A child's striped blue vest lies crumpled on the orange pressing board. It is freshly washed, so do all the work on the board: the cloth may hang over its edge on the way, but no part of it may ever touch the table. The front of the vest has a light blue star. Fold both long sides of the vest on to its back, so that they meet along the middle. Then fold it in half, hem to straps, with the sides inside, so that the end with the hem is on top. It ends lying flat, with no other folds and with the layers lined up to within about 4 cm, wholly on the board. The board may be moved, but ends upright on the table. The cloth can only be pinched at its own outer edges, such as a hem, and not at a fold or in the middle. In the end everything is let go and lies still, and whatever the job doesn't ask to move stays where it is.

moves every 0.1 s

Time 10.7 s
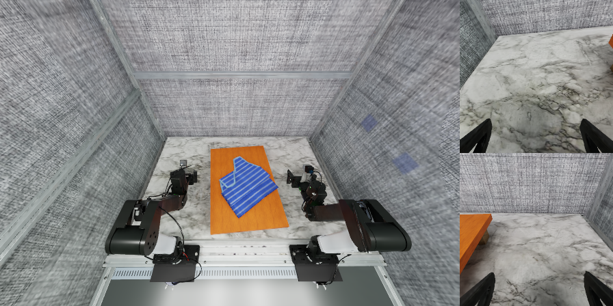C550 R593669357502518598600499498092 L434678361483543588598514512092

R496491497496497497493
R493483495492494495493
R486474491488490491490
R480474489483487489493
R475489483476485486489
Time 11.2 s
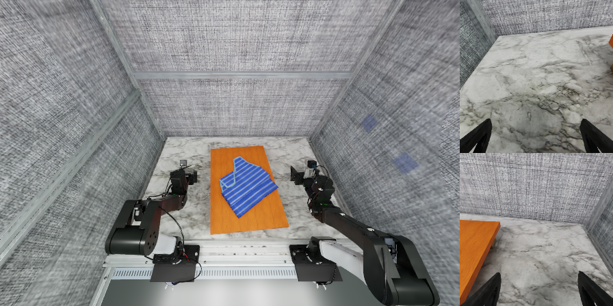C550 R590655355497520598599491505077 L434678361483543588598514512092

R471502478470483484492
R460510468465479479487
R453510460463475475491
R445510450463471470487
R445511444464470466491
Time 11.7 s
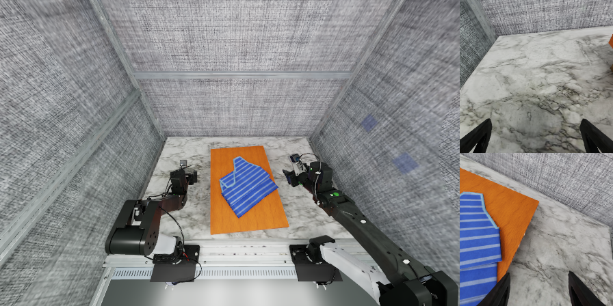C550 R570649346477553581587474542057 L434678361483543588598514512092

R447517440466468462487
R451521439467468459491
R457523440471468457487
R461519443475467458491
R465517447479467458490
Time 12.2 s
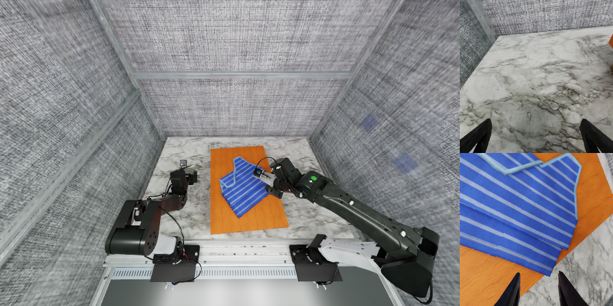C550 R541654326479587545539466585037 L434678361483543588598514512092

R466515450482466459494
R467516452484464459500
R469517454485463459500
R474520459486462459500
R479522463486461459500
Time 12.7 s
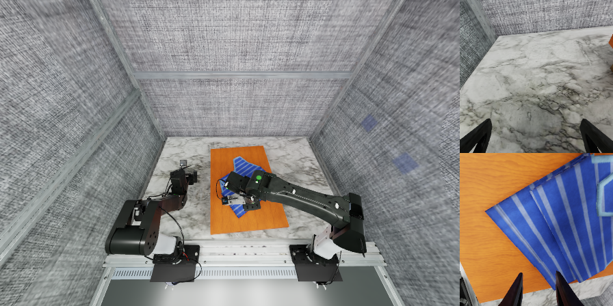C550 R518662309505597523479478595033 L434678361483543588598514512092

R492521472488465463500
R502518479490469467500
R513507487493480476500
R516498493496488484500
R517493496498494490500
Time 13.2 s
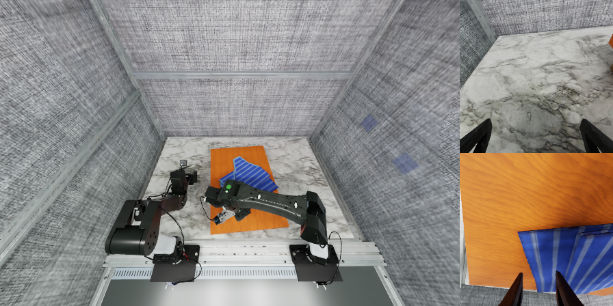C550 R514670303524595519449496586033 L434678361483543588598514512092

R515493497499496492500
R513493497499497493500
R513493497499497493500
R511494497499498494500
R508495497499499496500
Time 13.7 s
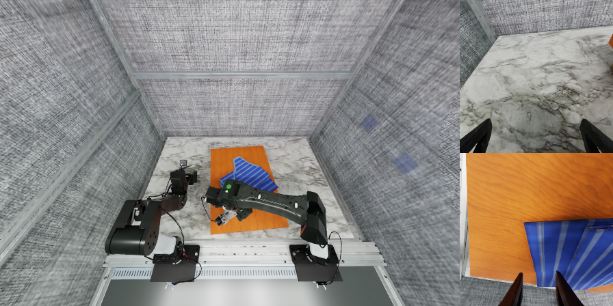C550 R516669303528594519447498585033 L434678361483543588598514512092

R505497498499499497500
R502499498
hold
hold
hold
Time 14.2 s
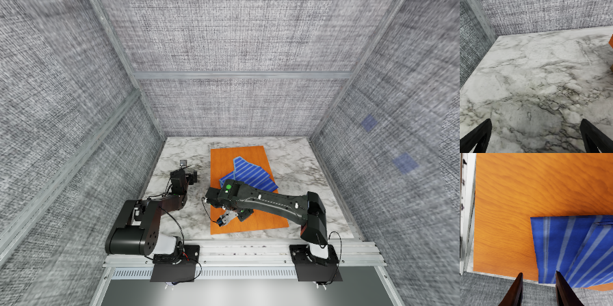C550 R517668302530594519446500584033 L434678361483543588598514512092

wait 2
R496513499500497500500
R493524497500493500500
R494532497500493500500
R496534498500495500500
R495529502
R495524503
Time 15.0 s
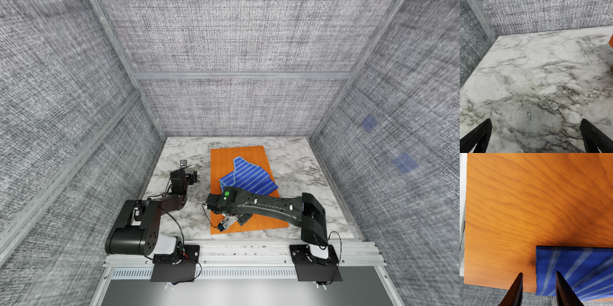C550 R517676301530593520441501581033 L434678361483543588598514512092

R496519503
R498515502
R498512502500500501467
R498512501500500501467
R499512500499501501487
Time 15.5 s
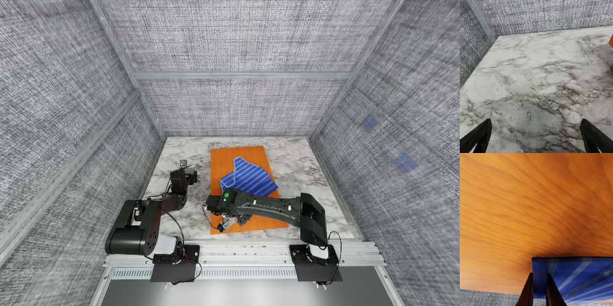C550 R516678301529593521440500580011 L434678361483543588598514512092

R498512501499501501489
R498512501499501501489
R498511501499501501489
R498511500
R498511500
R498511500
R498511500
R498511500
R498511500
R498511500
R498511500
R499500505503504505490
R499488510506508510490
R500469518512515518490
R501450526516522525490
R502434531519526530490
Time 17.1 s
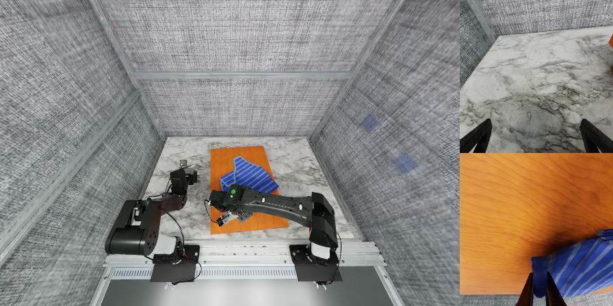C550 R516671305518595527451485586011 L434678361483543588598514512092

R503428532520528532490
R502429530518529532490
R500429530517529533490
R498425529516529536490
R499421528516529538490
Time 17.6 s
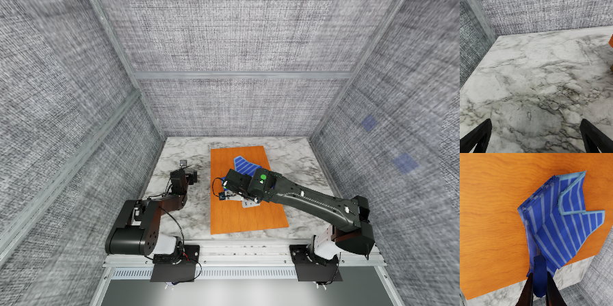C550 R517647315496590542490457590011 L434678361483543588598514512092

R499417527515529540490
R499415526514529541490
R499414525512529542490
R500413524511529543490
R501413522510528544490 L502487497502503502494
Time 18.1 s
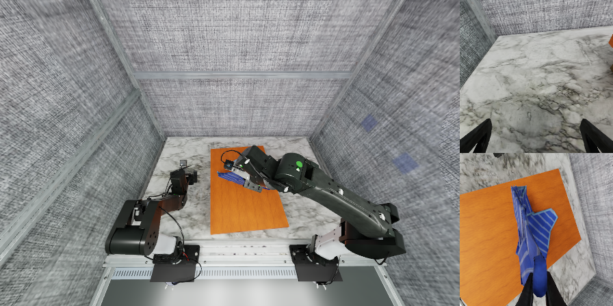C550 R516620324476578558538452579012 L434678361483543588598514512091

R502412520510527545490 L504473495504507504494
R503413518509526546490 L510451487509512507489
R503414517508525546490 L516434482512517510492
R503416517507524547490 L521431474512519513489
R502420517507523547490 L524435470510520514493
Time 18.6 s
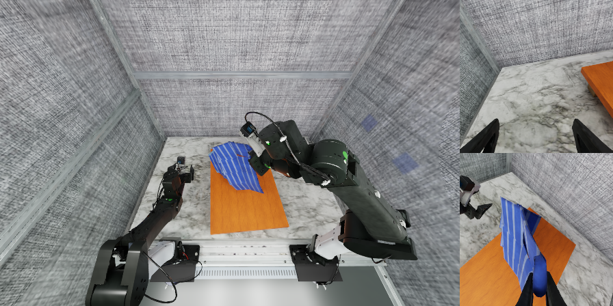C550 R517592328461557572575475561012 L439653355493525597598522501075

R500427516505522546490 L528442467508520515491
R499430515505521547490 L530443467508520516494
R500430514505520548490 L532439467510520516491
R502430511506519550490 L533436466512519516494
R504428509506517552490 L534436464513519516491
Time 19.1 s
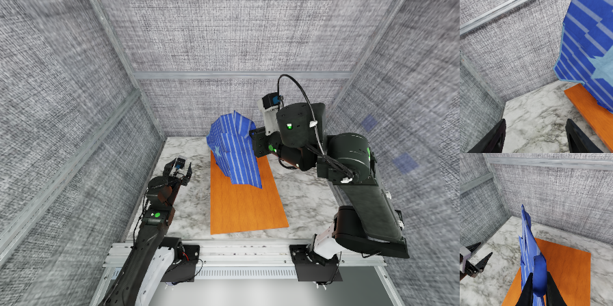C550 R517574333457537582590512541012 L449627341512507599591540486061

R505427507507516553490 L534436463514518516494
R506426502507515555490 L534436462516517517491
R508424499507514556490 L534435460518516517494
R511426497506513557490 L533437460520514516494
R514429495505513557490 L531438460521513516500
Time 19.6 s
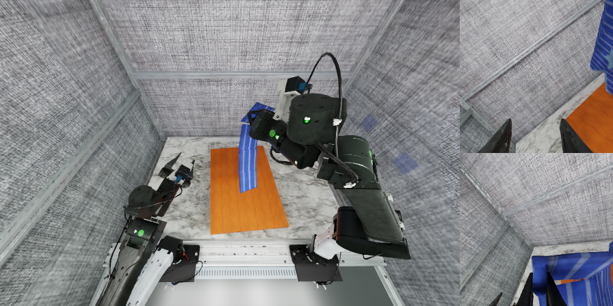C550 R515558334458513590578555528011 L463600326535486593578560480049

R513438494504511552490 L528439460525511516500
R513446494503509546490 L525439460529510515500
R512459497502506534490 L518451467528507513500
R510470498502504524490 L511459473528505511500
R509477498503503517490 L504470481521502507500
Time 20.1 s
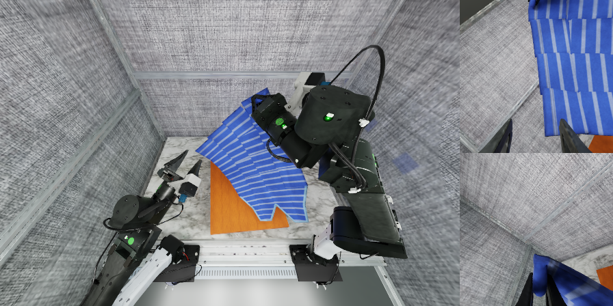C550 R516547333464499593557579522011 L473584315552468580564576489048

R508481497503502513490 L501478485515501504500
R507482497503501511490 L499486490509501501500
R509481496503501510490 L499490492506501500500
R509482496503500509490 L499493493504501500500
R508485496503500507490 L499494494503500500500
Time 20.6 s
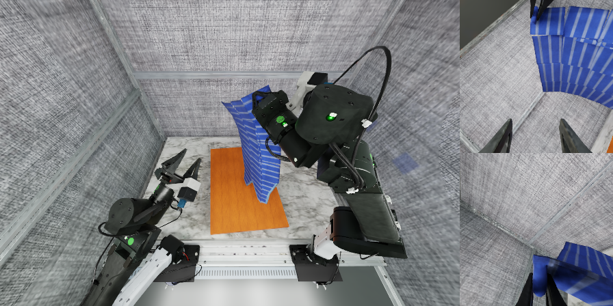C550 R517545333466496594551583523012 L473581313553463576562578495048

R506489497502500505490 L499496495
R506493497 L499497497
R503498498 L499498499
hold
hold
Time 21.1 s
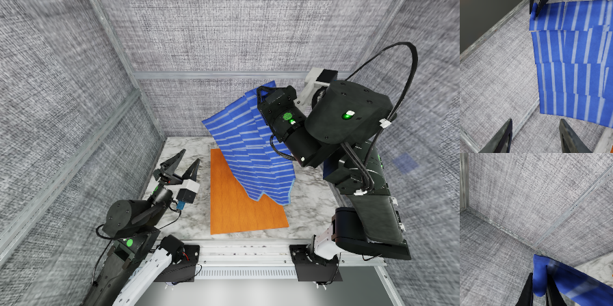C550 R519542332466492594547585524011 L473580312553462576562578496048

R498503501
R497504502
R497504501
R497504501
R497504501
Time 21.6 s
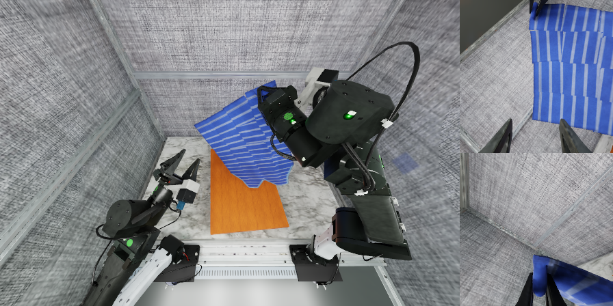C550 R519542332466492594547585524012 L473580312553462576562578496048

R497504501
R497504501
R498503501
R499502501
hold
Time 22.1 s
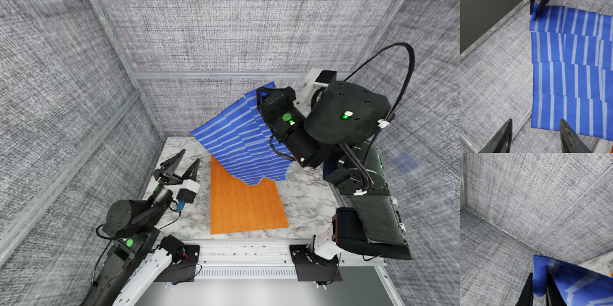C550 R519543332466493594548584524012 L473580312553462576562578497048

hold
hold
hold
hold
hold
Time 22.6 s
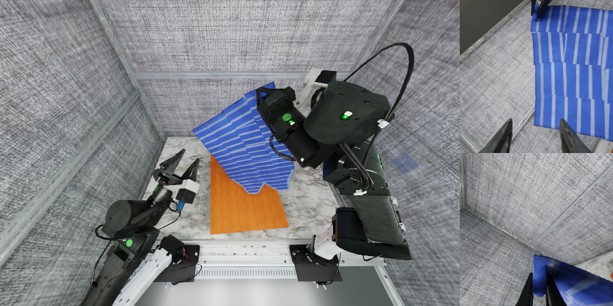C550 R519543332466493594548584524012 L473580312553461576562578497048

hold
hold
hold
hold
hold
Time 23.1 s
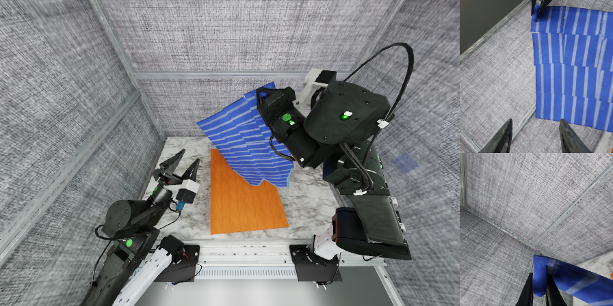C550 R519543332466493594548584524012 L473580312553461576562578497048

hold
hold
hold
hold
hold
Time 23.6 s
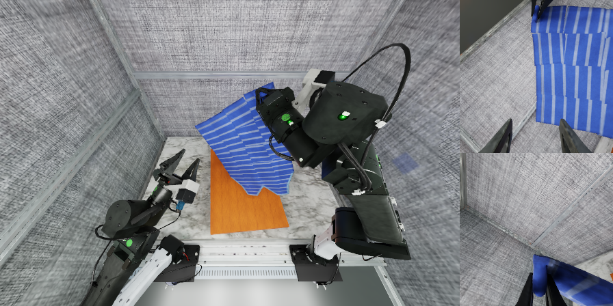C550 R518543332466493594549584524012 L473580312553461576562578497048

hold
hold
hold
hold
hold
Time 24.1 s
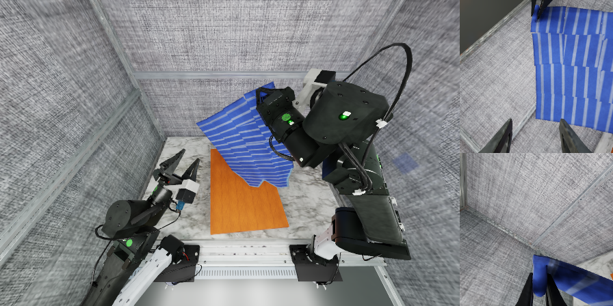C550 R518543332466493594548584524012 L473580312553461576562578497048

hold
hold
hold
hold
hold
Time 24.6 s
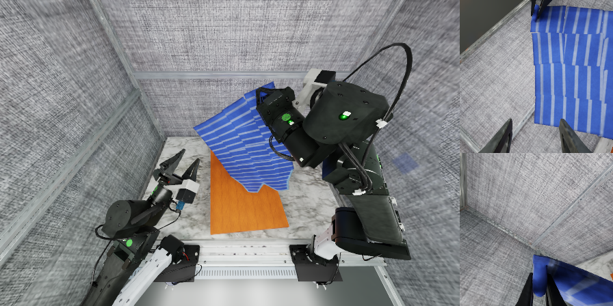C550 R518543332466493594548584524012 L473580312553461576562578497048

hold
hold
hold
hold
hold
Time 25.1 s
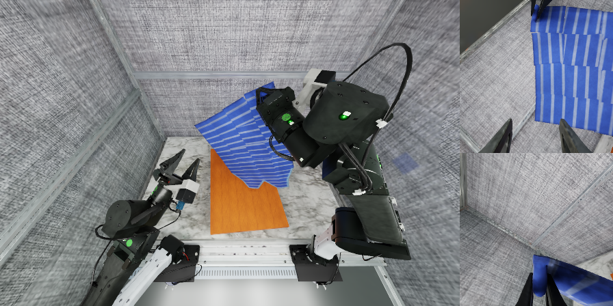C550 R518543332466493594548584524012 L473580312553461576562578496048

hold
hold
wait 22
L502499516497505501500
L503497532494511503500
L505495545491515504500
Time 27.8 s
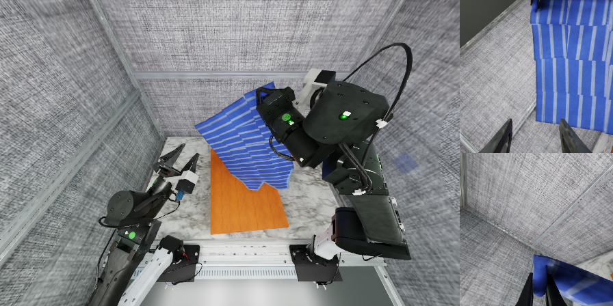C550 R518543332466493594548584524012 L471579320553466578561579493048

L512495544490522503500
L517492535492526503500
L516487529494526502500
L515488524498519502500
L515495522501513501500
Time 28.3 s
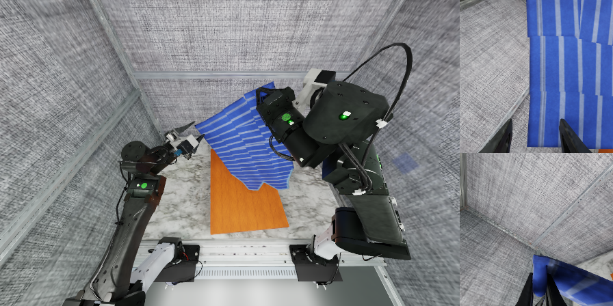C550 R518543332466493594548584524012 L475580341571480568554578467048

L514498517503507501500
L511497518504504500500
L508494512505502500500
L505493507505501500500
L502492500505500500460
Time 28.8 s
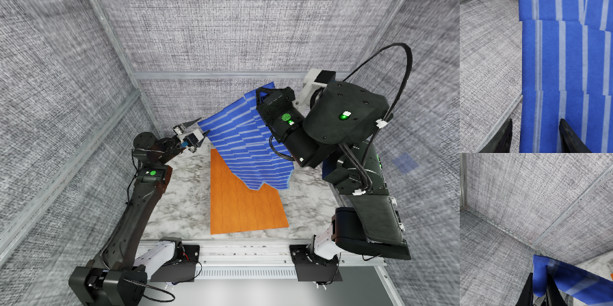C550 R518543332466493594548584524012 L478582348574481565552577463048

L501491498505500500460
L501493497504500500472
L501494498503500500489
L501495498503500500489
L501495498503500500489
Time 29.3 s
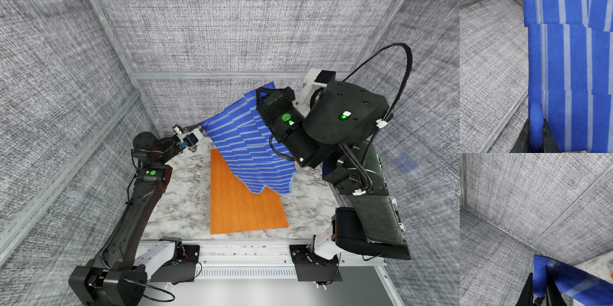C550 R518543332466493594548584524012 L478581348574479564552578465011

L501496499
L500497499
hold
hold
hold
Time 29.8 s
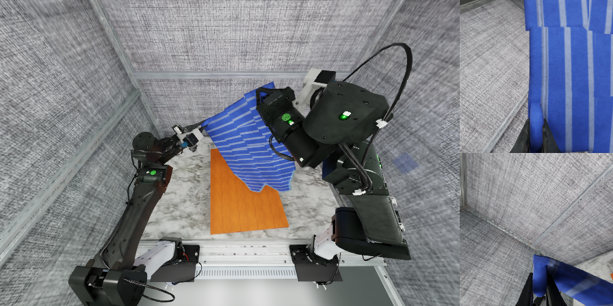C550 R518543332466493594548584524012 L478580348574478563552579466011

hold
hold
hold
hold
hold
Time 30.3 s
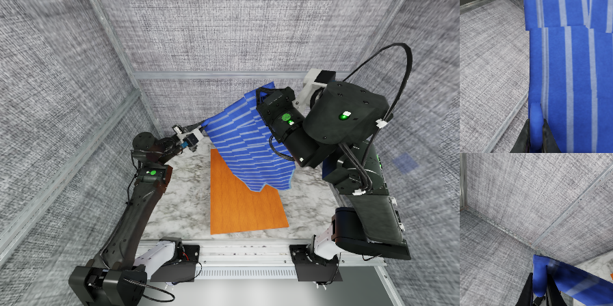C550 R518543332466493594548584524012 L478580348574478563552579467011

hold
hold
hold
hold
R507503501501514494490 L501495497507497499490
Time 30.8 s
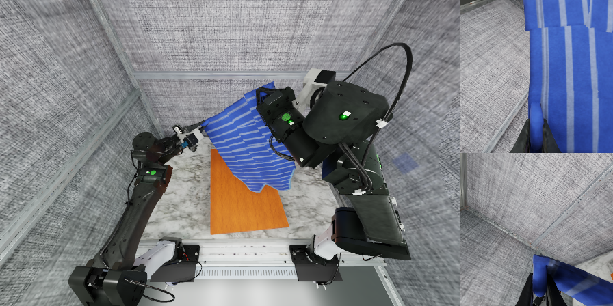C550 R519543332467493594549584523012 L478580348574478563552579467011

R515506501501528489490 L501490494514495499490
R528513501494522501490 L504480486514491509490
R540520503486511515490 L505474479510486520490
R551525499480500528490 L508464466506482530490
R557526492476494536490 L510462458502480536490
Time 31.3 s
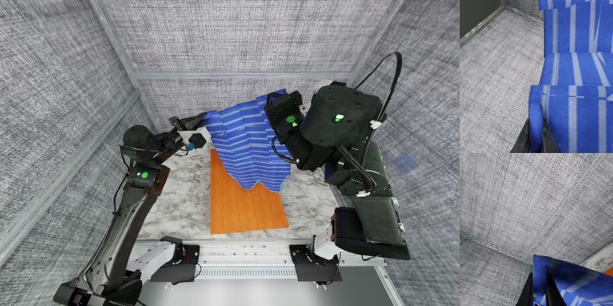C550 R527547334483500599547588508012 L482567341572476566543589485011

R548526471475489537490 L511480449495479537490
R535529457474486535490 L509503449487477538490
R519535449479485527490 L505527454484477535490
R511539447485487520490 L499536458486475534490
R505532441491491512490 L492546460488475528490
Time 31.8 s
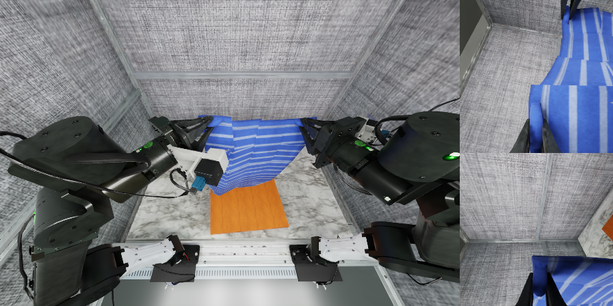C550 R543555314462513591508599489011 L492548305570496571514599492011

R506514437497496509490 L487541456492475522490
R508504441503496507490 L479531453499476514490
R515506448507496504490 L475517450505477506490
R516517464507494502490 L474516461504485499490
R520521477504491504490 L475520474503493494490
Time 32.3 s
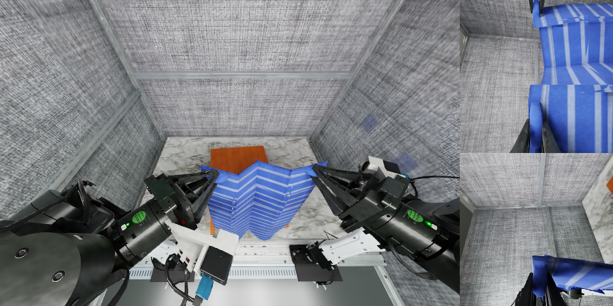C550 R540559286437508577502600491012 L494558280570511571499599486011

R520529497502499504490 L478531497503490495490
R515534506500505505490 L480536513501488494490
R507525507500507504490 L484524516499489494490
R500513503500506503490 L491512510499492495490
R499503501500504502490 L495502505499495495490
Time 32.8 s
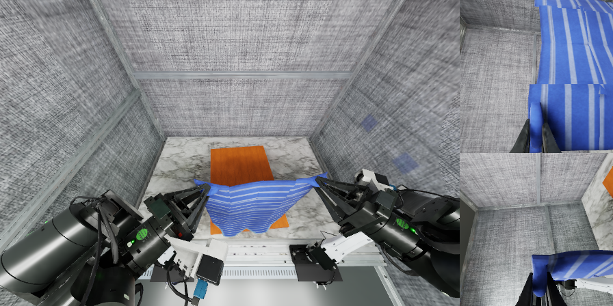C550 R545568286436505577496599490012 L489568281565509575503599486011

R501500502501503501490 L497501504501496497490
R502502503502503499490 L498502503502496499490
R502503503502503498490 L499501502502497499490
R503503502502503498490 L500502501502497500490
R502502501502502498490 L499501502
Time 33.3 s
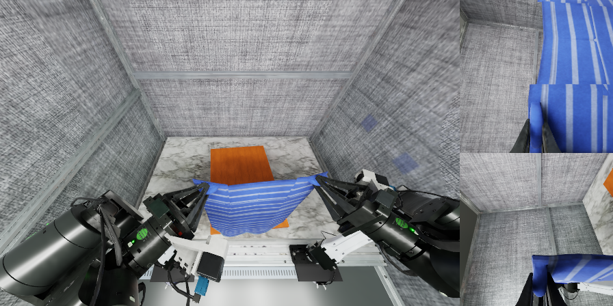C550 R546568287438505578495599490012 L489568281563507577506599486011

hold
hold
hold
hold
hold
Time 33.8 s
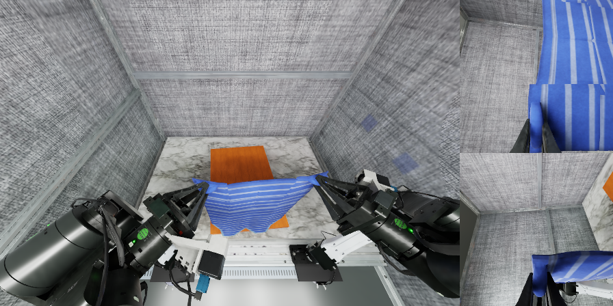C550 R546568287439505579496600491012 L488568282562506578506599487011

hold
hold
hold
hold
hold
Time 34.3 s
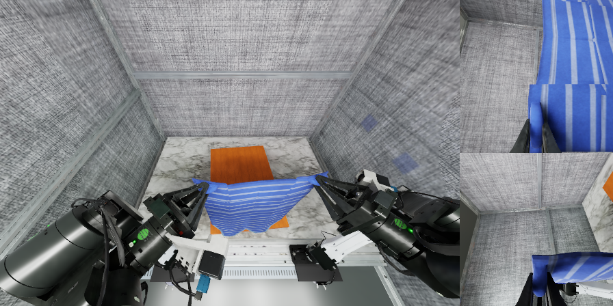C550 R546568287439505579496600491012 L488568282562506578506599487011

hold
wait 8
R499500509501508499490 L500501508500493501490
R499501518501516497490 L500501517501486502490
R498502526502522496490 L500502527499481504490
R495504527502523494490 L500502530496481506490
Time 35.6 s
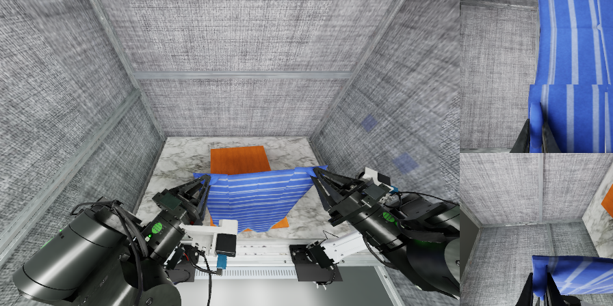C550 R547568293455504589497600493012 L489569288547507588502600490011

R495510530496515495490 L501506534486489504490
R496514533491507496490 L501509535478498502490
R497522534486501498490 L502521535478505500490
R494530533483496498490 L507526532480511497490
R492541533481494499490 L514537531482515495490
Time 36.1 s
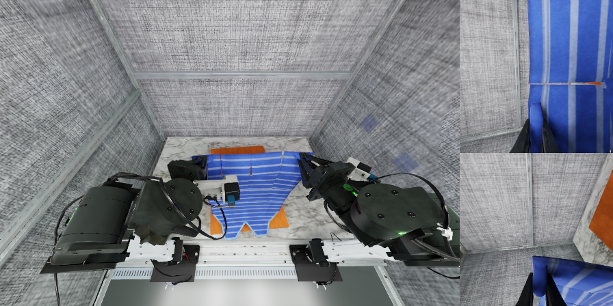C550 R547575309473517595501598482011 L483578307528530591500595468011

R489551534479493499490 L521540532483517493490
R488561539475493499490 L524545537483517493490
R488563544472493501490 L525547540483517492490
R486565547470493503490 L524548543483516491490
R484569548469493504490 L523549544484515492490
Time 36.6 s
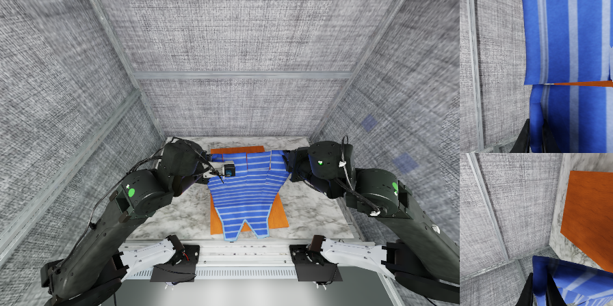C550 R547595327476544586501589455011 L483599325531551580502584446011

R484569548473492504490 L523551547484514492490
R485567548476492505490 L522551548485512492490
R485564549480492505490 L521551550486511492490
R485561552483493505490 L520550551487510492490
R486561554485493504490 L518550553488509492490
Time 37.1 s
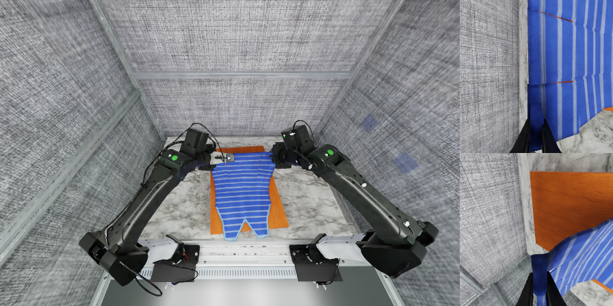C550 R545623349475571566500568427011 L484625347534569564502567426011

R487561554486494504490 L518550553489508492490
R488560555486495504490 L517550554489508492490
R489556556487495505490 L517548555490507492490
R489550559490496505490 L517543558491507491490
R491550559490496505490 L517541558492506491490
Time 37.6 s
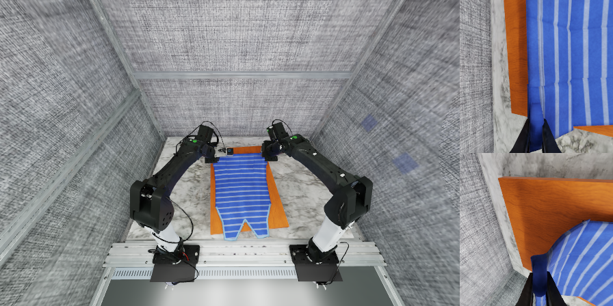C550 R543654374474585546501548412011 L485655371535582545503547412011

R491552558490496505490 L516543558492506491490
R493555557488497504490 L515546556491506492490
R496550542488497503490 L514541544491506492490
R497545529488497503490 L514535530491505493490
R500527509491498502490 L513518510493505493490
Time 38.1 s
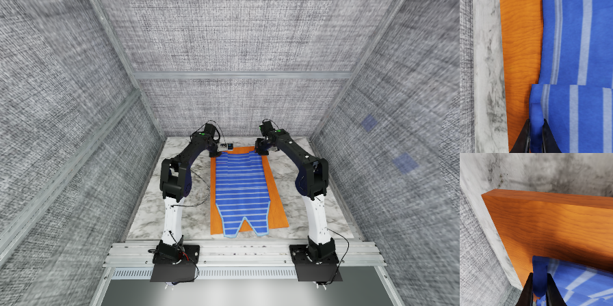C550 R540675395472590535502537407011 L486675392538586535504536407011

R500511500494498502490 L513503501496505493490
R501502496496499502490 L511497495497505494490
R502501497497499502490 L511497496498504494490
R501502498498499502490 L510497497498504494490
R501504498498499502490 L510497498499504494490
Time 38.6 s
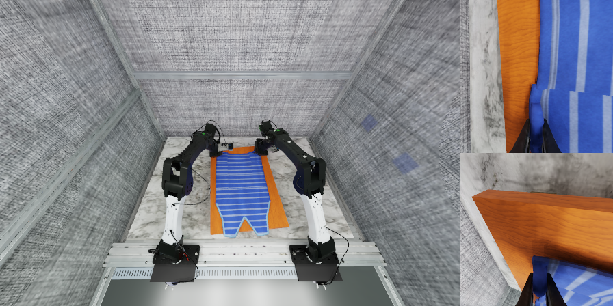C550 R540676394472590532502534406011 L487676392539586533503535406011

R502504499 L509498498499503495490
R502504499 L507500499499502496490
R502504499 L504501499
R501504499 L502501500
R500504498
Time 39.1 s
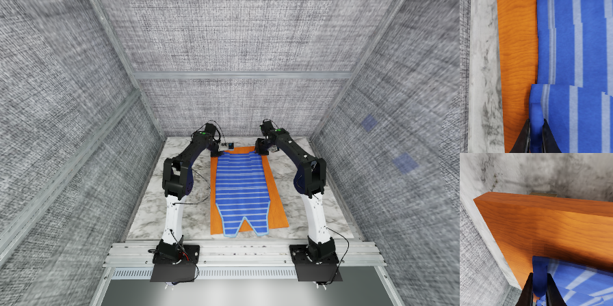C550 R541676395470590532502534406011 L489675392544584531502533406011

R500504499
R500504499
R500503499
R500503499
R500502500
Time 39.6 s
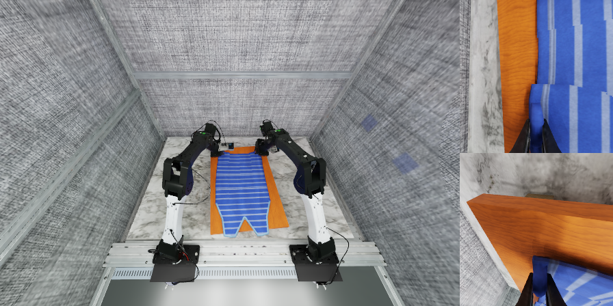C550 R541677394470590531502533406011 L489675392544584531502533406011

hold
hold
hold
R499500501500500500521 L500500501500500501522
R499499501500500500521 L500500501500500501522
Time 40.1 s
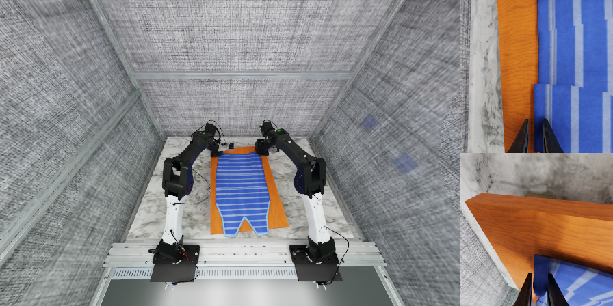C550 R541677394470590531502533406014 L489675392544584531502533406014

R499499501500500500517 L500500501500500501517
hold
L499501499
hold
R500484498501499499500 L499485498499499500500
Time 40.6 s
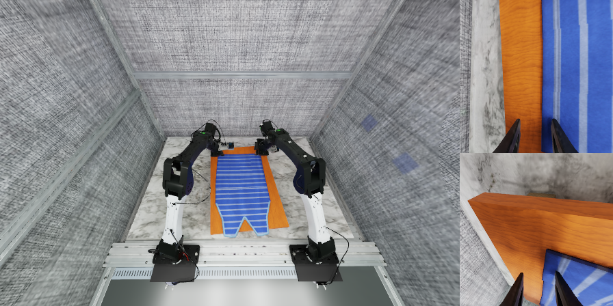C550 R541676394470590531502533406031 L489675392544584531502533406032

R500468498 L499469498
R502447491508490493500 L499449491493490496494
R504433484513482487500 L499439483486481492494
R509442465516473478500 L497454465476470488490
R509441453521466473500 L497472450468463485493
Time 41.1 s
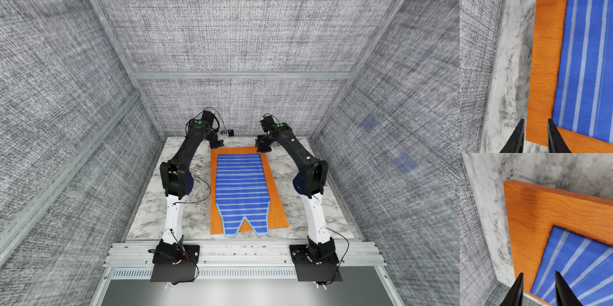C550 R541666392474591532517537409031 L489655393545582535516531406024

R511448444526461470500 L497494437462459483491
R512455449531459470500 L500491435464456481494
R513471456532460470500 L502488439469455481492
R512483462532462470500 L505488444473454481495
R511493465531463469500 L507496449474454482500
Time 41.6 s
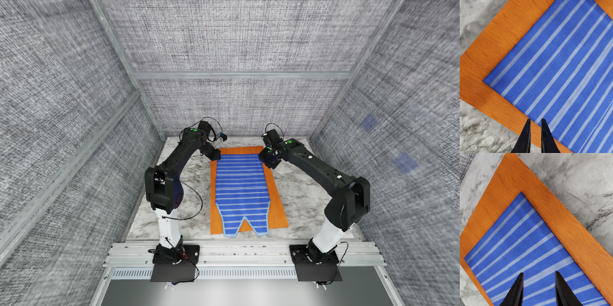C550 R546660361490590542576534445031 L485659366544588518568480430010

R510496465531463468500 L508504450473453482500
R509502469531465468500 L508512456472453483500
R509506473531466468500 L507517460472453484500
R506507486528473474500 L508515472478460487500
R504505497525480479500 L507512482483467489500
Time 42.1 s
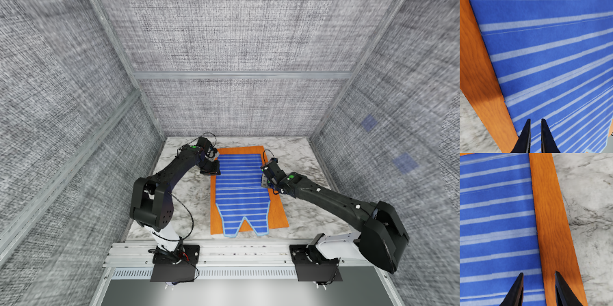C550 R550672343500581558600505493031 L485669349548587510588454487010

R500492510521489489500 L508501493491478491500
R499483513517495496500 L507494498497487493500
R498477513514499501500 L506489500501494495500
R499479510511500503500 L505489498502497496500
R499482506509500503500 L504490496502499497500
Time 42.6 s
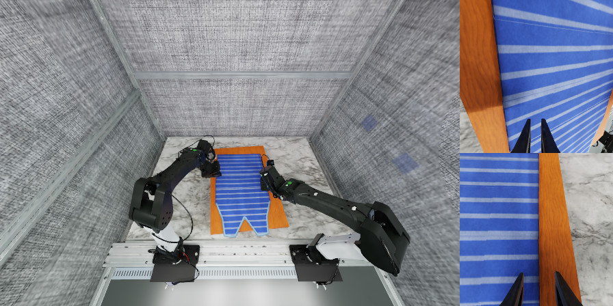C550 R550673344501575566600497502031 L486671349550586512586449503010

R500483505508501503500 L504490495502499497500
R500486504507501503500 L503492496502500498500
R500492502504501502500 L502495497
hold
L500502499
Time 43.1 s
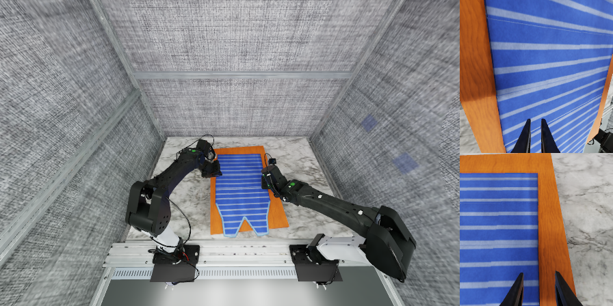C550 R550669346500570571600499501031 L487668348552584514585447503010

L500502499
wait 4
R500508498500499500500 L499509496500499500500
R500515497500497500500 L498517492500498500500
R500520498 L498522493
R498519500 L500518499
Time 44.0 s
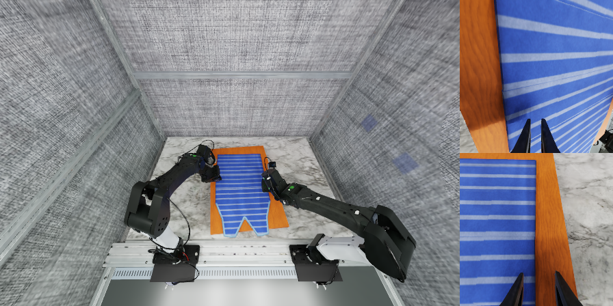C550 R551674344500571570600498502031 L486675344551585511585448505010

R495515504 L499513506504498500500
R494516504 L497512507504499500500
R495514504 L495510506
R496511503 L494510505
R496508502498499500468 L496510504
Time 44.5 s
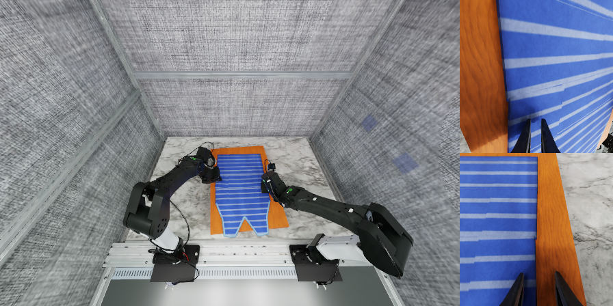C550 R550677345499569572600500502021 L487676345553584514584446504010

R497508501498499500468 L496510503
R498508500497499499488 L496510503
R498508499497499499489 L496510503
R498508499497499499489 L496510503
R498508499497499499490 L495510503
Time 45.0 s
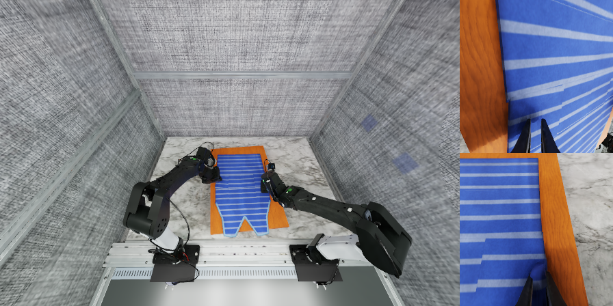C550 R550677345498569573600500502012 L487676345553584514584446504010

R499508499497499499490 L495510503
R500507498497499499490 L495510503
R500507497497499499490 L495510503
R501507496496499498490 L495510503
R502507495496499498490 L495510503
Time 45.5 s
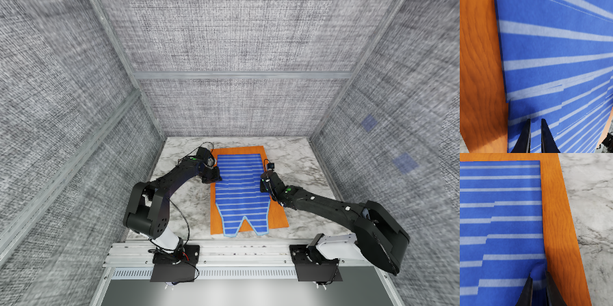C550 R549677346498568573600501502012 L487676345553583515584446503010

R502507495496499498490 L495510503
R503507495496499498490 L495510503
R503506495497499498490 L495510503
R502506496497499499490 L495510502
R506493496497499499490 L495510502
R510480496497499499490 L495510502
R507467495498499497490 L495510502
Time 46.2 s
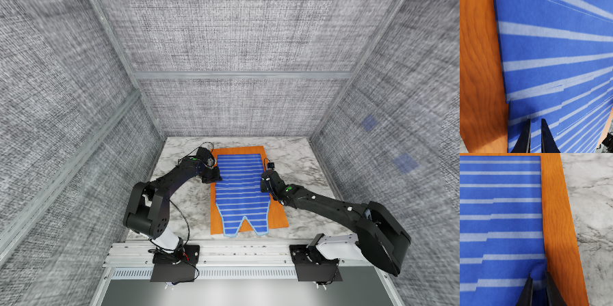C550 R550677345498572570600499504012 L487676345554583515584446503010

R503455497500499496490 L495510502
R491447503504500492490 L495510502
R483441507508501489490 L495510502
R473446507510501482490 L495510502
R472458507510503476490 L495510502
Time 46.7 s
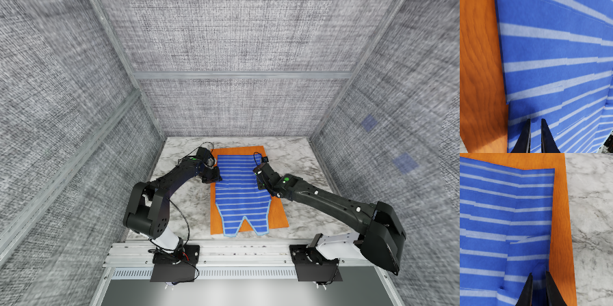C550 R544664343504575566599486510012 L487676345554583515584445503010

R471471506510505473490 L495510502
R471475506511506473490 L495510502499499503500
R469482505511506474490 L495510502
R468487503510505475490 L495510502499499503500
R473492503510505477490 L495510502499499503500
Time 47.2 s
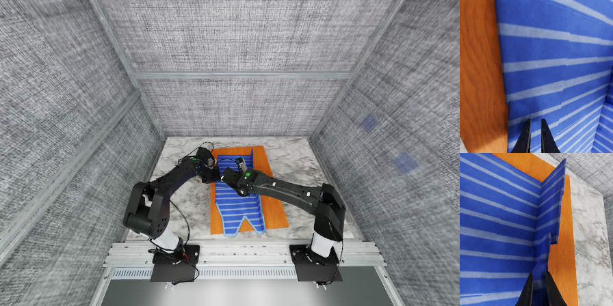C550 R525663343531566569585448511012 L487676345554583515584445503010

R478492503510504479490 L495510502499499503500
R484491505511504483490 L495510502
R486490506512503485490 L495510502
R491495506512502491490 L495509502
R493500506512501496490 L495509502
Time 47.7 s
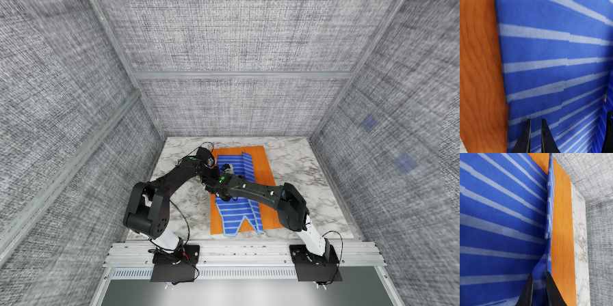C550 R518669342546557568571430510012 L487676345554583515584445503010

R496504507511501500490 L495510501
R496508508511500502490 L495509502
R496506508511500503490 L496509501
R494500509511500504490 L496509501
R492492510511500505521 L495509501
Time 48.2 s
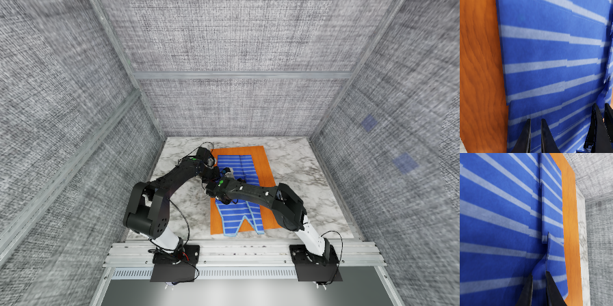C550 R519675341549555568569428509013 L487676345554583515584445502010

R492489510511500505521 L495509501
R493488510511500504517 L495509501
R493489509511500504500 L496509501
R493490508509500504500 L495509501
R495491506507499503500 L495509501
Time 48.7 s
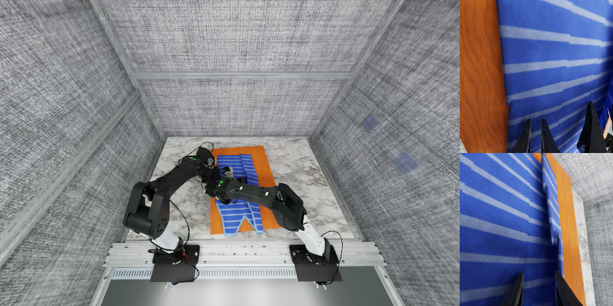C550 R518674343547552571571429505031 L487676345554583515584445502010

R491490504504499511500 L495509501
R487487502502500519500 L495509501
R485481500500500529500 L495509501
R483473498498500537500 L495509501
R486467498497499542500 L494496501
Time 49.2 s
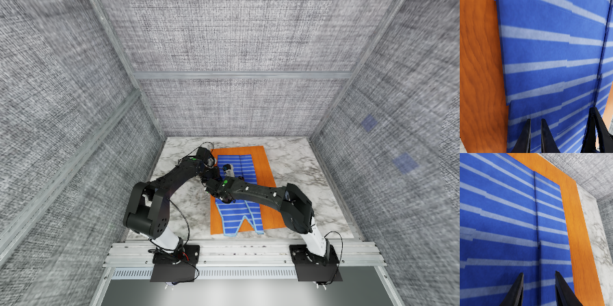C550 R514671344537557573583444501031 L487676345554583515584445502010

R487465499496498543500 L492483501
R494473502487499535493 L488473501
R496479503478498527493 L485465501
R501489503469496523489 L488469499503500506500
R506492499463493523493 L493475495506500511500
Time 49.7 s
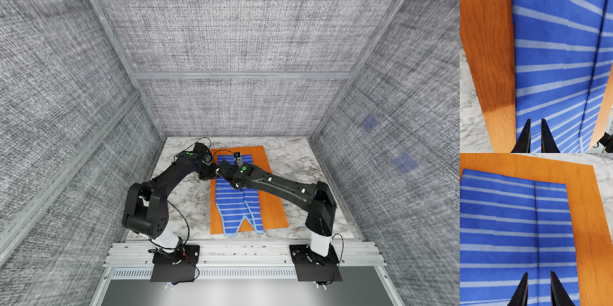C550 R515662347513578561598483502020 L483671347549586516586449504010

R512497495460491526490 L496479492514500519511
R513498492459489529493 L497478492521499526511
R511498489462488535492 L495481493527495528514
R506495488466488540500 L490486497530491528508
R501497487471488544500 L486491502534487526508
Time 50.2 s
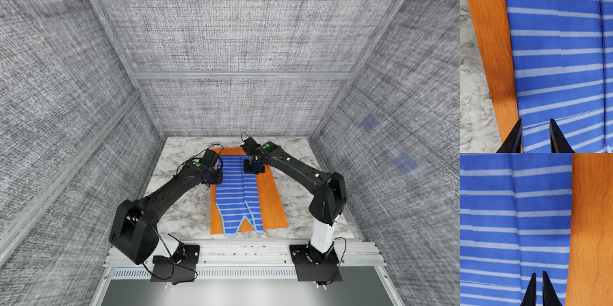C550 R527667351485597520599515501006 L484669340523590536597478492029

R499500486475488547500 L486492507538485523500
R492500488482488544500 L488491511537485517500
R486496491489489542500 L490487515535485511500
R479485494497490533500 L492480519526487505500
R478480495501491524500 L494477518519490500500
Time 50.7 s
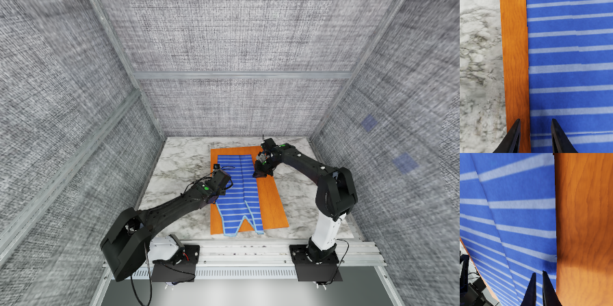C550 R532675349451587497587549494006 L482674338500577563600503497031

R480476497504492517500 L496475516513492498500
R485478497504493513500 L498480510509495497500
R488480496504494511500 L498483506507496498500
R489481496503495511500 L499485505506497498500
R491483496503496509500 L499487504505497498500
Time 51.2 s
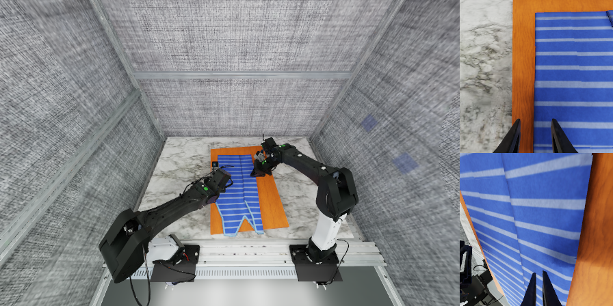C550 R529672349444583497583556499006 L481670341498572570600502501031

R494486496502497507500 L500491503503498498500
R496492497500498504500 L501495502
R498498498 L501497501
R500502499 L502497501
R501503500 L502497501
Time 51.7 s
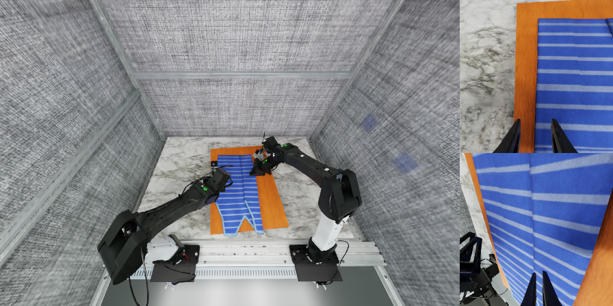C550 R527668348439579497579561502006 L481669341497571571600501503031

R501503500 L502497501
R501503500 L501498501
R501503500
R501503500
R500503500
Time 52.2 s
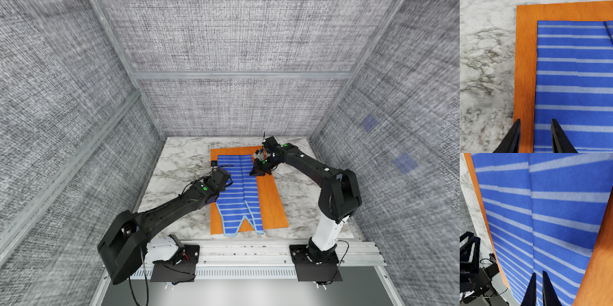C550 R527668348439579496579561502006 L481668342497570571600500503031

R500502501
R500503501
R501502502
R500502502
R500502502
R500501502
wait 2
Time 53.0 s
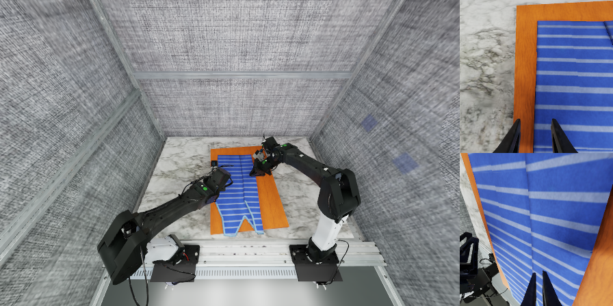C550 R527669348440580496580560501005 L481668342498570571600500503031

hold
hold
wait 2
R508508498500502500500 L499507500500502500500
R515516496500503500500 L498514500500503500500
R514523495 L497521500500503501500
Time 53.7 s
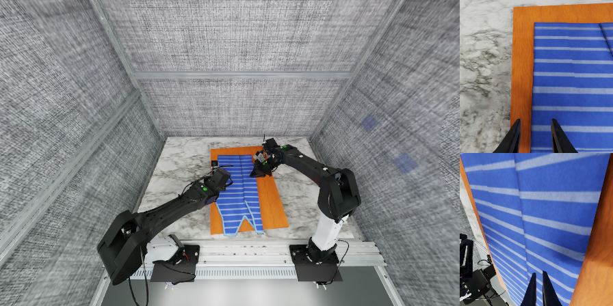C550 R529673347441580495580559499005 L482669342500570572600499501031

R510521497 L495528499499502502500
R505511502505501502500 L496527499
R504510502505500502500 L498527500
R508511499 L497523500
R509511498 L497520499498500502500
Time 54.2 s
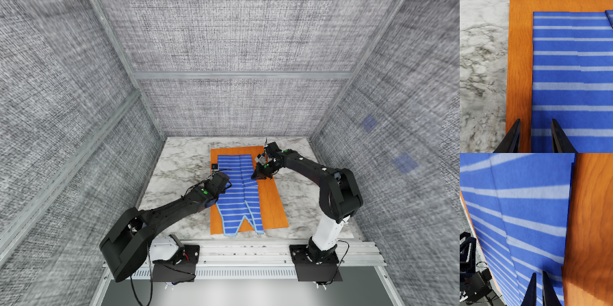C550 R530676348438578497578562499005 L482674342501569573600498500031

R509511497 L496515499498500502468
R510511496 L496515498497500502468
R510511496500500497500 L495516497497500503488
R510511496500500497500 L494516497496500503491
R510511496500500496500 L494516496496500504491
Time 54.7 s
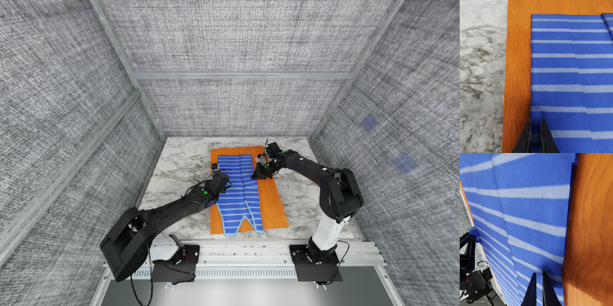C550 R530676348436577498577564500005 L482674342502568573600497500010

R509511496500501496500 L494516496496500504491
R509510496500501496500 L494514496497500503491
R509511496499501495500 L495509497
R509511496499501495500 L496506498
R509511496499501495500 L497505497498500502491
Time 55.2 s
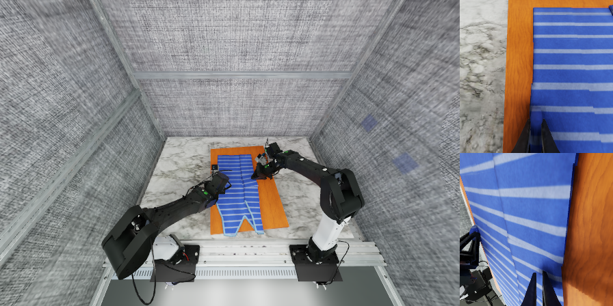C550 R530676348436577498577564501005 L482676343501569573600498500010

R509511496499501495500 L497505496497500502491
R509511496499501495500 L498505496498500502491
R509511496499501495500 L498505496498500502491
R509511496499501495500 L498505497498500502491
R509511496499501495500 L497505497498500502491
R509511496499501495500 L498505497
R509511496499501495500 L498504497
R509511496499501495500 L498504497
R509511496499501495500 L499503498
R509511496499501495500 L499503498
R509511496499501495500 L499493498
R509511496499501495500 L498483498
R509511496499501495500 L499476498
R509511496499501495500 L500470499
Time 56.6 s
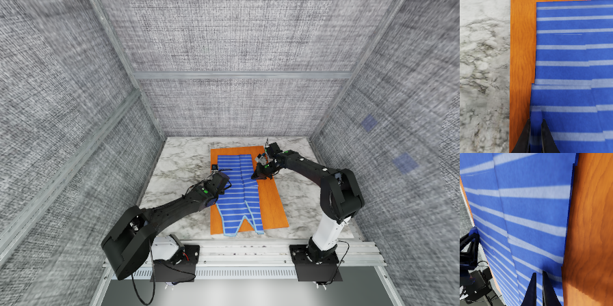C550 R530676348436577498577564501005 L480676341498572569600503500009

R509511496499501495500 L502469501502500498524
R509511496499501495500 L505468505504500496524
R509511496499501495500 L508469508506500494518
R509511496499501495500 L511467512509500492500
R509511496499501495500 L512467514510500491500
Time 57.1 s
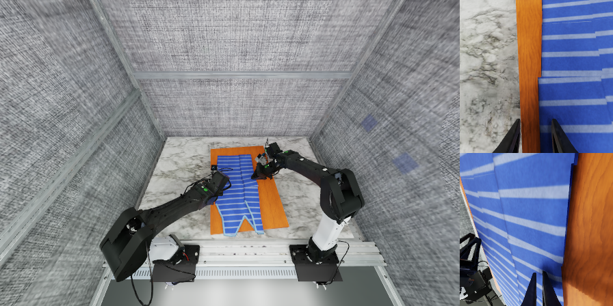C550 R530676348436577498577564501005 L478676338494577564600509500032

R509511496499501495500 L513467515511500491500
R509511496499501495500 L513467515511500490500
R509511496499501495500 L513467515511500490500
R509511496499501495500 L512470514510500491500
R509511496499501495500 L510479511508500493500
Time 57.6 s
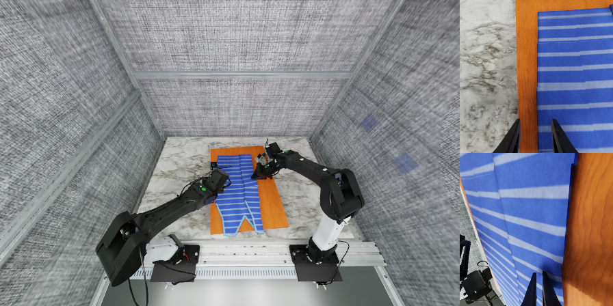C550 R530676348436577498577564501005 L480669340498572569600503500032

R509511496499501495500 L506491507504500496500
R509511496499501495500 L502499503
R509511496499501495500
R509511496499501495500
R509511496499501495500 L499502500
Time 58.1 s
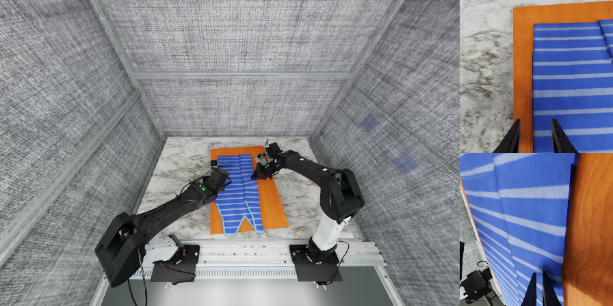C550 R530676348436577498577564501005 L481668342500570571600500500032

R509511496499501495500 L499502499
R509511496499501495500 L499502499
R509511496499501495500 L499502499
R509511496499501495500 L499502499
R509511496499501495500 L499502499
R509511496498501495500 L499502499
R509511496499501495500 L499502499
R509511496499501495500 L499502499
R509511496499501495500 L499502499
R509511496499501495500 L499502499
R509511496499501495500 L499502499
R509511496499501495500 L499502499
R509511496499501495500 L497509497500498501500
R509511496499501495500 L496516494500496501500
R509511496499501495500 L496522494500496501500
R509511496499501495500 L497524497500497501500
R509511496499501495500 L500519500
R509511496499501495500 L501515502503499499500
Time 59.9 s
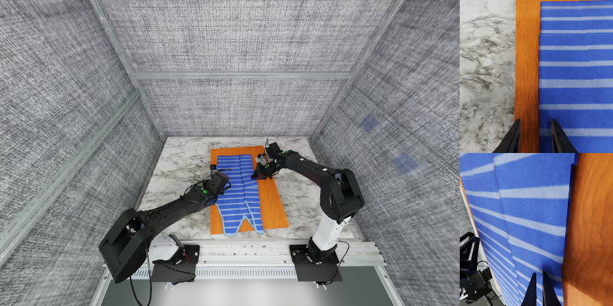C550 R530676348436577498577564501005 L479676340497573569600501503032

R509511496499501495500 L502509503504499499500
R509511496499501495500 L502506503503499499500
R509511496499501495500 L501505501502499500468
R509511496499501495500 L500505499501500501468
R509511496499501495500 L499505498500500501488
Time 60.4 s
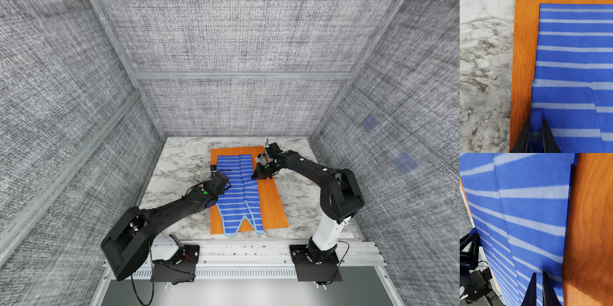C550 R530676348436577498577564501005 L480677341498571571600499503012

R509511496499501495500 L499505498500500501489
R509511496499501495500 L499505498500500501489
R509511496499501495500 L499505497500500501489
R509511496499501495500 L498505497
R509511496499501495500 L498505497
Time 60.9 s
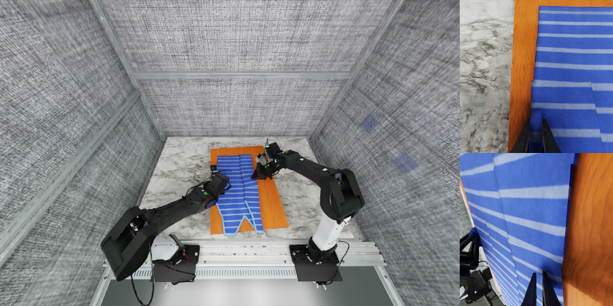C550 R530676348436577498577564501005 L480676341498569572600499503012

R509511496499501495500 L498505497
R509511496499501495500 L498505496
R509511496499501495500 L498505496
R509511496499501495500 L498505497
R509511496498501495500 L498505497
R509511496499501495500 L498504497
R509511496499501495500 L498504497
R509511496499501495500 L498504497
R509511496499501495500 L498504497
R509511496499501495500 L499503498
R509511496499501495500 L495491498
R509511496499501495500 L491479498
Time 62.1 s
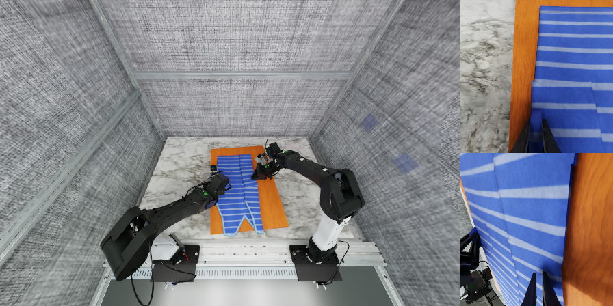C550 R530676348436577498577564501005 L480677341498569572600499504012

R509511496499501495500 L494466497499500503490
R509511496499501495500 L500452501500501504490
R509511496499501495500 L512444506503501508490
R509511496499501495500 L520440509505500511490
R509511496499501495500 L528448509506500517490
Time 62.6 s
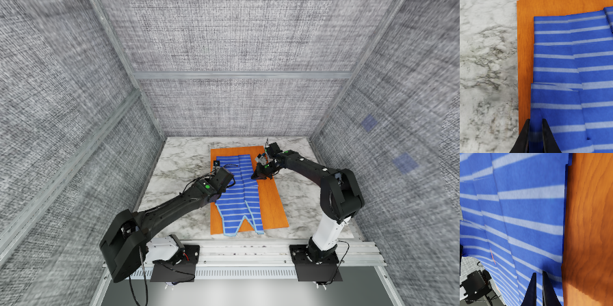C550 R530676348436577498577564501005 L483665339491574567599511500012

R509511496498501495500 L530459508505498521490
R509511496499501495500 L532470507505497524490
R509511496499501495500 L533474508507496524490
R509511496499501495500 L533479508508496523490
R509511496499501495500 L534484507507497522490
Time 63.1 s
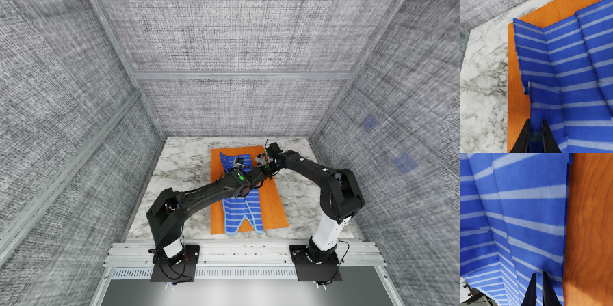C550 R530676348436577498577564501005 L499661341470567568590543499012

R509511496499501495500 L532489506506497520490
R509511496498501495500 L529491505505497518490
R509510496498501495500 L524500502503498515490
R509510496498501495500 L519507500502498513490
R509510497498501495500 L511511500502499508490
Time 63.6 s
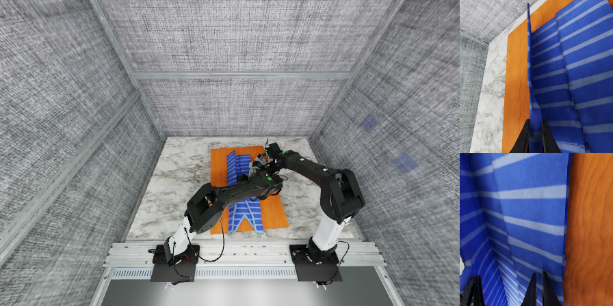C550 R530676348436577499577564501005 L511666341454557568577563499012

R509510497499501495500 L507508503504499503490
R509510497499501495500 L505507504506499499490
R509510497499501495500 L505512505506499497490
R509510496498501495500 L505511506505499497490
R509510496498501495500 L507508506504499495490
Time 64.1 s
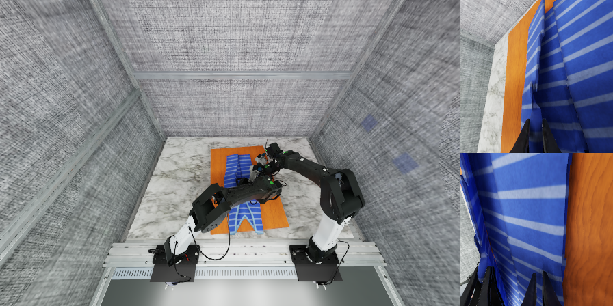C550 R530676348436577499577564501005 L510670341450552569572569500012

R509510496498501495500 L511506505503499493521
R509510497498501495500 L511505503503499492521
R509510497498501495500 L510505503502499493517
R508510496498501495500 L508502503502499495500
R508510497499501495500 L506501503501500496500
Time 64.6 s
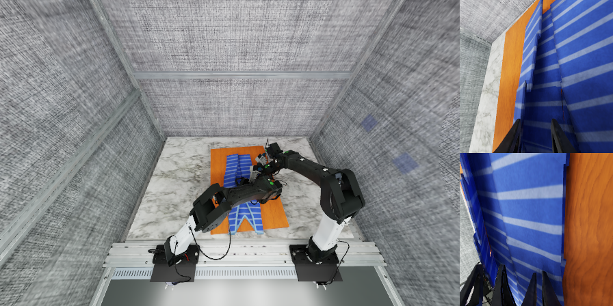C550 R530677348436577499577564501005 L511671341451553569575566502031

R507509496499500496500 L505499503
R507509496499500496500 L510495503501501490500
R506509496498500495500 L514490502501501481500
R505509496498500495500 L517483502502501471500
R504509495498500496500 L518474501502501464500
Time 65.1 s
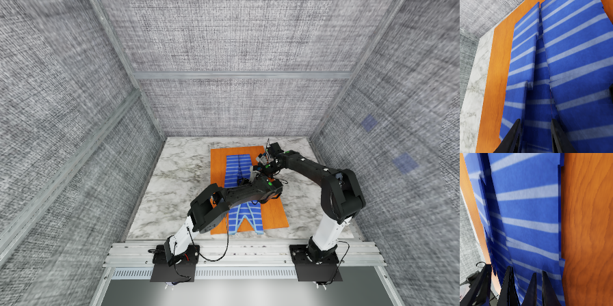C550 R531677349436577500577564501005 L514673341460561568584554502031

R507496495497500496500 L517462502504501458500
R510483495497500496500 L515456503505500456500
R518474495498500496500 L507462511495507472500
R524464498 L503470519486514487500
R514465504506494502505 L497480529478525499500
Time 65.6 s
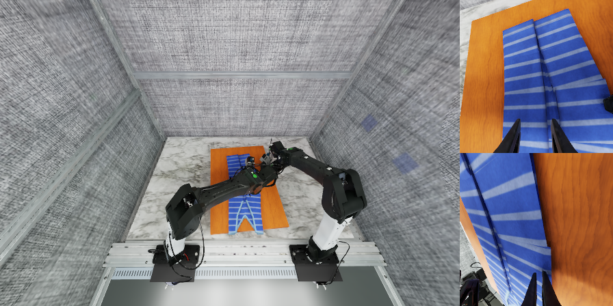C550 R539676347443582497582557496006 L516664344486576564597522495031

R501465508513487506505 L493483534474533504500
R486468518524476508509 L490490536474540504500
R479471527530468509507 L488498535474545504500
R475474539535464510509 L487503533477549501500
R473481545536461509506 L489502533481552496500
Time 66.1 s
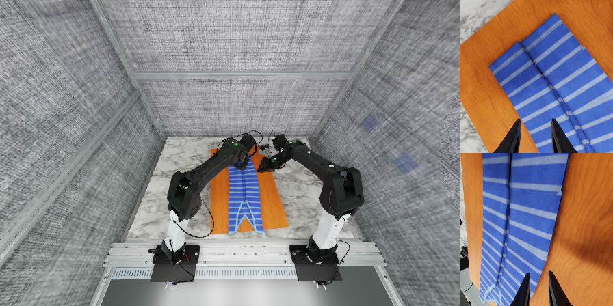C550 R539670357443582502578553533019 L509662364506592539586515451031

R473485546536460509507 L490500534487553490500
R471483547537460509505 L490498535492554486500
R471480546537460509507 L492498533499554482500
R470479544537460509505 L494498531504553478500
R469481542537459508500 L496499526511550476500
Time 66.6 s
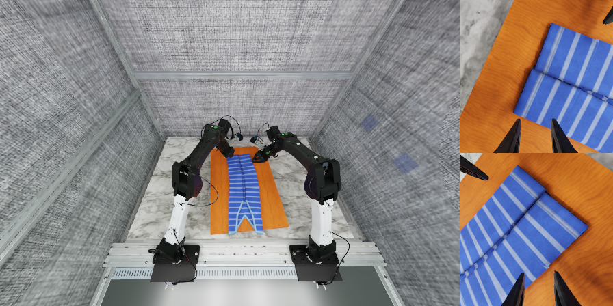C550 R533671376441580510551528581029 L500666383538591519547499412031

R470483540537459508500 L499498525518548473500
R471486535536459507500 L502497517519542474500
R473488530536460506500 L507494517521537474500
R476489518530465506500 L511489511517526481500
R479489510525470507500 L512483505513517486500
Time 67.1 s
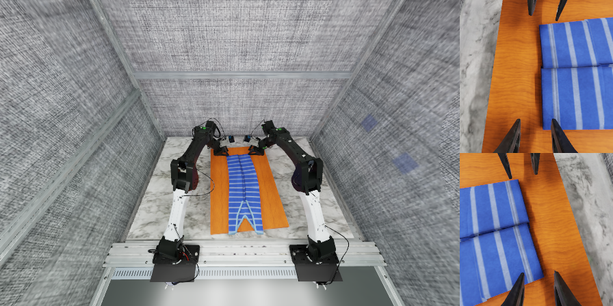C550 R528673391438577515511489599029 L497673389563577509509504401031

R482486502516479508500 L511479501509510490500
R483483499509486509500 L509478501507506492500
R484481498505491510500 L508480501506504494500
R484482498503493510500 L507481502505503495500
R484484497502494510500 L505482502504502496500
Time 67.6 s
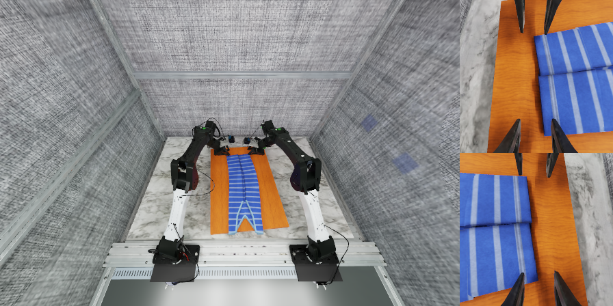C550 R528673392437576515499480598029 L498671390567573508504508400031

R484484497501495510500 L503485501503501497500
R485485498501496510500 L501494498
R487487498500497508500 L500501497
R491492498500497506500 L499501497
R494495499500498504500 L499501497
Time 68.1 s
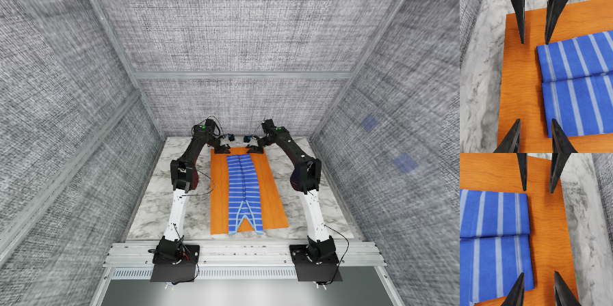C550 R525669392431571514497478598029 L499668390570571510503511401031

R497499498 L499500498
L499497499
R500502500 L499495500
R501503500 L499496500
R501503500 L500496500
R501502500 L500496500
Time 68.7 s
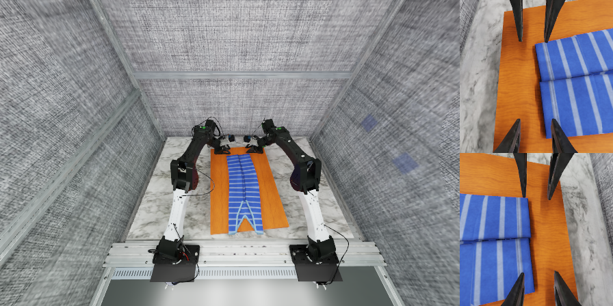C550 R524668392429570513497478598029 L499669390570571509503510401031

R501502500 L499496500
R501502500 L499498500
R501502500
R501502500
L499502500
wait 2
L502508493493494500500
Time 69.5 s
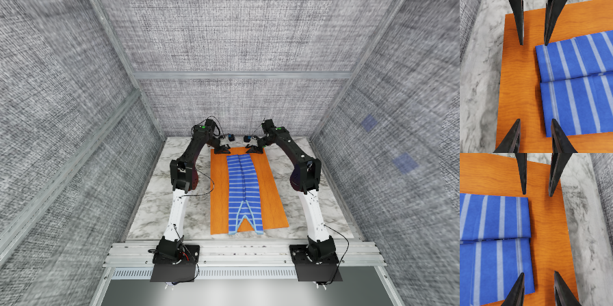C550 R524668392429570513497479598029 L499668389570571509503510401031

L504515486486487499500
R503508497500495499500 L503516490488488499500
R504515494501490499500 L503509502496492499500
R503520494500490500500 L504505511503496499500
R501519493498493501500 L502508509503497499500
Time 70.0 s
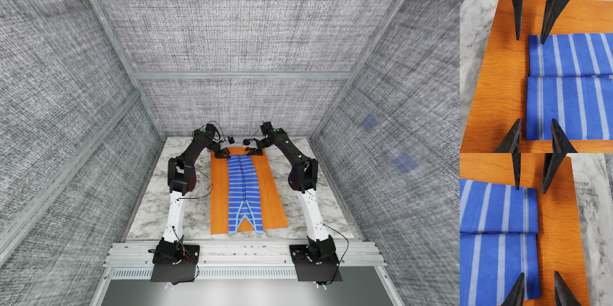C550 R524674391430571508490479597029 L499673385569572507513496401031

R501512496498496502500 L501512506
R501511497498498502500 L501512506503499500500
R501512497497498501500 L502507507504499500500
R501513497497499501500 L501507506
R502512497497499500470 L501507504502500501469
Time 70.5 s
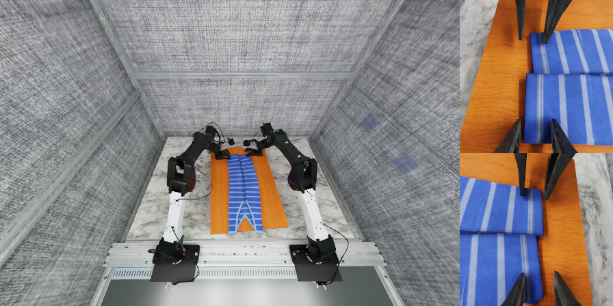C550 R524675391428569507488479597029 L499676386570571509514498401031

R503513497497499499470 L500507504501500501469
R503512497497500499488 L500508503500500502487
R503511498497500499488 L500508502500500501489
R503511498497500499488 L500508502500500501489
R503511497497500498490 L500508502500500501489
R503510498497500498490 L500508502
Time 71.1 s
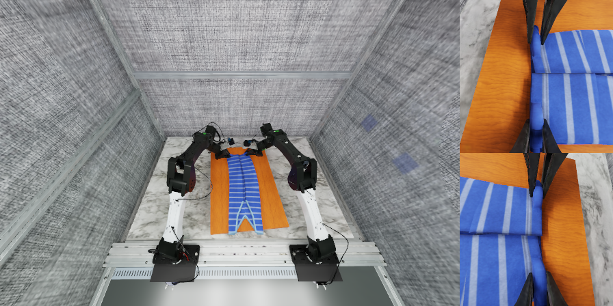C550 R524676390428569506488479597013 L499675386570571509515499401012

R503510498 L500508502
R503510498498500498490 L500507501
R503510498498500498490 L500507501
R503509498498500497490 L500507500
R503510498498501497490 L500507500
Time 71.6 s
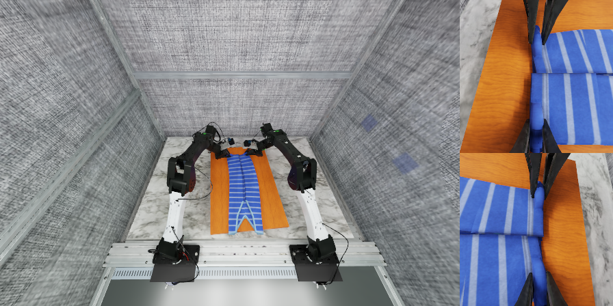C550 R524676390427568505488479597013 L500676387570571510515500401012

R503509498498501497490 L500507500
R503509498498501497490 L500506500
R503509498498501497490 L500506499
R503509498498501497490 L500506499
R503509498498501497490 L499506498
R503509498498501497490 L499505498
R503506499502502497490 L499501499505501502490
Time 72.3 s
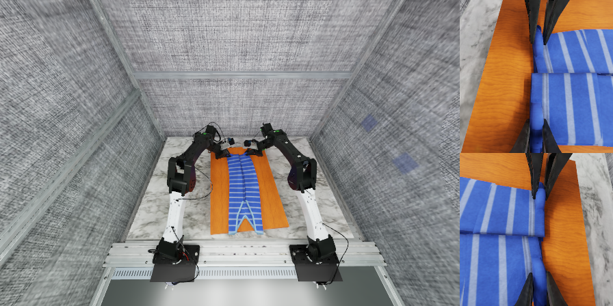C550 R524676390427568505488479597013 L500676387570571511515500401012

R502502499507503498490 L499498501512502502490
R501495500514505498490 L499491502524504504490
R502489503520507498490 L499484504534505506490
R500479511524508498490 L499474511539505507490
R499469518527509498490 L497464519541504506490
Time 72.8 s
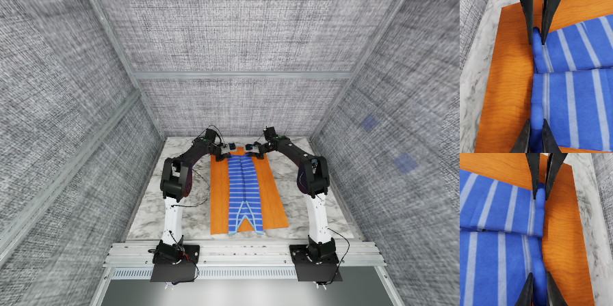C550 R525675388426565517491465593013 L501675386569568524507527404012

R498448530524508498490 L496445531535503505490
R498428540523507499490 L495424540530501503490
R498409540523505501490 L497405539527500501490
R497403529521503503490 L498401529523500499490
R497412496516501503490 L499415496517501499490
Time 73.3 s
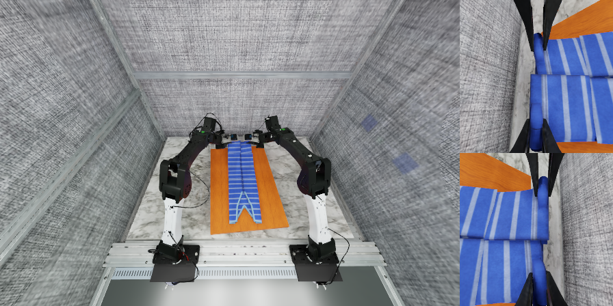C550 R525655400429560537496445583012 L501653398568560543503556417012

R500422472514500502490 L498427471513501500490
R502425452514500501490 L498430450512501500490
R500409443519499503490 L499415442517501499490
R498399440525499505490 L502409437521500497490
R498404438526499506490 L501414436523500497490
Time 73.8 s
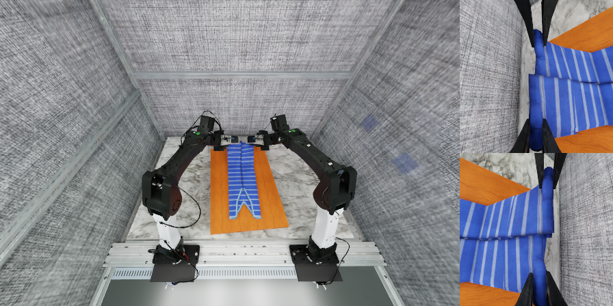C550 R527641381431560540494441580012 L502638379566559546499562422012

R499420435526499506490 L500430433522499496490
R499433433525500506490 L500441433521498496490
R501444431524500506490 L500452431521498496490
R501447430525501507490 L500455430522497495490
R501454430526501508490 L500462430523497494490
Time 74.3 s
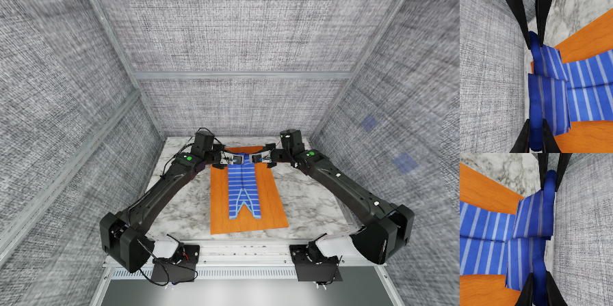C550 R528633354431555547491429570012 L503630352566554552495573431012

R501461429526501509490 L500469430523497493490
R502471432526501509490 L499479434524496492490
R503479436526502510490 L497487439524495492490
R505488441526503511490 L496495444524494491490
R505493445526504512490 L495499449524493490490
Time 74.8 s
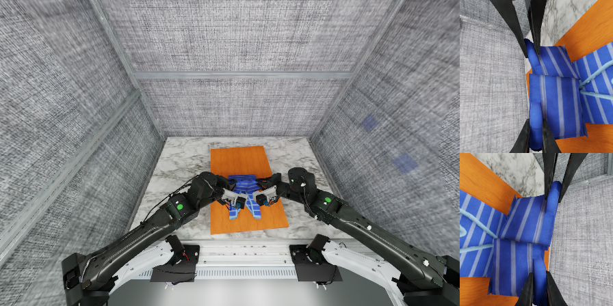C550 R528641319428545553486416552012 L506638317568544559488586450012

R506498453525506513490 L494505456522492489490
R506501460523507514490 L493508464520490487490
R507506469516508515490 L493511472514489485490
R507509474510509516490 L493514476508489483490
R506514481498510516490 L494518484496488482490
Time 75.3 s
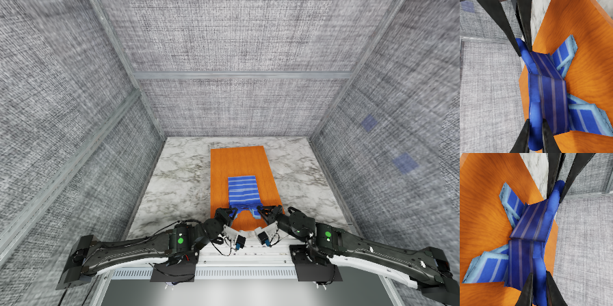C550 R530660299428539558481409537012 L507659296568538562481592464012

R504520485488510517490 L495523488486488481490
R502517492483509517490 L497521494481488481490
R499521491480505514490 L498523497479490483490
R497512492485501512490 L499514499483493486490
R496508490489498508490 L498510498487496489490
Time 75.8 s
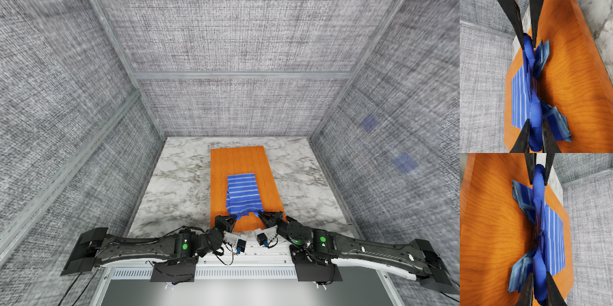C550 R532668298432539562496414550012 L507667293567539563494587452012

R496504489492496506490 L497505499490497492490
R496501489494495505490 L497502499492497493490
R496501489495495504490 L497501500493498493490
R496500490496495504490 L497500500494498494490
R496499490497495503490 L497501500495498495490
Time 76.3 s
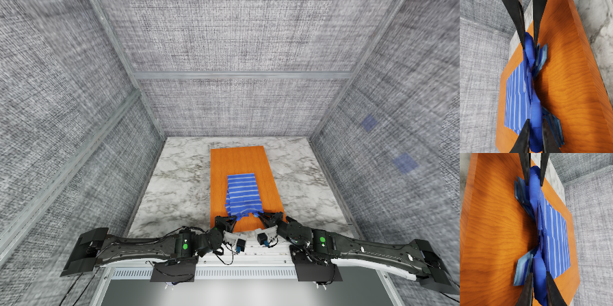C550 R532670297431540560499416554012 L507669292568541561498584446012

R495499491498495502490 L497501501497498497490
R496499493498495501490 L497500501498498498490
R496499495499496501490 L498499502
R497499496499497501490 L499498502
R497499497 L499497503
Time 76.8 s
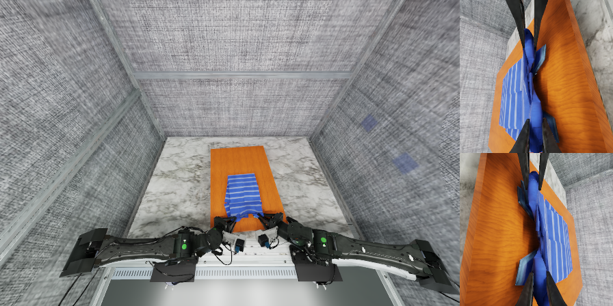C550 R531670296429540558499417555012 L506670292569542559500582443012

R498499497 L499497503
R498499498 L499497503
R498499498 L499497503
R498499499 L499497503
R499498499 L499497503
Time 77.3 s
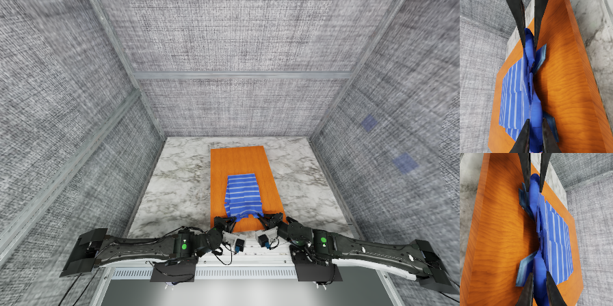C550 R531670296428540557498417556012 L506670292569542559500582443012

L499497503
L499497503
L499497503
L500497503
R501500502 L500497502
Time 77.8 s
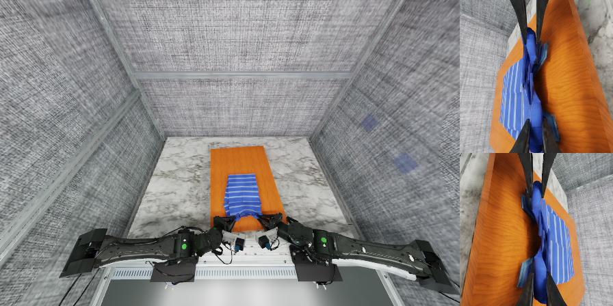C550 R530669294426539555498418557012 L505670292568542561500582443012

R502500503 L502497500
R502500504 L502496499
R502500504 L502496499
R502500504 L502497499
R502500504 L502497499
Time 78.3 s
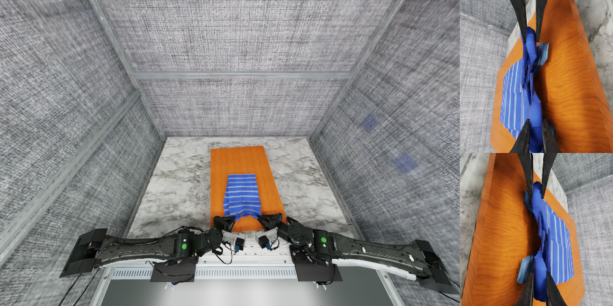C550 R530669294426540555498418557012 L505670293567542561500583444012

R502500503 L502497499
R502500503 L502497499
R502499503 L502497499
R502499503 L502497499
R501500502 L502497499
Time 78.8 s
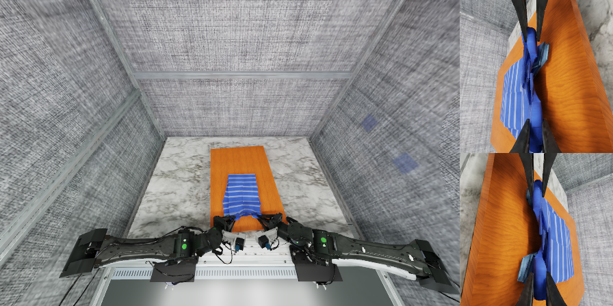C550 R530669295427540555498417556012 L505670293567542562500583444012

R501499502 L503497499
R501499502 L503497498
R501499502 L503497498
L503497498
L502498498
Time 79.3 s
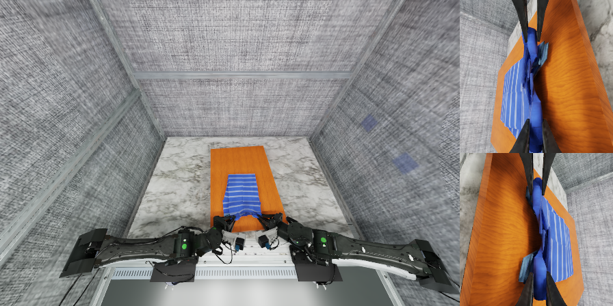C550 R531670295427540556498417556011 L505670293567541562500583444012

L502498498
L502498499
L502498499
L502498499
L502498499
L502498499
L502498499
L502498499
L502498499
L501499499
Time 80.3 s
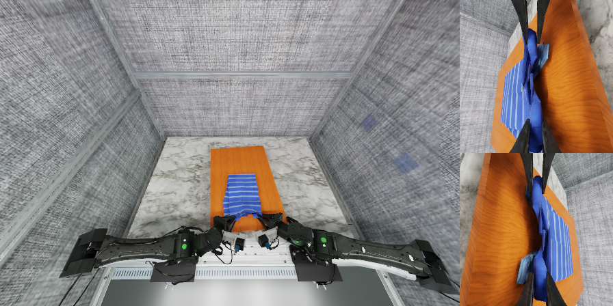C550 R531670295428540557498417556011 L506670293568541561501583444012

hold
hold
hold
hold
hold
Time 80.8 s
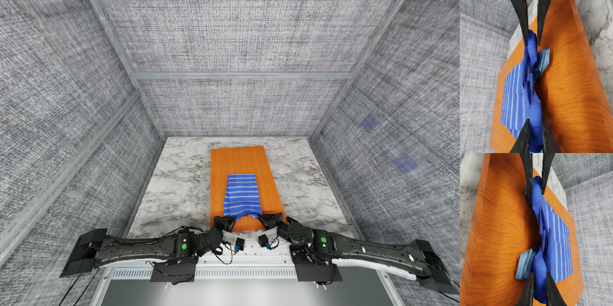C550 R531669295428540557498417556011 L506670292568541561501583444012

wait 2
R494500499 L494500500
R489500498 L488501499
R484501497 L483502499
R483502497 L480504499
R489504498 L484505500
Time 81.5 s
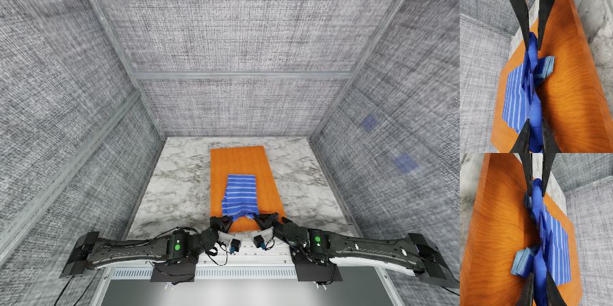C550 R525668295427539556498417555011 L502668291570539560502583444012

R494504498 L488506501500499503490
R499505498 L493506502500498503490
R500505498 L495506502500498503490
R501505499 L496507502500498503490
R501504499 L496506502500498503490
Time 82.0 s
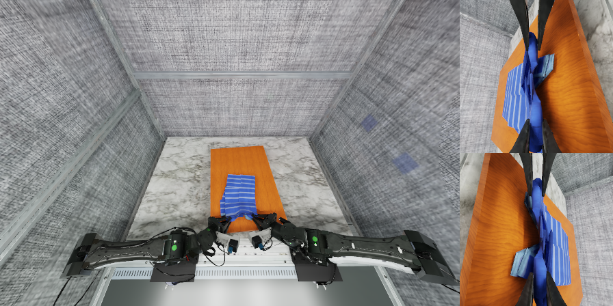C550 R524668295427539556498417555011 L500668291570540560502583444012

R501504499 L496505502
R502504499 L497504502
R502504500 L497504502
R502503500 L497503503
R502503500 L498502502
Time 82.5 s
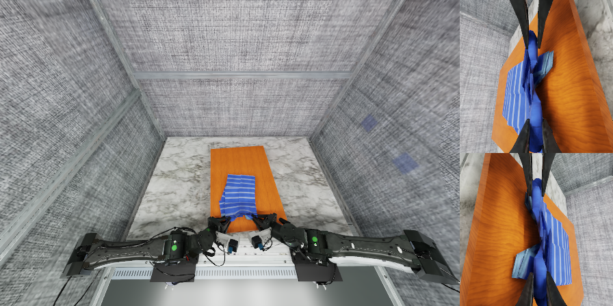C550 R524669294427539556499417556011 L500668291569540561501583444012

R502503500 L498502502
R502503500 L499502501
R502503500 L499502501
R501503500
R501503500
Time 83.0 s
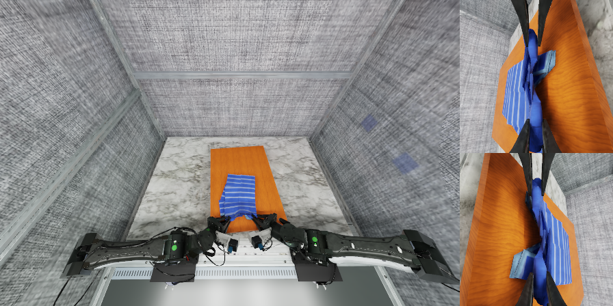C550 R524669295427539556499417556011 L500669292568540561501583444012

R501503500
R501503500
R501502500
hold
hold
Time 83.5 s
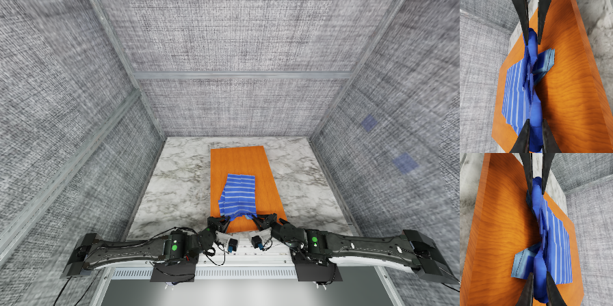C550 R524669295428539557499417556011 L499669292568541561501583444012

hold
hold
hold
R500487502507501500490 L501485503507502499490
R500473505513502500490 L501471507513503499490
R500452512521504500490 L500450515521505500490
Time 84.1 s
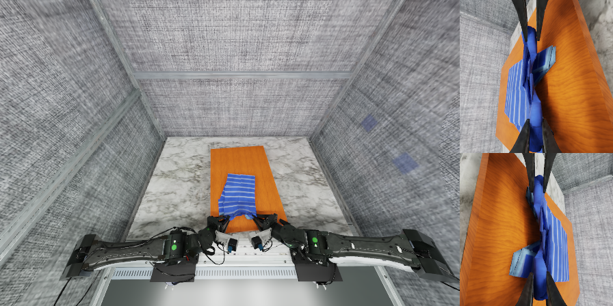C550 R525668295429538560498414551011 L499668293567539563498585448012

R498434519526505500490 L502431521526506498490
R496422527521506501490 L504419529522508497490
R497421534515507501490 L507416532516511497490
R498435532507507501490 L510426527509514498490
R498443528503506502490 L514447514504518501490
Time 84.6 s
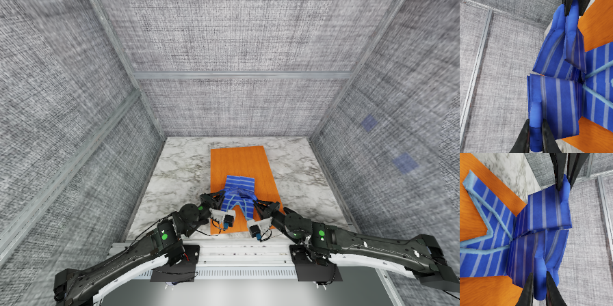C550 R524648304433528569498407536011 L494642310564522574507594466012

R498457518502504504490 L518479496500520504490
R500467511503503505490 L518497486498519505490
R500472506504502507490 L515504482499516505490
R499470506504502508490 L511503484499512504490
R499467507505503510490 L509501487500510503490
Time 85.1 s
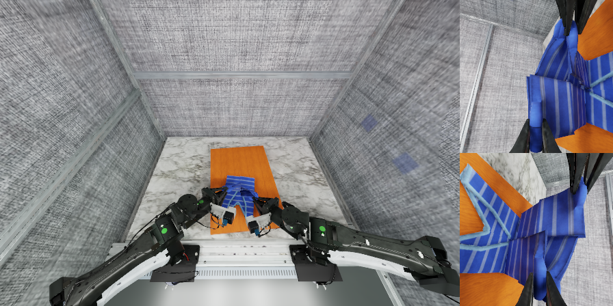C550 R524646306436534568492408538011 L497636312571523567502594466012

R499466508505503510490 L508500489500509503490
R499467507505503510490 L507499490500507502490
R499471506504502509490 L505498493500505501490
R499480504503502507490 L503500496
R500490503502502504490 L502501498
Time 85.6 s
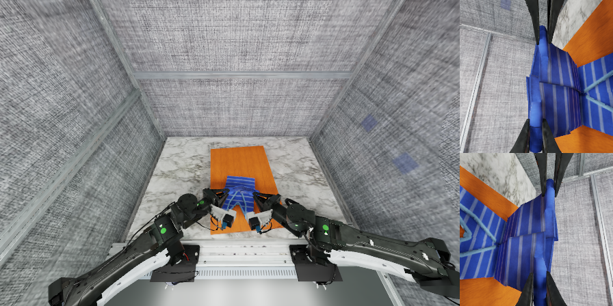C550 R523639308434527570500407536011 L498636309574524562498594466012

R500497501
hold
hold
R500502500
R500502500
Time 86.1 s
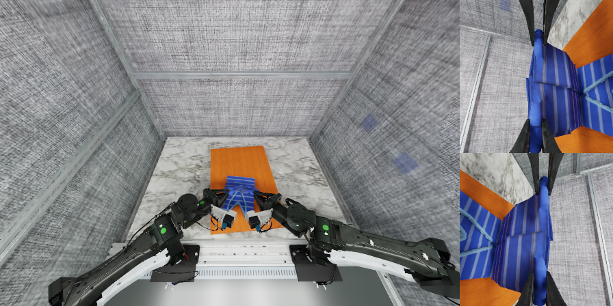C550 R523637309435525572502406534011 L499636309575524562497594466012

R500502500
R500502500
R500502500
R500502500
R500502500
R500502500
R500502500
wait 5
R496512490501501499490 L496510492501501500490
R492522481503502499490 L492520483503502500490
R488540469501504499490 L488541472501504500490
R489550466499507500490 L484552466500504500490
R494556472491509503490 L487563470491503502490
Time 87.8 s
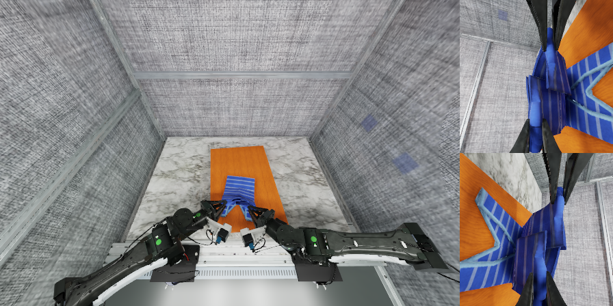C550 R518652296435528570496406534011 L496647299579522557497595468012

R500557479483510507490 L491570476482501504490
R503549489479509509490 L493567486477498506490
R503543492478507509490 L494560490476497506490
R502527495483504507490 L495539494483497503490
R500516495489501505490 L497524496490498502490
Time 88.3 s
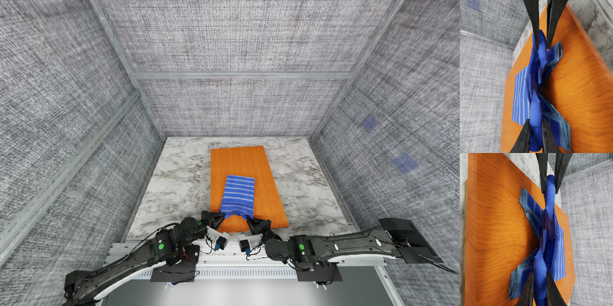C550 R518668292439538569505414551011 L494665294578537551494585448012

R500508496493500503490 L498516497494499502490
R501508497496499501490 L498513498496500502490
R501508497497499499490 L498513499497500502490
R502508497498499498490 L498512499498500503490
R501507498 L499510498498501502490
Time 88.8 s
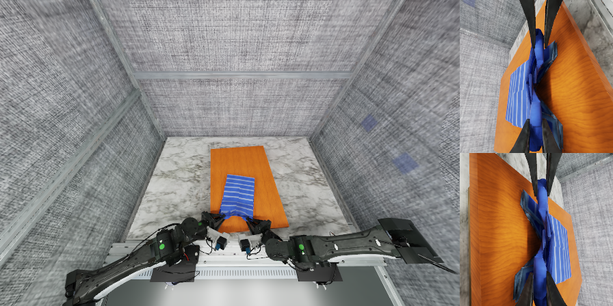C550 R518669292438539568508417555011 L494667294577538550494584446012

R502506499 L499506498
R502505499 L499506499
R502503500 L499504499
R501502500 L499503499
L499502499
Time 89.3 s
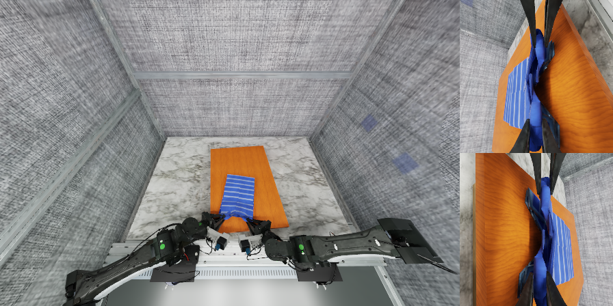C550 R518670291438540567506417555011 L494668293578539550493583445012

L499502499
L499502500
hold
hold
hold
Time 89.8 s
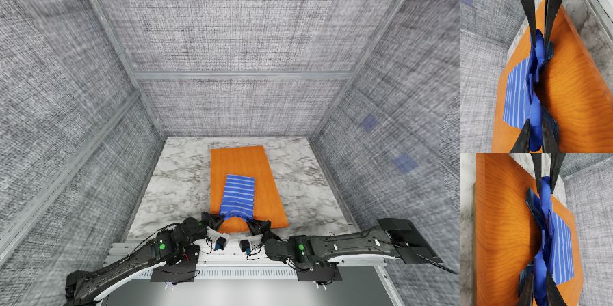C550 R518670291438541567506417555011 L494669293578539549493583445012

hold
R500499500500500501515 L500501500500500501515
R500499500500500501515 L500501500500500501515
R500499500500500501512 L500500500500500501513
L502496501
L502493501
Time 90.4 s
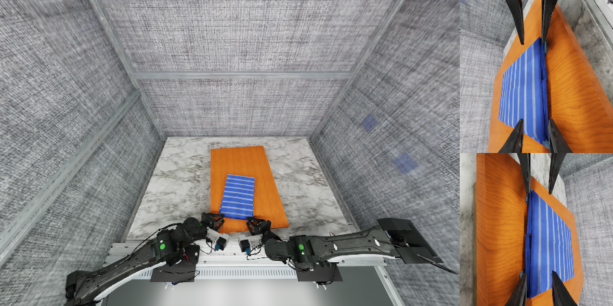C550 R518671291438541567506417555025 L493671293577542549491582443025

L502493501502500498500
R502494495 L498488498502499497500
R505490491 L494484494502499497500
R514479488500500501507 L487474491502499498507
R523471490500502500507 L482466491501498499507
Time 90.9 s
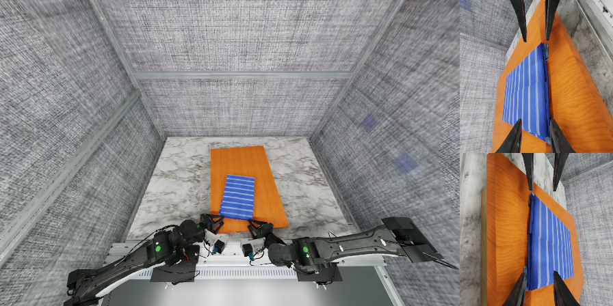C550 R520668287436540565506417556030 L492666290579539548492583445030

R532462499501503499517 L478461498500497500517
R537459508501503498514 L476462503499497501514
R542466519501503495518 L477469510498498503518
R543474524502502493511 L482474510498502503511
R539481527502500490513 L490480509498507503513
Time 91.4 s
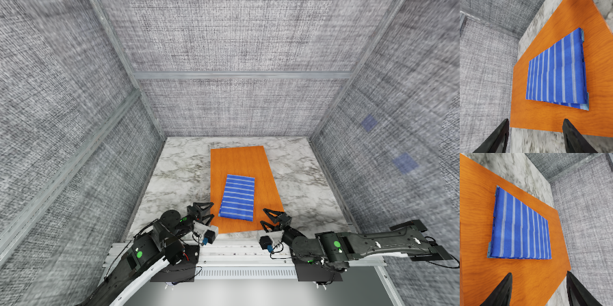C550 R534651293437535569515418556057 L481651297572539558499584445057

R534485524501497490508 L496482506498511502508
R528485520501494491511 L500480503499513500511
R523486515500492493507 L502478503501513499507
R510490504500490494500 L505483497502512498500
R499493495500488496500 L507488492502510498500
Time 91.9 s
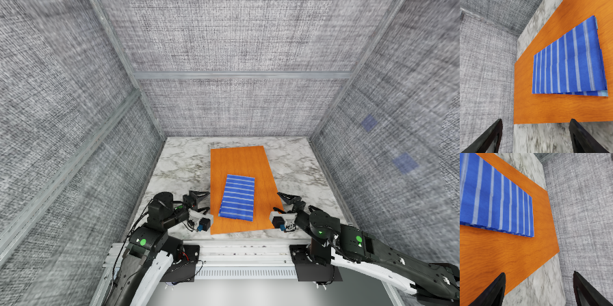C550 R547646304443538573514417554069 L478646303573541554496582443069

R492496488500488497500 L507493490502508498500
R495494491500492498500 L505494492501506499500
R498493494501495499500 L504494493501504499500
R499492496501496500500 L503495494501503499500
R499492497501497500500 L502495496
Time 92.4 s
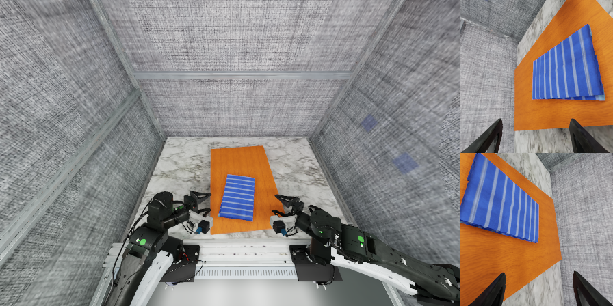C550 R545647302439540568508417556069 L480645302576540551493583444069

R499494499 L501496497
R500497500 L500497498
hold
hold
hold
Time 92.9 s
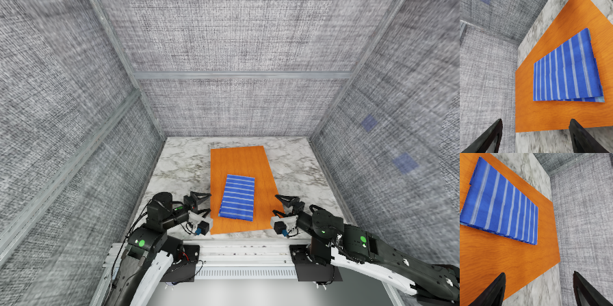C550 R545645301437540567506417555069 L480644301577540550493583445069

hold
hold
hold
hold
hold
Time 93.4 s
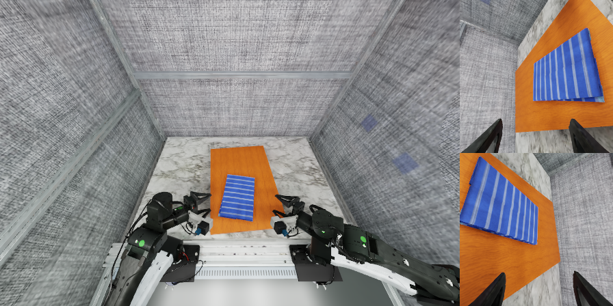C550 R545645301437540567507417555069 L480644301577540550493583445069

hold
hold
hold
hold
hold
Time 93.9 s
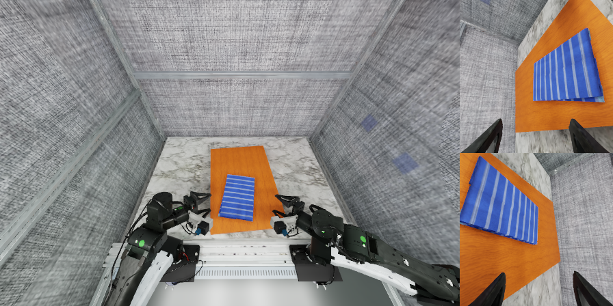C550 R545645301437540567506417555069 L480644301577540550493583445069

done
